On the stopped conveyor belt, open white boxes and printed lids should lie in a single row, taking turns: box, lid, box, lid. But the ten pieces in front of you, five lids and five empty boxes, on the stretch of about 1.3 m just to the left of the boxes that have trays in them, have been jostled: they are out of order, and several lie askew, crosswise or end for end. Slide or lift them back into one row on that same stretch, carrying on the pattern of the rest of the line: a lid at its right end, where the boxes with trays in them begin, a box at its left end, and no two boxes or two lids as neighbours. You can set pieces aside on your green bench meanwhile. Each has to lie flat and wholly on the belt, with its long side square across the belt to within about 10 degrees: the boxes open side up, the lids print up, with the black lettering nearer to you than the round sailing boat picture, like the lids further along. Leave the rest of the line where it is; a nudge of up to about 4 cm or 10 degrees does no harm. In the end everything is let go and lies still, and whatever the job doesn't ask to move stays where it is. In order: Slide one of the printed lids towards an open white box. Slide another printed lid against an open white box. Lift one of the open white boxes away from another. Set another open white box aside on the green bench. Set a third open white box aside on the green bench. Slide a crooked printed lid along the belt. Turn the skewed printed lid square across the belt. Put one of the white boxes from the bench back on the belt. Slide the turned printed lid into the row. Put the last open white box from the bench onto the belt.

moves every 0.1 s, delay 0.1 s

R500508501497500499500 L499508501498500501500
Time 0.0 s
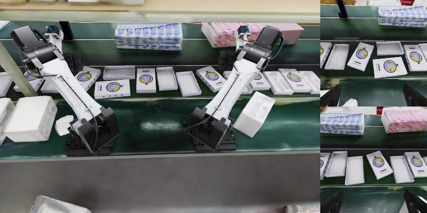C550 R577605406498552585600498504094 L414606398497555584600498505095

R500516503495500498500 L499516503495500502500
R500530506491499496500 L498530505491500503500
R503539508489501494500 L495537507489499505500
R506529507492503494500 L492529506492497505500
R509527508494504493500 L489528507492497507500
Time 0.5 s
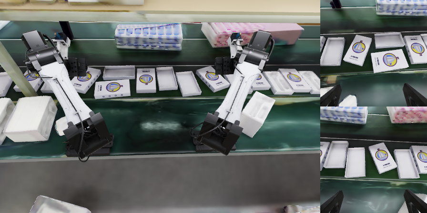C550 R574616407495562578599496510094 L415617399500564577600500501095

R510528511494504492500 L488530509492497508500
R508536513492503492500 L489537511490498508500
R507537518491502491500 L489540516488498507500
R509536523490502491500 L486538522488497508500
R509533526491502491500 L486534524489497508500
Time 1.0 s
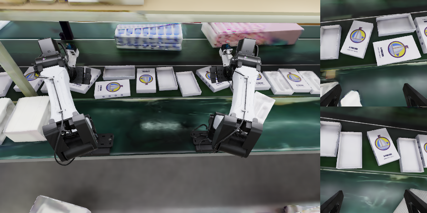C550 R574631410499573568599490512094 L414632402496575566600507498095

R509529532491502491500 L486529529490497509500
R507525536491502490500 L486525534490498509500
R506522539492501490500 L486521537490499509500
R506517543493501491500 L486517540491499509500
R506509547494501491500 L486508544493499510500
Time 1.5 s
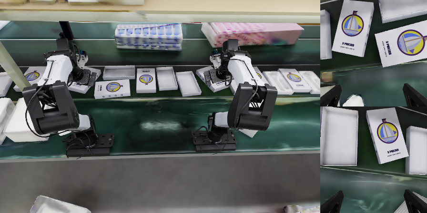C550 R575647420505587550597484519094 L412648412492588547599513493095

R505499546498500492500 L488499542496499509500
R503498547498499492500 L488499544496500508500
R503501544496499493500 L489502543493500508500
R502502540495499493500 L491504538493500507500
R501505540494498493500 L492506537492501506500
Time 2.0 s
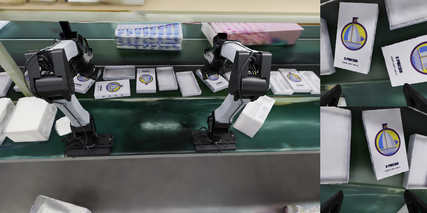C550 R575652436511591539595478524094 L409652429486592536597520489095

R500506540492497493500 L492507536490501506500
R500509543490496493500 L492509539488502506500
R501508528491497494500 L495508526490502505500
R501510524490497494500 L495510521489502505500
R500511525488496494500 L494511522487503506500
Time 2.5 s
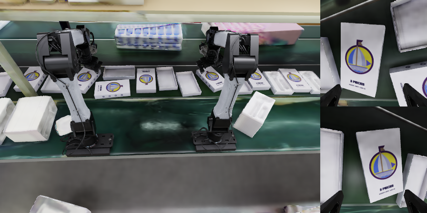C550 R575655453516594531592475528094 L406656445481594527596524485095

R499513535487496493500 L493512532486503506500
R499512522489496494500 L496512520488503505500
R500512514489496495500 L496512512488503504500
R500510510489497495500 L496510508488502504500
R500509517490497495500 L496509515489502504500
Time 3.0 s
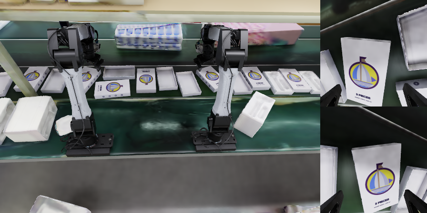C550 R574659465520595522590473534094 L404660457477596518594526479095

R500512513490497496500 L497511511489502504500
R500514505490497496500 L499513503489502503500
R500512501491497496500 L499512499490502503500
R500511501492497497500 L499510499491502502500
R500511502493498497500 L499510500492502502500
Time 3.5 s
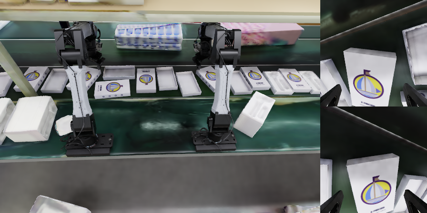C550 R574662472523596516589473538094 L403662464475596512593527476095

R500510501494498498500 L499509499493501502500
R500511498494498498500 L499511496494501502500
R500512496495498498500 L500512494495501502500
R499513496496498498500 L500513494495501501500
R500512497496499498500 L500512494495501501500
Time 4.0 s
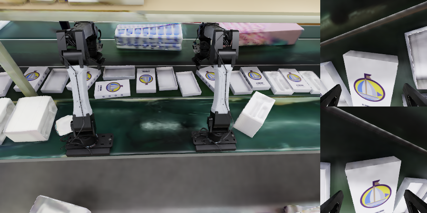C550 R574664473523596514588473539094 L403664465474596509593527475095

R500511497496499498500 L500511495495501501500
R499511497496499498500 L500511495496501501500
R499510497496499498500 L500511495496501501500
R499510497496499498500 L500510495496501501500
R499510497496499499500 L500509494495501501500
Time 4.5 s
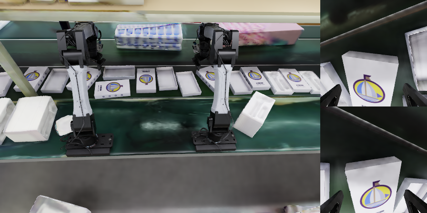C550 R574664473524596513588473539094 L403665465474596509593527475095

R500508497497499499500 L501508495496501501500
R500503497 L501507495496500501500
R501499498 L501503496
R500499498 L500501497
R500499498 L499499498
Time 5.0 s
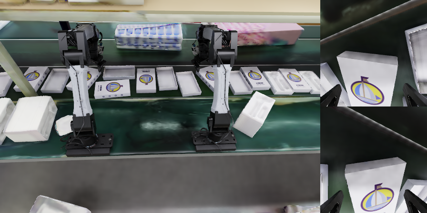C550 R574667473525596511587473541094 L403667464473596507592527473095

hold
hold
hold
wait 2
R499504499 L499504501
R498508499 L499510500
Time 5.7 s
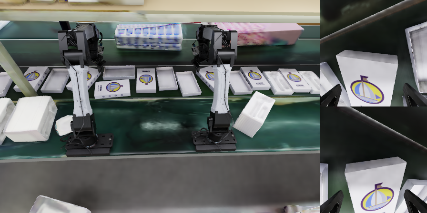C550 R574667472525596511587473541094 L403667464473596506592527473095

R498513500 L499515499
R498514504 L498518498
R500514506 L497515502
R502515507 L496513504
R505511509 L492509506
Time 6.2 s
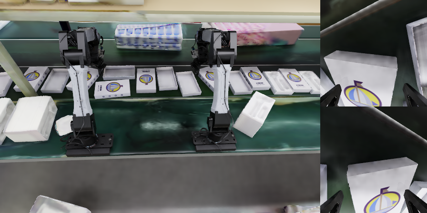C550 R574671471525596509587474542094 L403672462473596504592527472095

R509508510502502500500 L489507505
R515506513501507500500 L482506505501495500500
R520506516501512500500 L477503507501490500500
R526503518502517500500 L473500508503486500500
R529502513501520500500 L472498506504484500500
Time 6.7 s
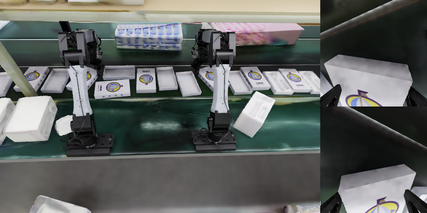C550 R576673475525596510588473539094 L399675464473596504593527477095

R524502508501517500500 L478497501503486500500
R522503504502516500500 L480498501504487500500
R519503502503515500500 L483498501504489500500
R518502504504514501500 L484499501504489500500
R519502506505513501500 L484499501504490500500
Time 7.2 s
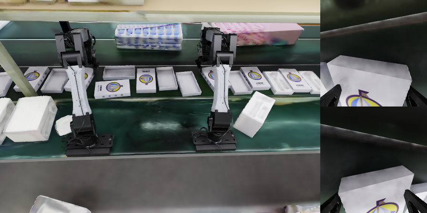C550 R582673478526596508593473523094 L392674465473596503596527491095

R518502506504512500500 L485499501504491500500
R517503507505511500500 L486499502504492500500
R517503508505511500500 L486499503504492500500
R517503508505511500500 L486499503505492500500
R515503507505509500500 L489499504504494500500
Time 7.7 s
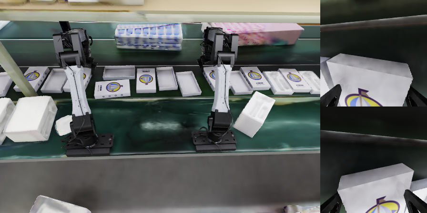C550 R585673477526596507595473514094 L388674464473596503596527500095

R513503507504507500500 L491499504504495500500
R511503507504505500500 L493499504503497501500
R510503507503505500500 L494499504503497501500
R509503506503505500500 L494499504503498501500
R509503506503505500500 L494499504503498501500
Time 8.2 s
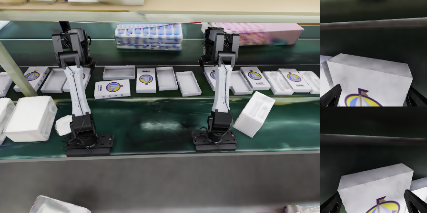C550 R587673478526596508596473510094 L387674464473596503596527503095

R508503506503504500500 L495499503
R506502505502502499500 L496499501
R503501503 L498500500
R500499502
hold
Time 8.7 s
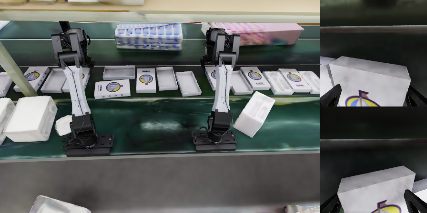C550 R589674479526596509596473506094 L386674466472596506596527505095

hold
L501499498
hold
L501498499
hold
L501498499
L501498499
R496495500 L504493500
R493489499 L506488500
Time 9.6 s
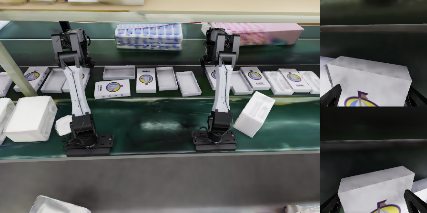C550 R590674479527596510596472505094 L386675465472596505596528505095

R494479499 L506478501
R494472496 L505467503
R493472492498500502500 L505462505502500500500
R491476487496500503500 L507463504502500499500
R484487478494499505495 L516475501500500497495
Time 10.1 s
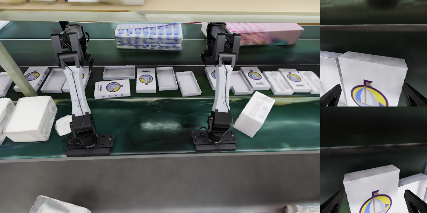C550 R590665482528595513596471504094 L386668465472596505596528506095

R478491474494498506495 L524486499499500494495
R469496467494497509494 L535496500498500491494
R462494462495496512494 L542500502498500489494
R468489471498497511494 L536501504499500490494
R467488475500498512494 L536505503498500490494
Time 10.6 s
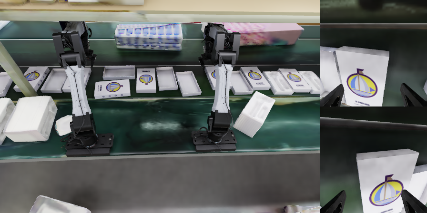C550 R583667471524597503597476509085 L393663465477597503597522506086

R465490474501498512494 L537509502497499489494
R468493473500498511494 L532510501497499490494
R464492471499497512494 L537510502497499489494
R463492474500498513494 L538509502497499489494
R467492474500498512494 L535508503498499490494
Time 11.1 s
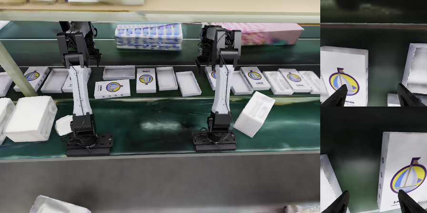C550 R574667462516599501598484512075 L403663466486599502599514507076

R469493475500498512494 L534509502498500490494
R472493478500498511494 L531509502497499491494
R474494480500499510494 L528510501497499491494
R476494482500499509494 L525510501497500492494
R479495484500499508494 L522511500497500493494
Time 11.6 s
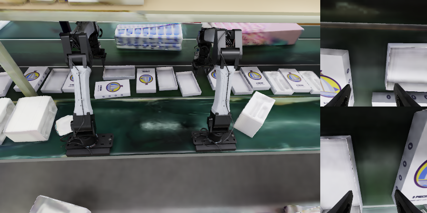C550 R566668455508600499599492515064 L412665466493600501599506509065

R483496486500499508494 L519512500498500494494
R485497488500500507494 L517514501498500495494
R486496489500500507494 L515514500498501495494
R487497490501500506494 L513514501498501496494
R488498491501499506494 L511516501498501496494
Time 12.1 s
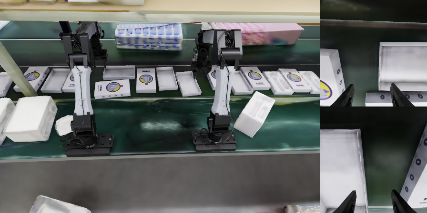C550 R563670452505600498599495515054 L415666466497600500600503509055

R490499492501499505494 L510516502499501497494
R490496493501499505494 L510516501498501497494
R490494494501499505494 L510513501499501497494
R491493493500499505494 L510509502499501497494
R491493492500499505494 L510509502499501497494
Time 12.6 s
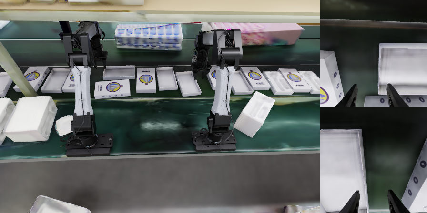C550 R563672452505600499599495515043 L415669466497600499600503509045

R490493492500499505494 L510507502499501497494
R491493492500499505494 L510507502499501497494
R492493493500499504494 L509506502499501498494
R494495495500500503494 L506504502500501498494
R497498496499500502494 L502501502500500499494
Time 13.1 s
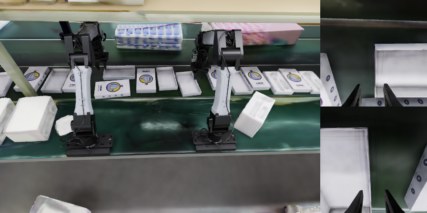C550 R561670452501600500599499515033 L418671466499600498600501508035

R499501496499500501494 L500498502501500500494
R500501497498500500494 L499498502501500500494
R501501498499500499494 L499499500500500500494
R501500500500500499494 L499499500500500500494
R501500501500500499494 L499499500500500500494
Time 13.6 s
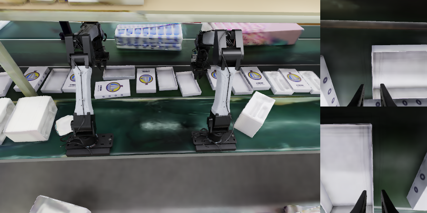C550 R560670451500600499599500516023 L418671467500600499600500508024

L499500499500500500495
hold
hold
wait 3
R500505500 L500506499
R499511500 L500511498
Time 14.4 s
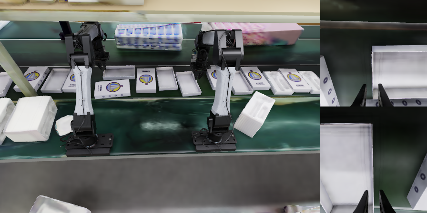C550 R560670450500600499599500516018 L418671467500600499600500508019

R499517499 L501515499
R499522497 L501515501
R499522499 L500510504
R500520501 L500507505
R500516502 L499503505
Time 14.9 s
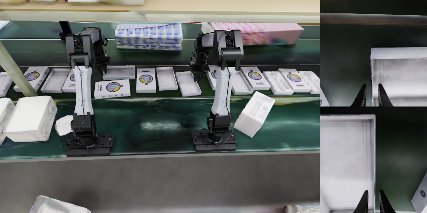C550 R560674449500600499599500516018 L419678465500600496600500508019

R500514501 L499500504
R500513500 L500498503
R500512499 L500498501
R501512498498501500495 L500498500501500500495
R501512498498501500495 L500498500500500500495
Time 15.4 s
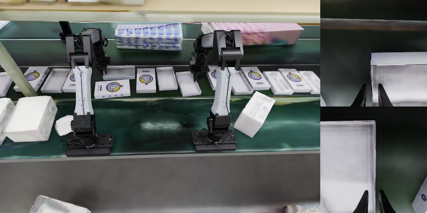C550 R559675450500600501599500516017 L418679466500600498600500508018

R501511498498500500494 L500498500500500500494
R501508498499500500495 L500496501501500500495
R501503500500500500495 L500496501501500500495
R501500500500500500495 L500496501501500500495
R500499501500500500495 L500497501501500500495
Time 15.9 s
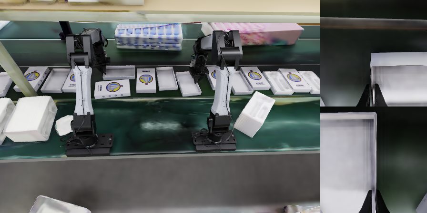C550 R560678449500600499599500516006 L418679466500600498600500508007

L500497501
R500493501 L500490501
R500486501 L500484501
R500475502 L500472501
R500465502 L500463501
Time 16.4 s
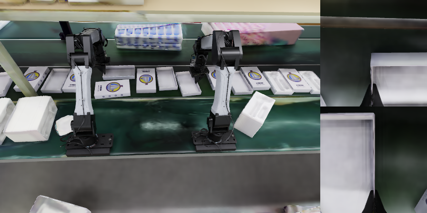C550 R560677450501600499599500516002 L419678466500600498600500508002

R500462501 L500462500
R500461498 L500467496
R501467496 L500477494
R501471496 L500485493497500500500
R500475497 L500493494497500500500
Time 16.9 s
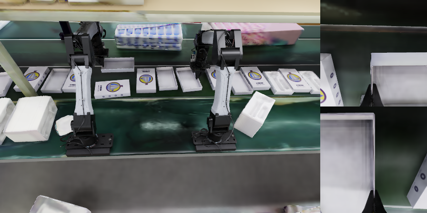C550 R560670450501600497599500516002 L418665468500600501600500508002

R500478499 L500498495
R500480500503500501500 L500501496
R500480501504500501500 L500502498
R500481502504500501500 L500502499
R499481502504500501500 L500502500
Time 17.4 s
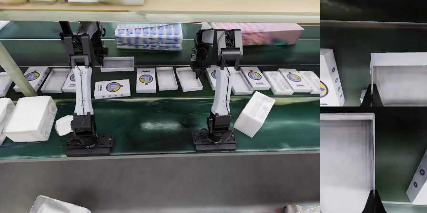C550 R560668449501600496599500516002 L419664466500600499600500508002

R499483502504500501500
R499489501 L500502500
R500497500 L500504499
R499502499 L500505499
R499503500 L500505499
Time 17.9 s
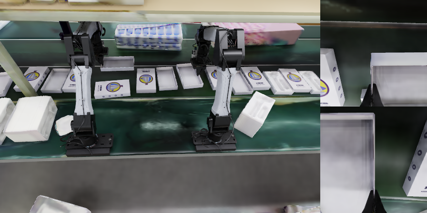C550 R560663450500600500599500516002 L419663467500600500600500508002

R499503500 L499505499
R499503500 L499505499
R499503500 L500504499
R499503500 L500503499
R500503500 L500502499
R500503500
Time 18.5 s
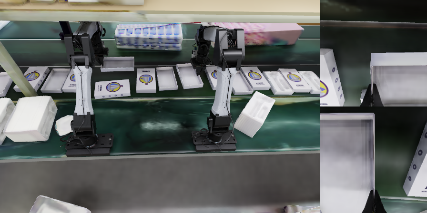C550 R560663450500600500599500516002 L419664466500600499600500508002

R500503500
R500502500
R500502500
R500502500
R500502500
R507502506499502499500 L500500494
R514502511499503499500 L500500487
R523502520500506500500 L500496474
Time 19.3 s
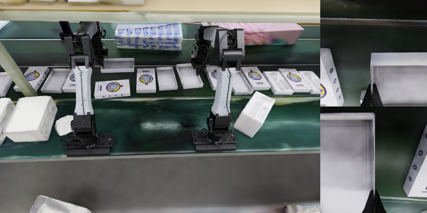C550 R560663451500600500599500515002 L419667464501600495600500508002

R532502523500508500500 L499481470506500501500
R525501515499506499500 L499470484510501501500
R516504508499503499500 L498470487512501501500
R509507503498501499500 L498478482511501501500
R508509503 L498486469507501501500
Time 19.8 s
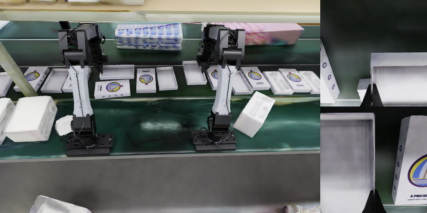C550 R568665458500600501600500506002 L420668451501600493600500508002

R506512503 L498485467507501501500
R506512503 L496483471509501501500
R506512503 L496483472508501500500
R505514502 L496485470507501500500
R505518499 L496486468507501500500
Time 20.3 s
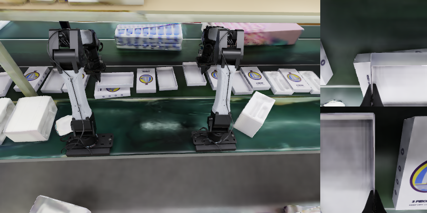C550 R569668459500600500600500506002 L420667434501600493600500508002

R505519498 L497488467506502501500
R505519499 L497488466506502501500
R505519500 L497488466506502501500
R505518500 L497490467506501501500
R505516499 L497490465505501500500
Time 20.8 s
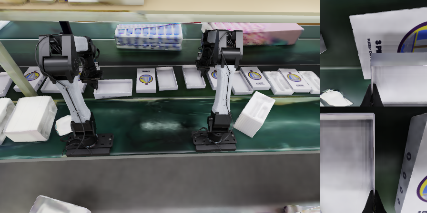C550 R569673459500600500600500506002 L420666417501600494600500507002

R505514499 L497491465505501500500
R505512499 L497492465504502500500
R505510499 L498493463504502501500
R505508498 L498494461503502501500
R505507498 L498495466
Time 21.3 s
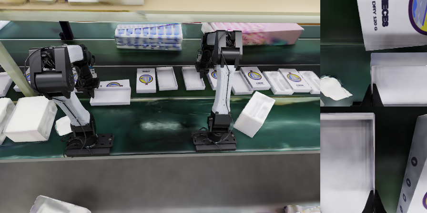C550 R569676459500600500600500506002 L420665401501600497600500506002

R505506497 L498499469
R505506497 L499505472
R505506497 L499512477
R503504498 L499515486
R502502499499500500512 L498517497503502500500
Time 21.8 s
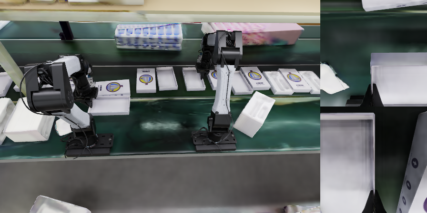C550 R570677458500600499600500506002 L420668388501600496600499506002

R501501500500500500512 L497518503504501501500
R501501499500500499509 L497517506505501501500
L497516508505501501500
L497511508504501501500
L497508508504501501500
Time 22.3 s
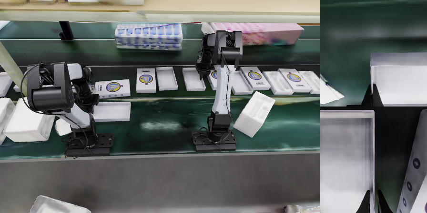C550 R570678458500600499600500507013 L420676386501600496600499505002

L497506508504501501500
L498507506504501501500
L498507505503500500500
L498507504
L498507505
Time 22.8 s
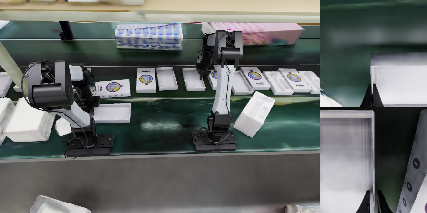C550 R570678458500600499600500507013 L420680387501600497600499505002

L498504504503501501500
L498501505503501501500
L498498504503501501500
L498498504
L498498503
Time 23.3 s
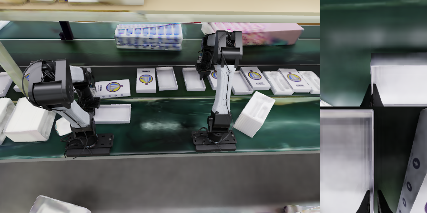C550 R570678458500600499600500507013 L420682388501600497600500505002

L499498503
L499498502502500500513
L499498502502500500513
L499498501501500500509
hold
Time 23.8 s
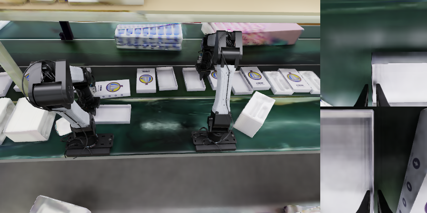C550 R570678458500600499600500507013 L420682388500600499600500505014

hold
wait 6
R500492501 L500492500
R500485501 L500484500
R500474502 L500472501
R500463503 L500463503
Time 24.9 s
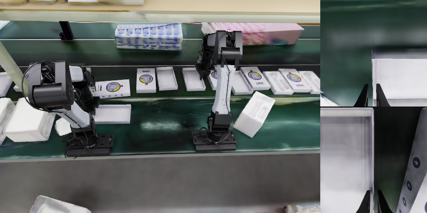C550 R570678458500600498600500507013 L420679388500600499600500505014

R497462503 L501462501
R494465500 L503466498499500500500
R485476498 L509477499500499500509
R476485498 L514485504503499500509
R464489499499499501500 L521492513507497501521
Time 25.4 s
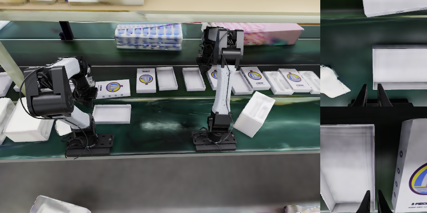C550 R568668459500600500600500506013 L420667390500600502600500504020

R458491501 L525494523512495501517
R466493502500500501500 L521495523512494501509
R465495502 L519496526514492501518
R463498502499501500500 L520497527514492502518
R462500503 L521498528514493502510
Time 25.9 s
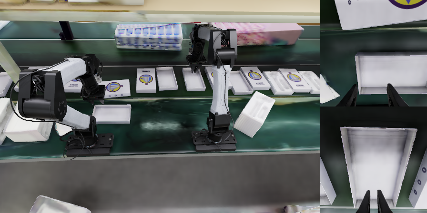C550 R554665459500600501600500509013 L429665395499599512600500504050

R457504502498499500500 L523499530516492501518
R458507500496500500500 L523500531517491501518
R466508500496501500500 L521501528515492501509
R471508500497501500505 L519501529515492501516
R477508499497501500505 L517501528514492501516
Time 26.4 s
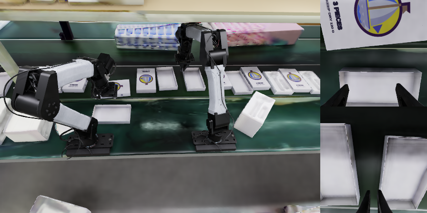C550 R537664461500600502599500512014 L439665404497596528600501507076

R480508499497501500500 L516501526514493501509
R483508500497501500500 L513500522512494500500
R487510499497501500500 L510501520511494500507
R490511499497501500500 L509502517510495500507
R491512499497500500500 L509504515509496501500
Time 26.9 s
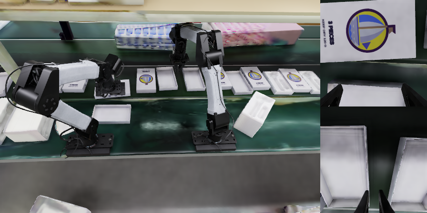C550 R531665461500600502599500511017 L444665410495592538599501512092

R492512500 L508504513508497500500
R493514501 L505505511506497500500
R494515501 L503507509505497500500
R495515501 L503507508504498500500
R495514501 L503505506504498500500
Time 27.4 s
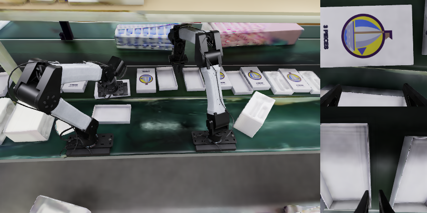C550 R530667460500600501599500511017 L446668412494590542599501514094

R496514499 L503502506504499500500
R496514499 L503500506503499500500
R496513498497500499500 L502500506503499500500
R496513498497500499500 L502500505503499500500
R497513498497500499500 L502500504
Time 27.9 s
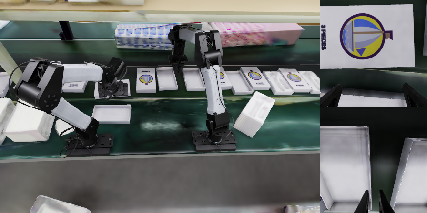C550 R530667461500600501599500511017 L446669413493590543599500514094

R497510499 L501500503
R499505500
hold
R499498501
R499498501
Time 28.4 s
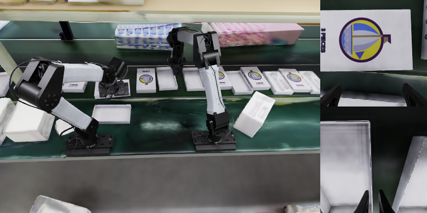C550 R529671460501600498599499511017 L446668414493589545599500515094

R499498501
R500498501
R500498501
R500498501
R500498501
R500498501
R500498501
R499504501 L500507500
R498509501 L501513500
R497515500 L501518501
R498521497 L503517504
R499522495 L504511509
R500520496 L504507512503500499500
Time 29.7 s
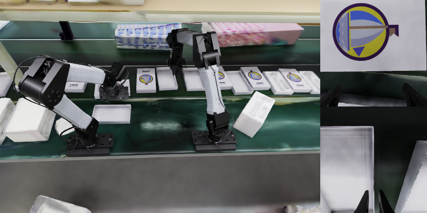C550 R528673461500600500599500511017 L446675413492590543599502515094

R500515497 L503502515503500499500
R501513497 L501500516503501499500
R502512495 L499497522
R502512495497500499500 L499495529503501499500
R502512494497500499495 L502494533503501498500
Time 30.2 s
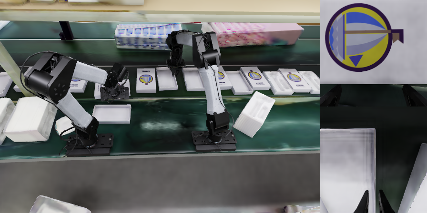C550 R528675461500600502599500511017 L445678416490590543599503516094

R502511494497500499495 L504493534503501497500
R502510494497500499494 L505494532503496497500
R501506497498500500495 L507494532503491497500
R501502499499500500495 L507494532503486498500
R500500500500500500495 L504495531503483499500
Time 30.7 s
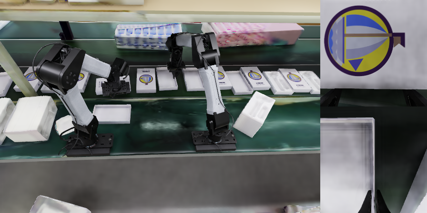C550 R528678460501600499599499511007 L445678426489590542598502521094

R500499500500500500495 L500495530503480499500
L498495528503479500500
R500493500 L496495527502479500500
R501486500 L494495526501478501500
R500477501500500500507 L492496524501479501500
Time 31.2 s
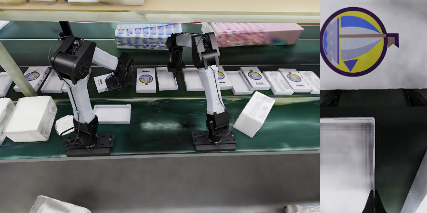C550 R528678460501600499599499511002 L446678437481589540591500542094

R500470501 L490497520501481501500
R500468501 L489497515500483501500
R501472499 L487497513500484501500
R502475497 L488497513499486502500
R501477498 L488498511499487502500
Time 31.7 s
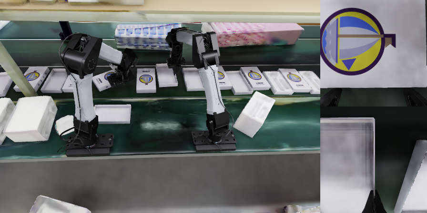C550 R528671461501600499599500511002 L446678445474589537581499559094

R501479498 L488499510499488502500
R501481499 L489499506499490502500
R501483499 L489499506499491502500
R501483500 L489498507499491502500
R500482501 L489498508499491502500
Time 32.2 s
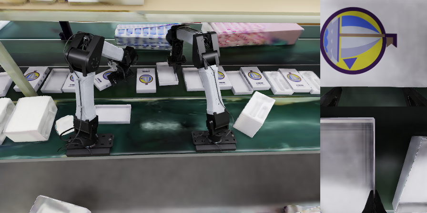C550 R528668460501600498599499511002 L444678448470589534574499568094

R500484501 L490499506499493502500
R500486501 L491499502499495502500
R500488500 L492499500499497502500
R500488501 L493499501499497502500
R500488501 L493499501499498502500
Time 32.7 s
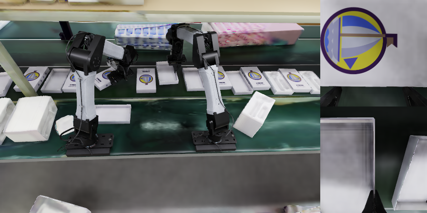C550 R528666460501600498599499511002 L443678450468589532570499571094

R500489501 L493499501499498502500
R500492501 L494499501
R500494500 L496499501
R500494501 L498500500
R500495501
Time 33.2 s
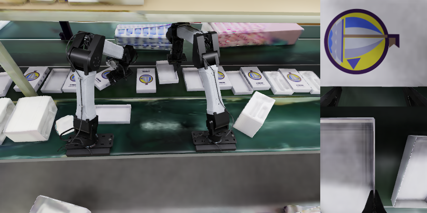C550 R528665460501600498599499511002 L442677450467589531569501572094

R500495501
R500495501
R500496501
R500496501
R500498501
hold
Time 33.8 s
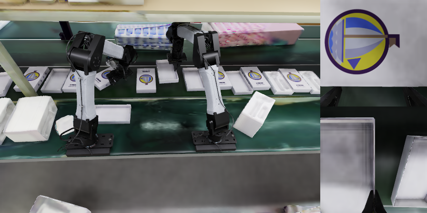C550 R528664460501600499599499511002 L442677450466589531569501572094

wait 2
R502501493 L502494498
R503501486 L504489496
R506501472500501500500 L504478497
R506502463 L505467498
R502503473 L505469499
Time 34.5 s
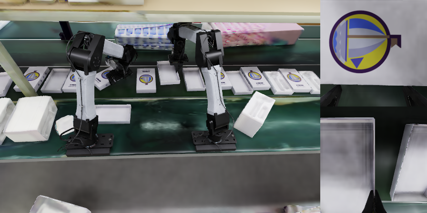C550 R530663454501600498599499510002 L441676449465589529568503573094

R501504475 L503470499501503498500
R501507473502502501500 L501473497499505498500
R504510465 L501475497498507498500
R505507461 L498478499495511497500
R504506462 L496482499493514496500
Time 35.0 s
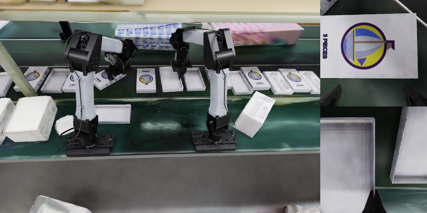C550 R533662439501600498600499509002 L440669450465589529570505572094

R504507463502502500500 L497485499491516495500
R505507462 L498488498490518494500
R505508461500503500500 L499489498490520494500
R506508462 L500491497490520494500
R506509461 L499493497490521494500
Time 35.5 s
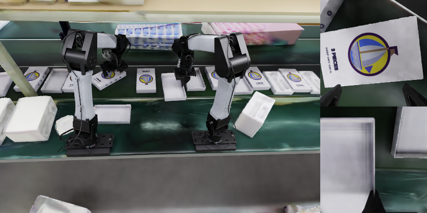C550 R536661423500600500600500508002 L435666450470593523579511560094

R507509459 L500494498490522493500
R507509459499502500500 L500495498490521493500
R507509458 L499497498490522492500
R507509458499503499500 L499499498489524492500
R507510463498503499500 L501502497490522492500
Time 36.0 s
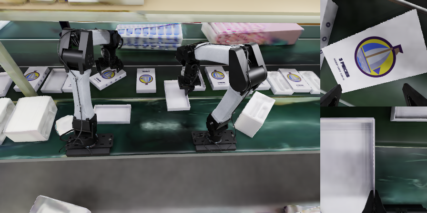C550 R539661406499600502600501507002 L430664450477596517590514542094

R508514466497503498500 L500503498489524492500
R508518467497503498500 L499503497489526491500
R507525472496503498500 L497503499488529490500
R506528480497503498500 L495503498488530489500
R503530490497502499500 L496503497489531488500
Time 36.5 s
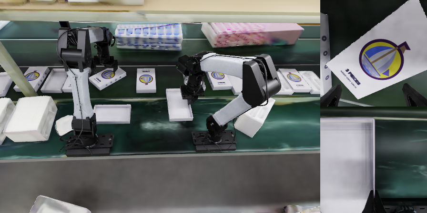C550 R542664394499600501600500506002 L425665451486599509598513517094

R500531496 L497504496489532487500
R499530500 L498501496490532486500
R499530501 L498499497491532485500
R499530500 L498497496491532485500
R500530500 L498495495491532484500
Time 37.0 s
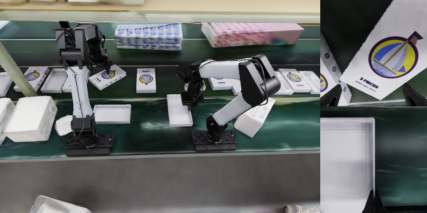C550 R542673392500600501600500505002 L417666452496600499599504484094

R500526500 L499495494492531483500
R500522499 L500495493492531482500
R500516499 L500495492492531481500
R501513498 L501495492493530481500
R502512496 L506496491494523484500
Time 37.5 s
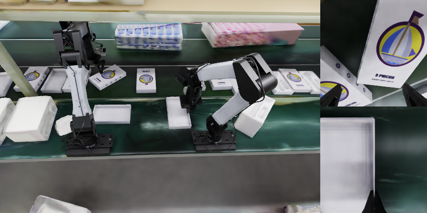C550 R542678393499600502600501505002 L410664454506599490588490453094

R503512495497500498500 L509498489495520484500
R504512494497500498500 L511499491496518485500
R504512494497500497500 L509500494497517484500
R504509494497500498500 L509500495497512486500
R502505497 L512502494497508488500
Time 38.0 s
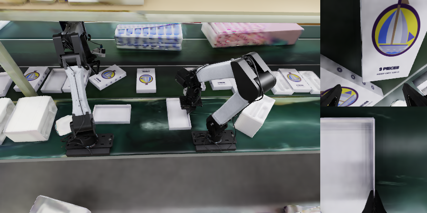C550 R542680393500600501600500504002 L407665453513598484574480436094

R500501499 L515503492497505490500
L517504492497504491500
R500500500500500500514 L516504493498503491500
R501500500500500500512 L516503494498502491500
R501501500500500500507 L516500497499501492500
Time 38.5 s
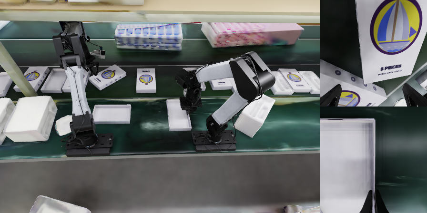C550 R542681392500600500600500504010 L407667452514597481571477433094

R500501499 L515499499500501492500
L515499499500501492500
L515499499500501492500
L514499498500501493500
L511499498499501494500
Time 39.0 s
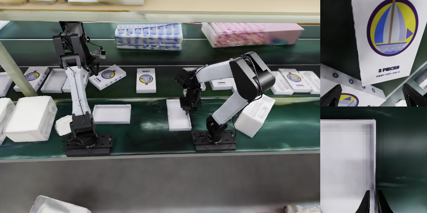C550 R542681393500600500600500504014 L408667452517597481570475433094

L507499498499501496500
L504498499
L502498498
L501498498
L500499498
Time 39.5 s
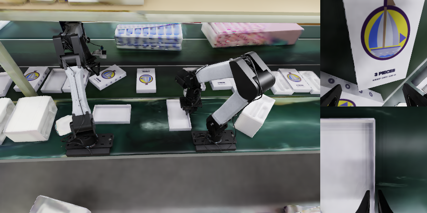C550 R542681392500600500600500504014 L410667452522596481568472433094

L500499497
L500499497
L500500496
L500500496
L500500496
L500500496
R500492499 L501506496
R499485498 L501512496
R498472499 L503518495
R496461500 L503521496
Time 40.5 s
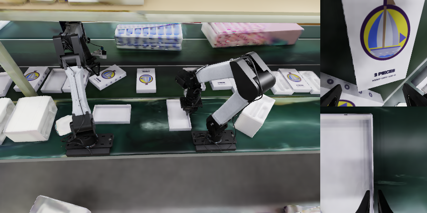C550 R543680392501600499600499504014 L410668451522595479568470433094

R496457502501499501500 L504518500503500501500
R500460499500497500500 L503513508508499503500
R503471498499490499509 L506504510511498504500
R503480499499483499509 L507496510512497504500
R502487501500476499513 L510494507511493505500
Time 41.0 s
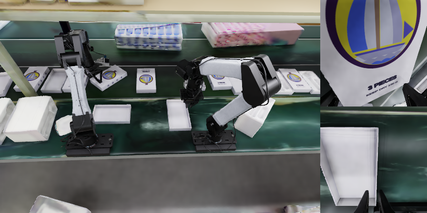C550 R541667393499600502600501508019 L414675444523593471567463436094

R500489505502472500509 L512494507510489505500
R500490508503471501513 L515494506510484505500
R499490510503470501509 L517494507511482504500
R499490511504470501513 L519494508512480503500
R498490512504470501509 L521494509512479503500
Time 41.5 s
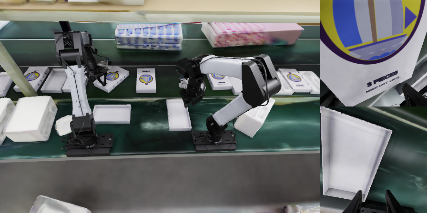C550 R541666394499600501593500537040 L420675437523593471575464445094

R499491512504470501513 L523495511513478502500
R498491514505470501508 L525496512513477502500
R498491514505469501513 L526496513513477502500
R498491514505469501509 L527495515513477501500
R498490515505469500513 L528495517513476501500
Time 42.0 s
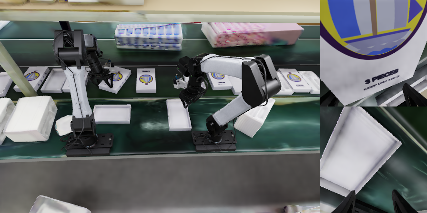C550 R541665396499600502575500566060 L429675432524594476587468463094

R497490516506470500508 L529495518513475501500
R497490516506470500513 L530496519513475501500
R498491515506472501509 L529495520513476500500
R498492514505478501505 L522495522513480499500
R498492513505480501508 L519495523513482499500
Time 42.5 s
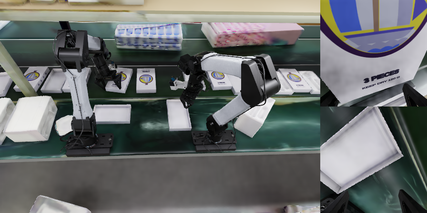C550 R541664398497600504549498587078 L440675429525595483595472485094

R497491513505483501508 L517495524512484499500
R497491512505484501505 L517494523512486499500
R497491512505487501500 L516493523513488499500
R497492511504488501500 L514493522513489498500
R497492510504491501500 L510492522513491498500
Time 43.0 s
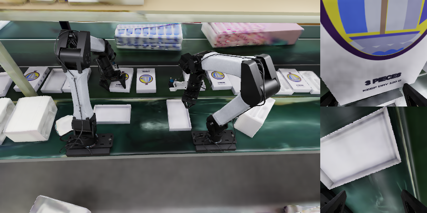C550 R541663399497600505533496594085 L445676429526596487597474499094

R497492512504488501509 L510492523513492498500
R497491512505485500509 L510493523513492498500
R497491513505483500505 L511493522513492498500
R498491512505487501500 L510492522513494498500
R498492510504491501500 L508492522513496498500
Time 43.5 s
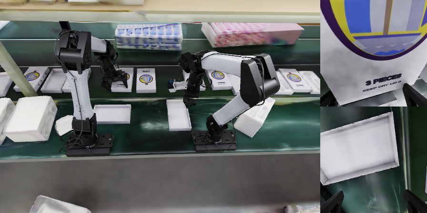C550 R540663400496600506519495598093 L447676429526596489597475506094

R498492509504495501500 L506492522513497498500
R498493509503497501500 L504492522513497498500
R498493509503498501500 L504492521513497498500
R498492509503498501500 L504492521513498498500
R498494507503499501500 L504493521512498498500
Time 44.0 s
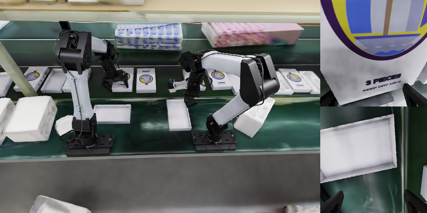C550 R540662402496600507514494599093 L448675430526596491596474508094

R499497504 L503495519510499499500
L502498515508500499500
L501500510505500500500
L500500506
L500500503
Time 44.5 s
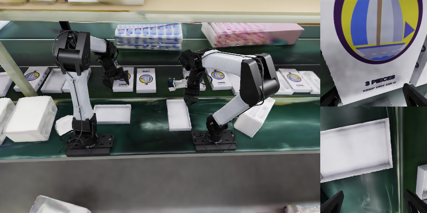C550 R540661403495599509513492599093 L449674434528596499596472507094

hold
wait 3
L496495499
L493490499
L493480499
L495471500
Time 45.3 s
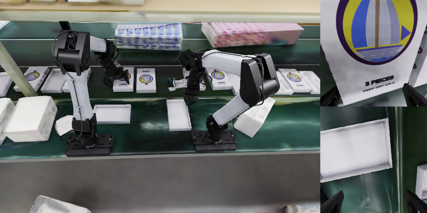C550 R540661403495599509513492599093 L449673434528596500596472506094

L497469504
L499471506
L506482510500501501500
L512491514500501501500
L520498522500500501500
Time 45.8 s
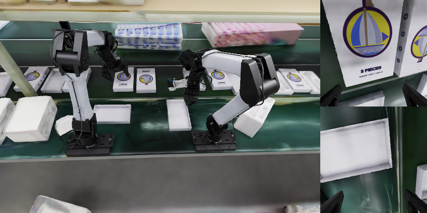C550 R540661403495599509513492599093 L450662438528596504596471505094

L526504528500499501500
L522509526
L521509527500498502500
L521507531501498502500
L523506534502498503500
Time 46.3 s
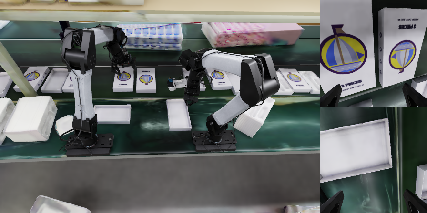C550 R540661403495599509513492599093 L461660447529595507596471502094

L525508535502498503500
L524510532501498503500
L520511528500497503500
L516512524499497503500
L512513520499497503500
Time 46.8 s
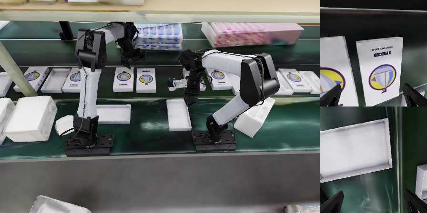C550 R540661403495599509513492599093 L473659461529595514596470500094

L509515516498498503500
L506516512498498503500
L503518510498498503500
L501519508498498503500
L501520508498499503500
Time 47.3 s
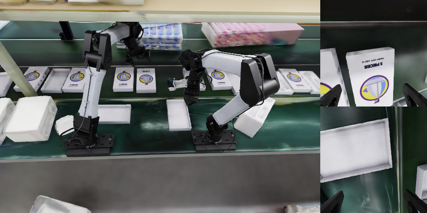C550 R540661403495599509513492599093 L478660466529594515595470500094

L500518508498499503500
L499519507498499503500
L498520505498499503500
L497521504498499502500
L497520504
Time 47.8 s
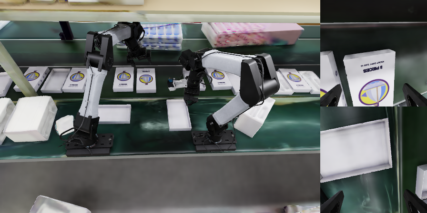C550 R540661403495599509513492599093 L479662467529595515596471500094

L497520503498499502500
L496519503498499503500
L496519502498499503500
L496518502498499503500
L496518502498499503500
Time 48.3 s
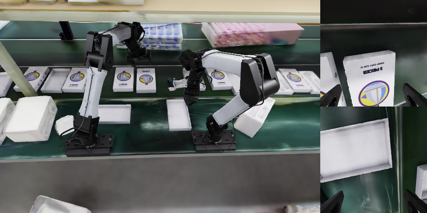C550 R540661403495599509513492599093 L479663467529594516596471500094

L497516502498499502500
L497512501
L498506500
hold
L500498501
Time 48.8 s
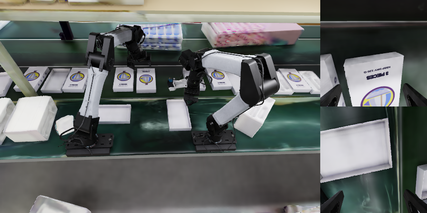C550 R540661403495599509513492599093 L478667468527595514596473501094

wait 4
L500502501
L500505501
L500509502
L500512501
L502516501
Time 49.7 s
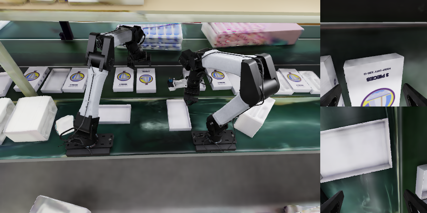C550 R540661403495599509513492599093 L478668468527595514596472501094

L504519501
L506518501
L508515501
L516510500503507500500
L523506499505512500500
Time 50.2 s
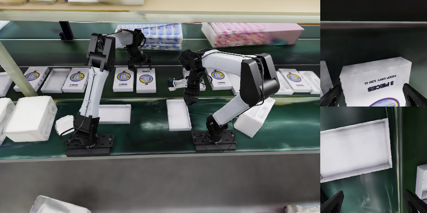C550 R540661403495599509513492599093 L479673468527595514596472502094

L528504497507517500500
L531504496508520500500
L532504495508522499500
L532504494508523498500
L533504492508524498500
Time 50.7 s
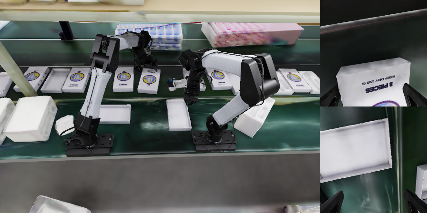C550 R540661403495599509513492599093 L489673467529594517595474482094

L533504489507525497500
L535503486507525496500
L535502485506526495500
L535501483506526495500
L535498482506527494500
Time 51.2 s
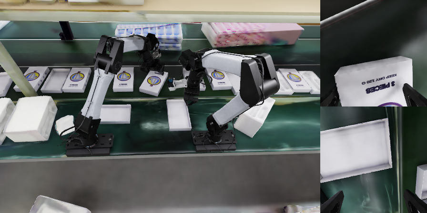C550 R540661403495599509513492599093 L500674464535592516586476455094

L534499479505527494500
L533499476504527494500
L532499475504527494500
L529499475503525494500
L523498479503521494500
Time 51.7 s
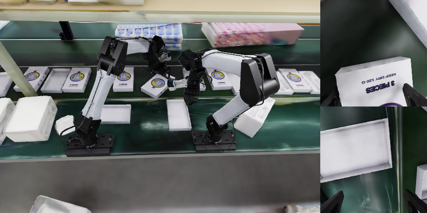C550 R540661403495599509513492599093 L510674457542590510569476431094

L519498481502518494500
L516497483501516495500
L515495485501515495500
L515495484501514495500
L514495484500513495500
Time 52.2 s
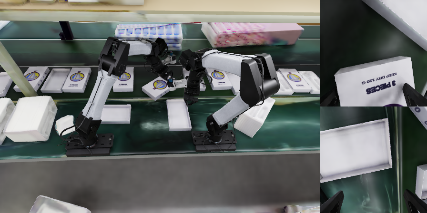C550 R540661403495599509513492599093 L515675452545589505555476420094

L511495486499510496500
L510496486499510496500
L510496486499510496500
L510496485499510496500
L509496487498508497500
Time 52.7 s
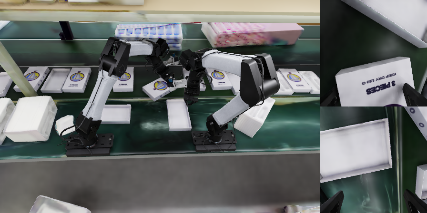C550 R540661403495599509513492599093 L517675450547588503548477415094

L508497488498506497500
L506496490498505497500
L506496492498504497500
L506496492498504497500
L506496492498504497500
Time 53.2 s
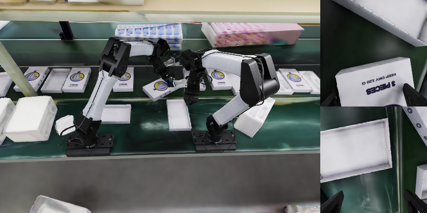C550 R540661403495599509513492599093 L518675449548588501545477414094

L505497493499504498500
L504497495499503498500
L502497497
L501498500
hold
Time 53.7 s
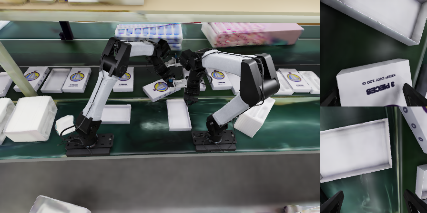C550 R540661403495599509513492599093 L520674446550587498542474413094

L499499501
L499499502
L499498502
L499499502
L499499502
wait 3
L499493503
L497488506
L498477505
L498469505
L494470501
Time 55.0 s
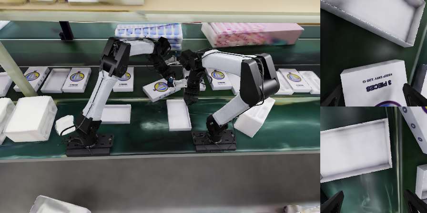C550 R540661403495599509513492599093 L520670447550586498541474412094

L491473498
L481482493500500503500
L475484491501501503500
L465485487504503503495
L458489485505504504495
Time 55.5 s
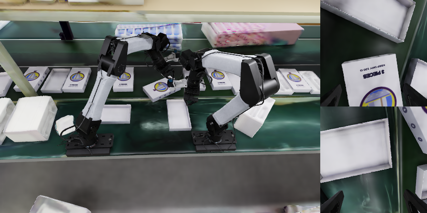C550 R540661403495599509513492599093 L516665444548588496540474412093

L463493489506504503494
L464494492507504503494
R501500500 L464496492508505504494
L459497489508505505494
L456496488509506505494
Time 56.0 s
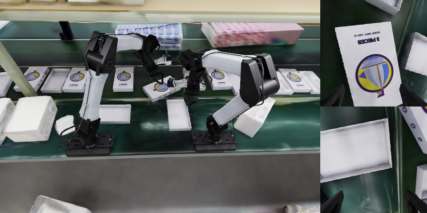C550 R540661403495599509513492599093 L502664436544590494536476410083

L456496489509506505494
L456497489509506505494
R496500502500497500500 L456498488508507505494
R491501504501495500500 L455499486507507505494
R487501506501493500500 L456499486507507506494
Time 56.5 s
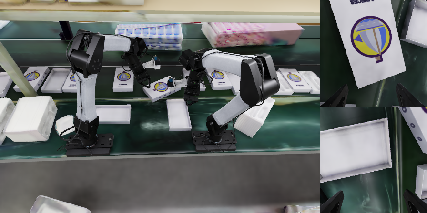C550 R540661403495599509514491599093 L486664429540592495530482406073

R479501510502490500500 L455500484507507506494
R473502512503487500500 L455500483506507507494
R469502514504485500500 L454501482505507507494
R467502516505483500500 L454501482505507507494
R465502517505482500500 L453502479504508507494
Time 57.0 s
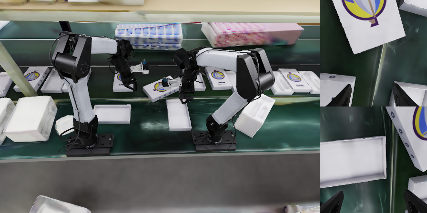C550 R532661407493599511502489599093 L470664422535594498524489403063

R464502517506482500500 L454502478503508507494
R463502517506482499500 L454502477503508507494
R462503517506481499500 L453503476502508508494
R463503518506481499500 L454503474502508508494
R462503518507481499500 L454503474501509508494
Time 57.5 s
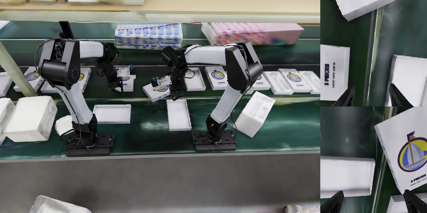C550 R518661412490598515481483597093 L453664415530595501517496402053

R461503517507480498500 L454503473501509508494
R463503516507481498500 L457503474500509507494
R466505515506482498500 L462504475499508507494
R471506512505485498500 L468504477498508506494
R475506510505486498500 L473505479498507505494
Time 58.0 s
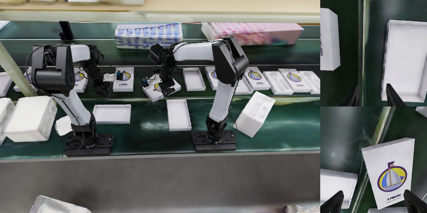C550 R505661419487597520462477589093 L438665409525597503510500401042

R479506508504488498500 L478504481498506505494
R482507506504490498500 L483506483498505504494
R484509505503492498500 L487507485497504504494
R486510504502493498500 L488508486497502503494
R488510503502494498500 L489508488497501503494
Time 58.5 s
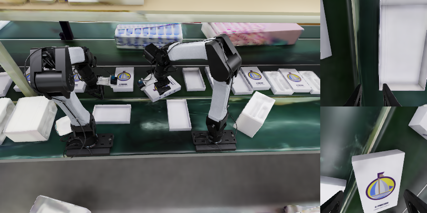C550 R499662421486597522452474584093 L432666405522597502504501400032

R490510502502495499500 L491509490498501503494
R492511501501496499500 L494510492498500503494
R493513500501497499500 L495510493498500502494
R495514499500497498500 L495508494498499502494
R497513498500497498500 L495506495498499502500
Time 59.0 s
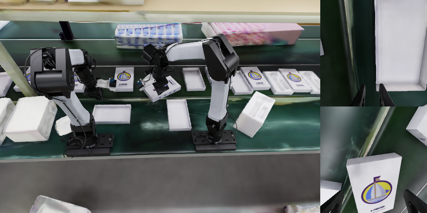C550 R497663423484596523450472582093 L430669404522598501503501400022

R498512497499497498500 L496505494498499502500
R498512496499497497500 L496504493497499502500
R499512495499498497500 L496504492497499502500
R499512495499498497500 L496504492497499502500
R500511496499498498500 L496503493497499502500
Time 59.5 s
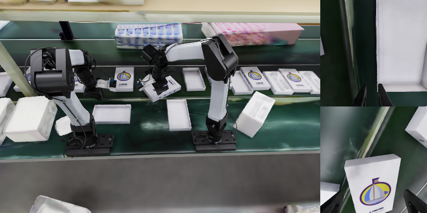C550 R496663423484596524449472581093 L430669404521598502503501400020

R501507497 L497502495
R501504499 L498500497
L499500497
L500500498
hold
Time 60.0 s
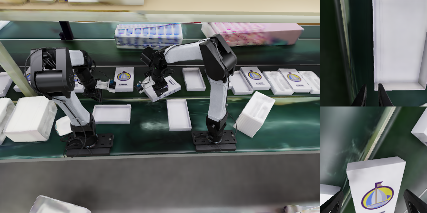C550 R496666422485596523448473581093 L429670403519598500503500400020

hold
hold
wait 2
R500506499 L501506500
R499512498 L501512499
R498517498 L501518499
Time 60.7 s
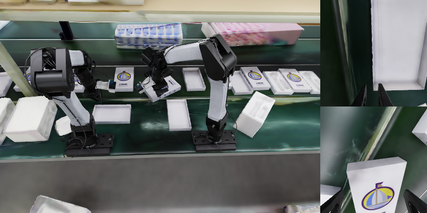C550 R496667422486596523448473581093 L429670402519598499503499400020

R497518500 L501521501
R495512505 L501522505
R493506508 L501521507
R490501513502504502500 L500518508503500500500
R489497516502506502500 L500516507503500500500
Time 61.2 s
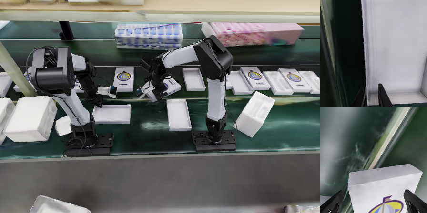C550 R496674421487597521447475581093 L429677400520598497503496400019

R486494522502511502500 L501515506
R485491526502515502500 L501508506
R487492527501518502500 L500502508503500500500
R490493526501519501500 L501502506
R493494526500520501500 L501502504501500500495
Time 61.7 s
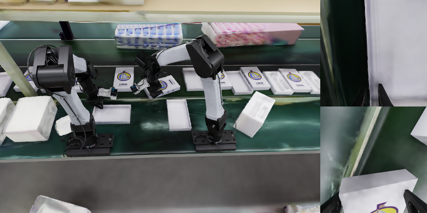C550 R490674428489596524456474586093 L429681401520598499503498400019

R496494527500521501500 L501502504501500500495
R498495529500522501500 L501502503501500500494
R500496530500522500500 L501501502501499500495
R501497530500522500500 L500501501500499500495
R503497530500522500500 L501500499500500500495
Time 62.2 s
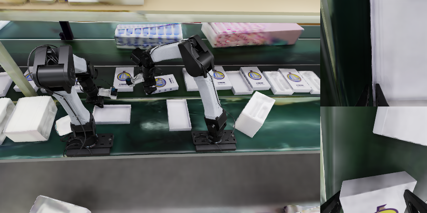C550 R486674437493597525474474593093 L429681402519598500504499400011

R505497530500522500500 L501500499500500500495
R506496530501523500500 L501500499500500500495
R507496530501523500500 L501494500
R509496530500523499500 L500488500
R511496530500523500500 L501478500
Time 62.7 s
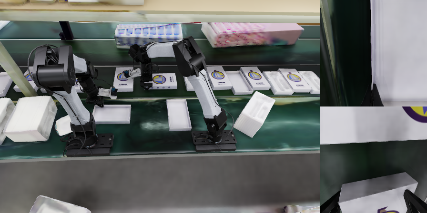C550 R485675448499596526496473596094 L429681402519598500505499400002

R513496530500522500500 L500469500500501500507
R513496520500517499500 L500471502
R513496518500516501500 L500473500
R512496516501515503500 L501476496
R512496517501514505500 L500476497
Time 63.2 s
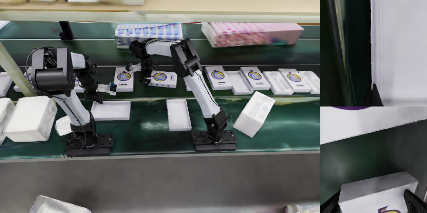C550 R486675456503596526515474595094 L429674402519598500504499400002

R510496517501513505500 L500477499
R507496516502511505500 L500480499
R504495515502509505500 L500482499
R503495514502508505500 L500482499
R503495515503508505500 L500482500
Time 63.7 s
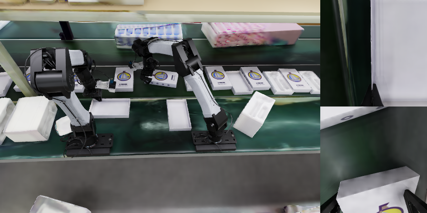C550 R489675459503596526525474593094 L429669402520598498504498400002

R502495515503507505500 L500484500
R501496513502506504500 L500486500
R501496511502505504500 L500486501
R501496510502504503500 L500487501
R501496509502504503500 L500488502
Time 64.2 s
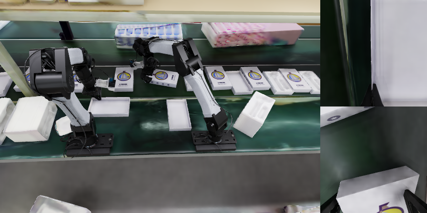C550 R490675460503596527528473592094 L429666402520598498504497400002

R501496509502504503500 L500490502
R501496508501504503500 L500491502
R500496506501503502500 L500491502
R498497504 L500491502
L500492502
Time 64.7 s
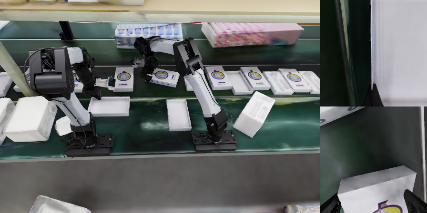C550 R491674463502596529533472590094 L429665402520598498504497400002

R499501498 L500495501
R500502497
R500501497
R500501497
R500501497
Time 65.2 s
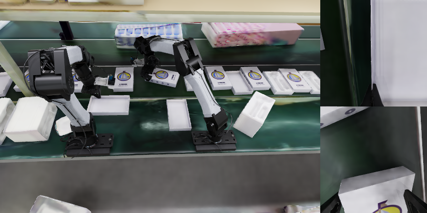C550 R490674463501596529533472590094 L429664402519598499504498400002

R500501497
R500501497
R500501498
R501501498
R500496495 L496500506501493500500
R499491493 L492500511501486500500
R499481494 L489500517501478500500
R498470496 L486501522501473500500
R498462498501499502500 L485503523500471499500
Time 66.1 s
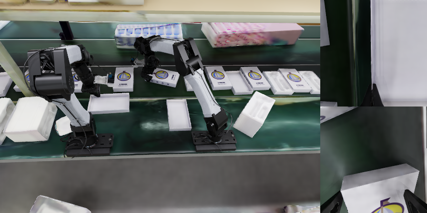C550 R491673462503596527533474591094 L428663404519598502514499401002

R500461499 L485504524500470499500
R509473497497498503500 L484503524500469499500
R517478498494498505500 L484503524500469500500
R527483500491496508500 L484502525500468500500
R538484504489496511500 L483503524500468500500
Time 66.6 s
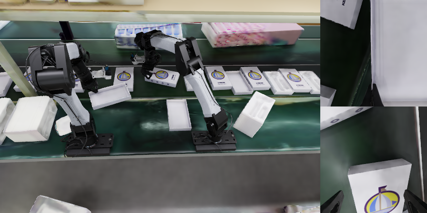C550 R492668461500598522533479592094 L423663412518598508545499411002

R545485503487494513500 L483503524500469500500
R544486501486493515500 L482503523501470500500
R529486497489492513500 L485503519501476501500
R526483494488490514500 L485503519501476501500
R528480493487490515500 L484503520501475501500
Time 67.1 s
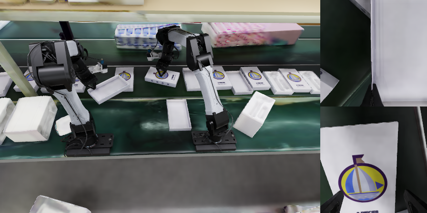C550 R511669465488599505535500594094 L419663417515598512570498429002

R522479493489490513500 L485503519501478501500
R527485496488492513500 L483504521501476501500
R530494493485492513500 L482503522501474501500
R525502490484492511500 L480503525501470501500
R521504488486493510500 L479503526502469501500
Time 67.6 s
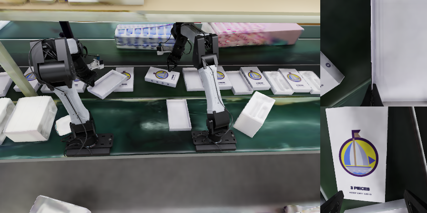C550 R522664467473596492528516595094 L416663423511598514585498448002

R510504486490493507500 L478503526502468501500
R501503486494494505500 L478503526502468501500
R496500490497495504500 L477504527501467501500
R496500492497497504500 L478506527502467501500
R497498495498497503500 L479512523502471502500
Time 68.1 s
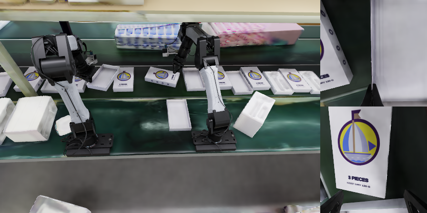C550 R527667466469594482524526594094 L411663431506598517598498479002

R497498495498498503500 L481517518502476502500
R497497495498498502500 L484520514502483502500
R497497495498498502500 L487521512502488502500
R498498496499498502500 L489522508502492502500
R499499497 L490524505501494502500
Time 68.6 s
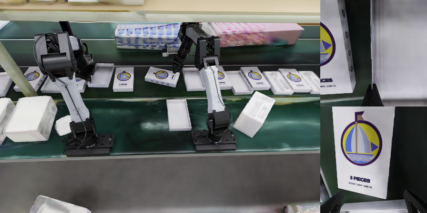C550 R527666465468593481522527594094 L408667435502598518600498499002

R499499498 L491522503501495501500
L491520504501495501500
L491519504501496502500
L492519503501496502500
R501500499 L492519502501496501500
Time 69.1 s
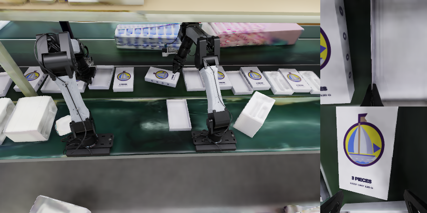C550 R526666465467592481521527594094 L407672436501598518600499501002

L492519501501496501500
L492519502501496501500
L493516502501496501500
L493514502500496501500
L493511502501496501500
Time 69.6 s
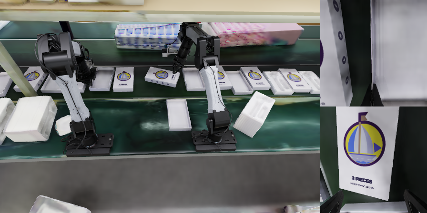C550 R527666464467592480521528594094 L407675436501598518600499501002

L493510502500496501500
L493510501500496501500
L493510501500497501500
L494509500500497501514
L495506500500498501513
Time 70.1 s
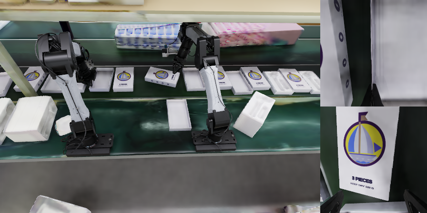C550 R527666464467592480521528594094 L406677436501598518600499503004

L497503500500499501508
hold
L500501498
L500501498
L500501498
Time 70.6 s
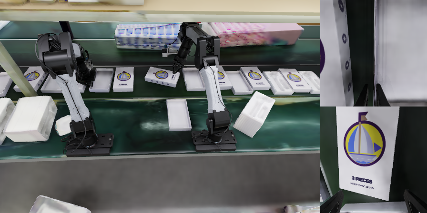C550 R527666464467592480521528594094 L405678437500598519600499504014

L501501498
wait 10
R500504500 L500492500
R500510500 L500484500
R500515500500500501500 L500472501
R499517502 L499459505
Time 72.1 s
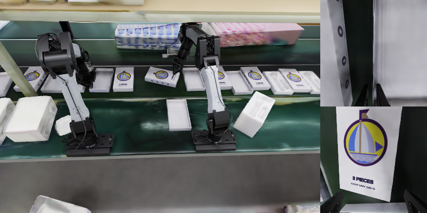C550 R527668463467592479521529593094 L406678435501599516600499504014

R498515501 L502457508505503501500
R496512501503499502500 L507462507505505500500
R495505495503499502500 L519474503505512498514
R493499491504500502500 L527483502505518497514
R490496489502502497500 L538485504507524496520
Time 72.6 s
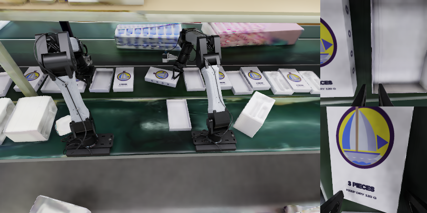C550 R527674460468592477521530593094 L407669435501599516600499500023

R487495490500505492500 L543487504508527495513
R486499490498508487500 L545488504509529494520
R489503486494512482500 L545488506510529493514
R491504482492515481500 L545487507512529493519
R493504479491517480500 L546487508514529493513
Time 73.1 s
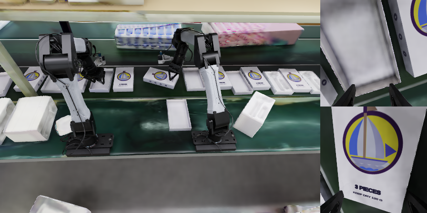C550 R522672455476595479529528591094 L422668434512598517595494469055

R493503477493519485500 L547487508515529493519
R493502477495520490500 L547486509516529493513
R492502476496520494500 L546486510517528493519
R489500483499519496500 L544487510517527493513
R488501492501515498500 L534486509514520494507
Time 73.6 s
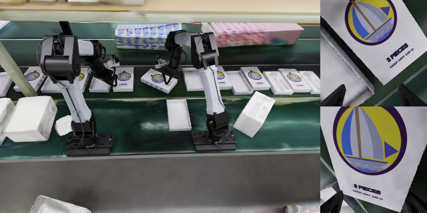C550 R519672445485595475551530581094 L438669434524595521579493439085

R485502492501515499500 L528486510513517494507
R484504491501515500500 L524486509513514495507
R485503491500513500500 L521487508511512495500
R484502493501512501500 L517486507510509495500
R484502496501512502500 L512485508509506496500
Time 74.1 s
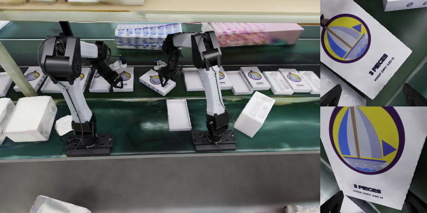C550 R516672440484596478563527572094 L445669435531592523568496427094

R486502495500511502500 L510486507507505496500
R486502496500510502500 L509487506506504496500
R487502497500508502500 L509487506506504496500
R487502496500507502500 L509487506506504496500
R487502496500507501500 L508488506506503497500
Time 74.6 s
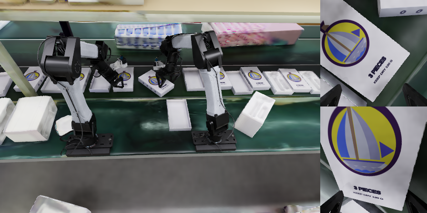C550 R513673438481596480571527565094 L446668435533591525566497425094

R488502496500506501500 L506491504504502498500
R490502498500505501500 L503495503
R492501500500503501500
R494501501
R495501501
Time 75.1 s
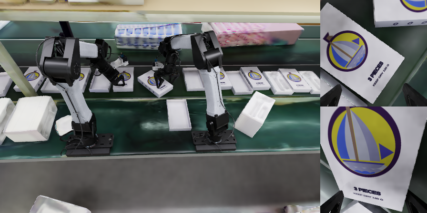C550 R511673436481596481574527561094 L448665436536589528564498423094

R495501502
R495501502
R495501501
R495501501
R496501501
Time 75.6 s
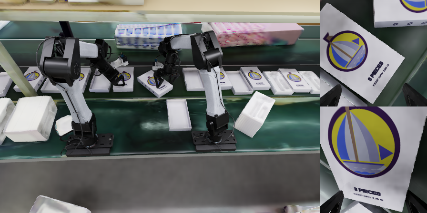C550 R510673436480596481575527561094 L448665436536589528564498423094

R498501501
R499501502
R500501502
R500501502
hold
R500502501
R501503500
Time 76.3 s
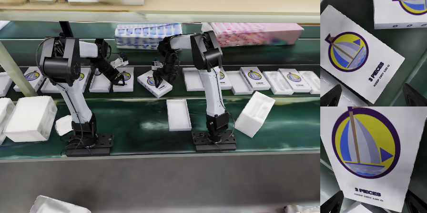C550 R509672437479596482574528561094 L448665437536589528564499423094

R502503500
R502503500
R504498502
R506492504
R506483503
R506476499
R510476494498501498500 L507501499
R512478489498502497500 L515501499
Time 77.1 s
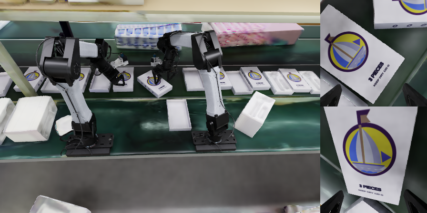C550 R508667439478596484574528561094 L448665437536589528564499423094

R518485482498505496495 L529501498
R521487478500508495495 L538501499500498500500
R520489480501508495494 L530500501501496500500
R522493479503510494494 L530500503501495500500
R523497478504512493494 L532500504502494500500
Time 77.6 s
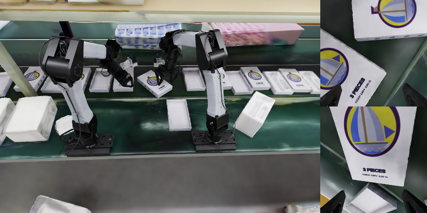C550 R512664432480596481578527556087 L461665434536590526562498421094

R526500474503513492494 L534500505502494500500
R527498474505515492494 L535499504502495500500
R528499472506516492494 L529499507502494500500
R528499470506516491494 L526499507502494500500
R528499469507517491494 L520501507502494499500
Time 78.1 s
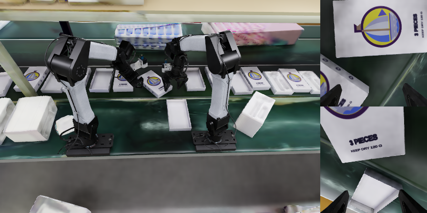C550 R522665419485598484588520543077 L474666434535590526563498422094

R528500470507517491494 L516503506502495499500
R529502469507517491494 L511504506503496499500
R530501470507518491494 L508505507503497500500
R530502470507518491494 L505505506503497500500
R528501473506517491494 L502507506502497500500
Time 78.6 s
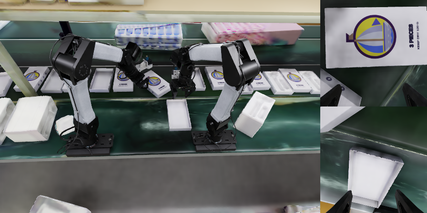C550 R531665405491599491596511526066 L480667434534590527565498424094

R525503477505515492494 L501505505502498500500
R523503480505513492494 L500504503
R522505481504511492494 L500503502
R519503485503509493494 L500503502
R517505489503508494494 L500503501
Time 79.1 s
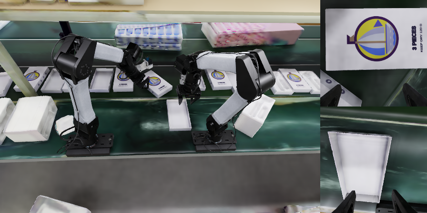C550 R537665396494600497599506511056 L480668435534590528566499425094

R516507491502506494494 L500503501
R515509491502505494494 L500503500
R513507494502503495494 L499504499
R510508497503502496494 L499503499
R509509499503501497494
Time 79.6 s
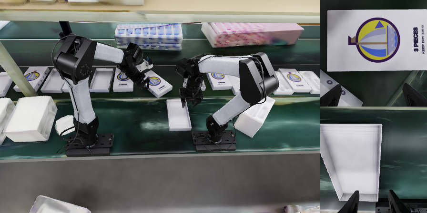C550 R540667392497600497600503505045 L480669435534589530567500425094

R508510500503501497494
R507507501503501497494
R507504502503501497494
R507503501503501497494
R508503500503501496494
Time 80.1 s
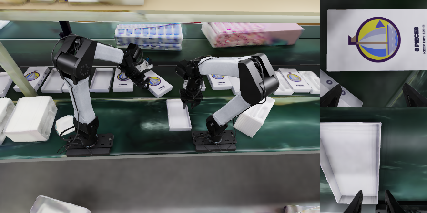C550 R540669392497600497600503505035 L480669435534589530567500425094

R508503500503501496494
R508503500503500496494
R507502500502500497494
R504501501502500498494
R502500501501500499494
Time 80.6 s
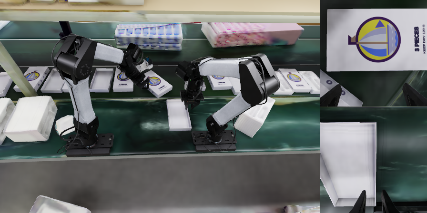C550 R542670392500600499600500504024 L480669435534589530567500425094

R501500500500500500495
hold
hold
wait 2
R500507499 L500506499
R500514499 L501512500
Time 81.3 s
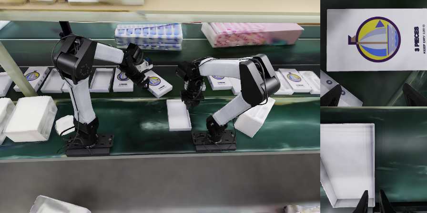C550 R542670392500600500600500504019 L480669435533589530567500425094

R499519500 L502517501
R498521502 L504517503
R496521504 L506512506
R496521504 L507508508503500498500
R496517504 L508504510503499498500
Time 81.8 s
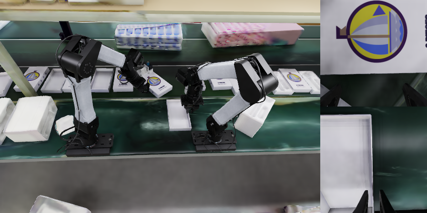C550 R543677391501600499600499504019 L480676434533590528566499425094

R496515504 L509502511
R496509504 L511500514502504499500
R497505503 L513499519501509499500
R497503502 L515497523502513499500
R498502501 L518495522501517498500
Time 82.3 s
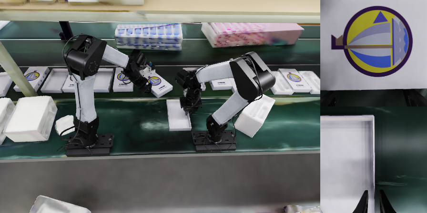C550 R542681392500600500600500504019 L484678438534590527563500423094

R499502500499500500495 L517495520500518498500
R500502499499500500495 L517495519500519498500
R499502499499500500494 L518495516500520499500
R499501499499500500495 L519495514500521498500
R499501499499500500495 L519496513499521498500
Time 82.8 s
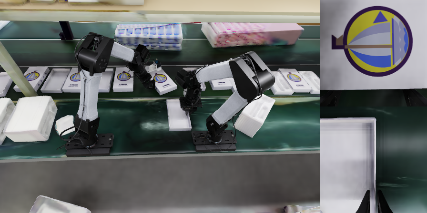C550 R542681392500600500600500504012 L491679447539590521547500412094

R500500500500500500495 L520495512499521498500
R500500500500500500495 L521495510499521498500
R500500500500500500495 L521495508498521498500
R499494500 L523495505498521498500
R499488500 L524495504498522498500
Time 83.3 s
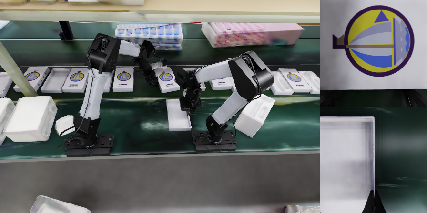C550 R542681392500600499600500504002 L499679454542590512526501403094

R499478501 L520496500498519498500
R499469502501500501507 L518496496497517498500
R499473502 L512497491497512498500
R500474500 L508496491497508498500
R502478497 L506496491497505498500
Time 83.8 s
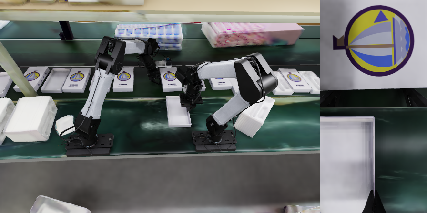C550 R541675393499600501600501504002 L504679457543590505509501400094

R502477498 L505496494498504498500
R501479500 L506495496498503497500
R501481499 L505495497498503497500
R500483499 L505496498499503497500
R500483500 L504497498
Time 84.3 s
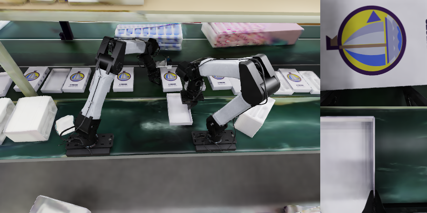C550 R542670392500600500600500504002 L505678456544590502507499400094

R500483501 L502499499
R500485501
R499486501
R499487501
R499488502
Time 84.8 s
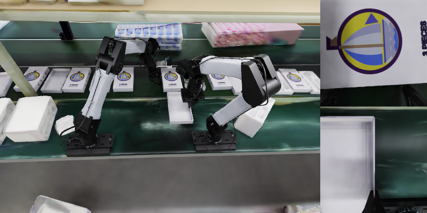C550 R542667392501600499600500504002 L505678455545589501505498400094

R499490502
R499491502
R499492502
R499492502
R499493502
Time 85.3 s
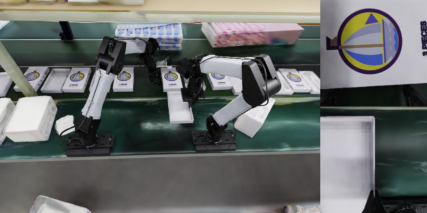C550 R542665392500600499600500504002 L505678455546589501505498400094

R499496501
hold
hold
hold
L497495500
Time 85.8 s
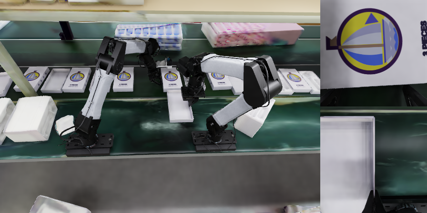C550 R542664392500600500600500504002 L505678455545589501505498400094

L494490500
L494478500
L495467500
L495460500501499500500
L493459498
L485466491500495502500
L478470488501493503500
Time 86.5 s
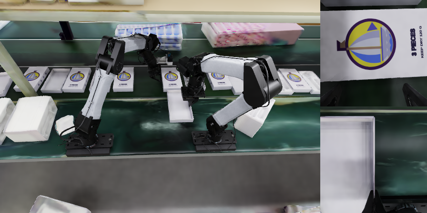C550 R542664392500600500600500504002 L505672455545589500504497400094

R496500506 L467471484502488504500
R492500512 L458475484503483505500
R492500512 L463480492504484504500
R489501516 L462481496506483504500
R486501520 L461482495507482504500
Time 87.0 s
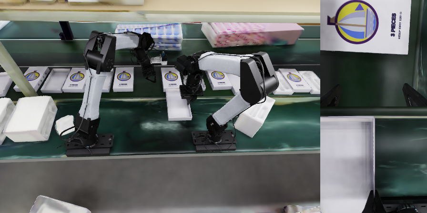C550 R540663395500600500600500504002 L495666447541591502515495401094

R483501525 L456484489506480505500
R479502531 L453481489507479505500
R477502534 L454479491509478504500
R476502536 L453482490508478504500
R476502537 L453483489508478504500
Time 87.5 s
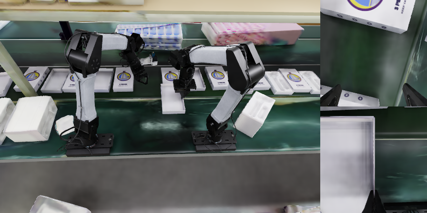C550 R533663406501600499600499504002 L481663439534593512535499406094

R476502537 L453484489508478504500
R477502536 L453485488508478504500
R478503535 L452486487509478503500
R479503534 L451487486509478503500
R480504534 L452487486509479502500
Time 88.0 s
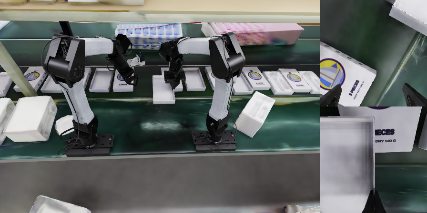C550 R521663421499600501600501504002 L465659432527593524555506417094

R481504532 L453487486509479502500
R482505531497499498500 L453488485509479502500
R483505530497499497500 L453489484509479502500
R483506530497499497500 L453490483509479501500
R484506530496500497500 L453491483509479501500
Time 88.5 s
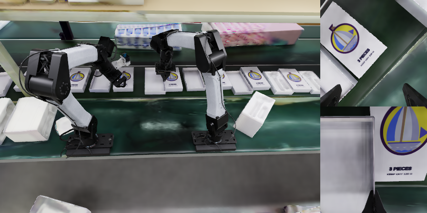C550 R510662437498600503600502504002 L449655424520591537572512432094

R486506527496500497500 L456492484509481501500
R486508527496500497500 L457493484509482500500
R487510526495500497500 L458494483508482500500
R494511516495500497500 L469496487506486500500
R499516509495500496500 L478497489505490500500
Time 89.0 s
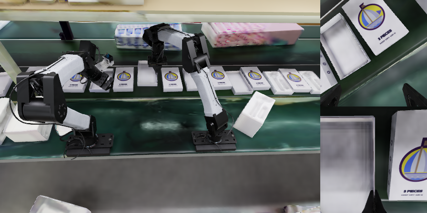C550 R500662452497600505600503504002 L433652417511586549586517451094

R503519503494499495500 L482500490504492500500
R502521504495499496500 L485502491503493500500
R503525502496499497500 L490501493502496500500
R506527497496500497500 L495501496
R506527497497500498500 L496501496
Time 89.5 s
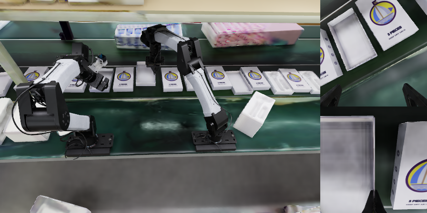C550 R498666454499600501600501504002 L428651415508585553589517458094

R505523499 L496501496
R503518502 L495501496
R502515504 L496501497
R502516503 L497501498
R503515502
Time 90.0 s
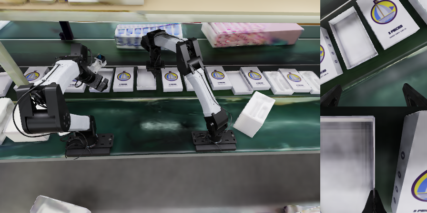C550 R499672453500600499600500504002 L427651414508584553589517459094

R504515501
R504516500
R504514500
R504510501
R503508501
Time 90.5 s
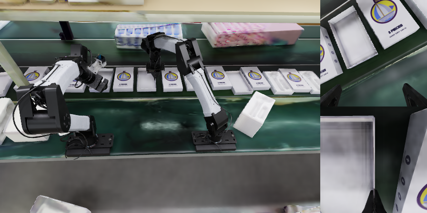C550 R499675453500600500600500504002 L427651414508584553589518459094

R504508500
R505507500
R505507499
R504507499499500499514
R503505500499499499512
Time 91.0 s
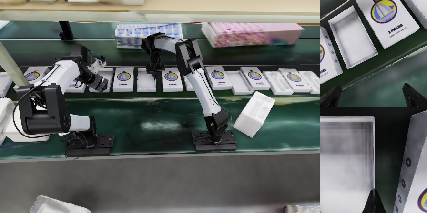C550 R499676453500600499600500504004 L427651414508584553589518459094

R501502500500499500507
hold
hold
hold
hold
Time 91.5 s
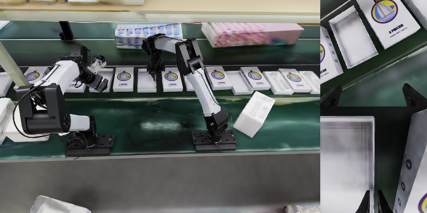C550 R500677453500600499600500505014 L427651414507584553590518459094

hold
R500492500
R500484500
R500473501
R500464500
R505466495501500501505
R510473488501500501505
R519477477505500503514
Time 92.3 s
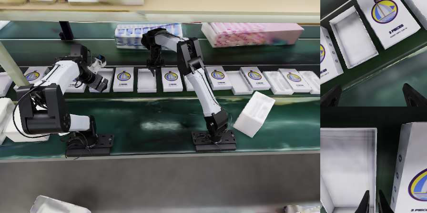C550 R499670454499600501600501505016 L427651414507584553589518459094

R523474474511500507511
R522470476517500511522
R517468485522500514517
R512473492523500515509
R512477491522500514518
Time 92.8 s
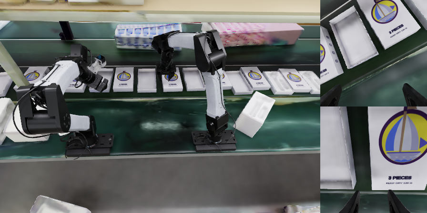C550 R513664438495600507600505505044 L427651414507584553589518459094

R513478490521500514518
R515477488521500513509
R515474488522500514516
R515474487522500514516
R514475488520499513509
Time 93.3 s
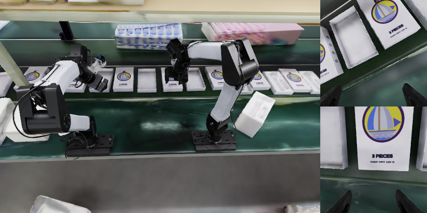C550 R523659427482594528598517506072 L427651414507584553589518459094

R506480497515499510500
R503482499513499509512
R502485499512499508512
R505487494511499507507
R503484496511499507500
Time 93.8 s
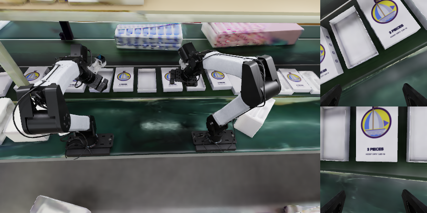C550 R529655421474587541597525509088 L427651414507584553589518459094

R501485499510499507500
R499488502508499505500
R498490502507499505506
R498489502507499505506
R500489500507499505500
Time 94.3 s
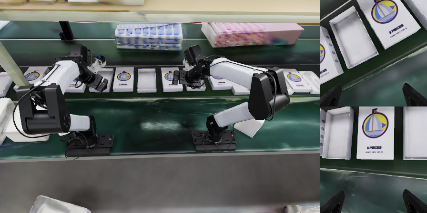C550 R532652418470583547595528511092 L427651414507584553589518459094

R500488500508499505500
R499488500507499505500
R497490502506499504500
R496491504505499504500
R496493505504499503500
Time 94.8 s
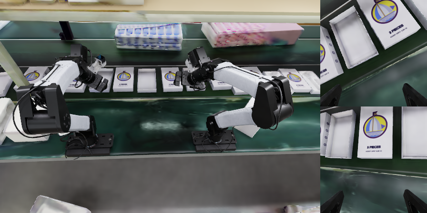C550 R533651416468580551595530512093 L427651414507584553589518459094

R495493505504499503500
R495492506504499503500
R495492506504499503500
R496492505504499503500
R497494504503500502500
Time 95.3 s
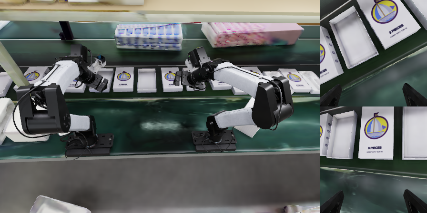C550 R533651417467579551594531513093 L427651414507584553589518459094

R498496502
R499499501
hold
hold
hold
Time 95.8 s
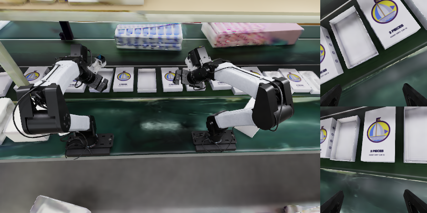C550 R532649417465577553594532514093 L427651414507584553589518459094

hold
hold
hold
hold
hold
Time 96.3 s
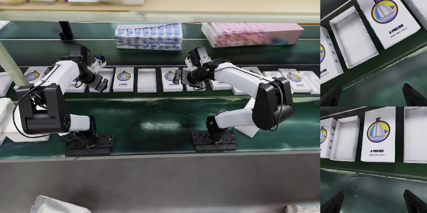C550 R532649417465577553594532514093 L427651414507584553589518459094

hold
hold
hold
hold
hold
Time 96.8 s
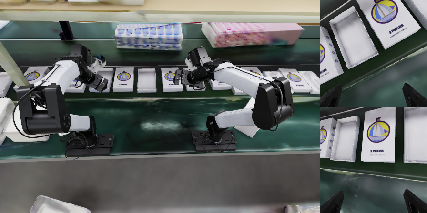C550 R532649417465577553594532514093 L427651414507584553589518459094

done
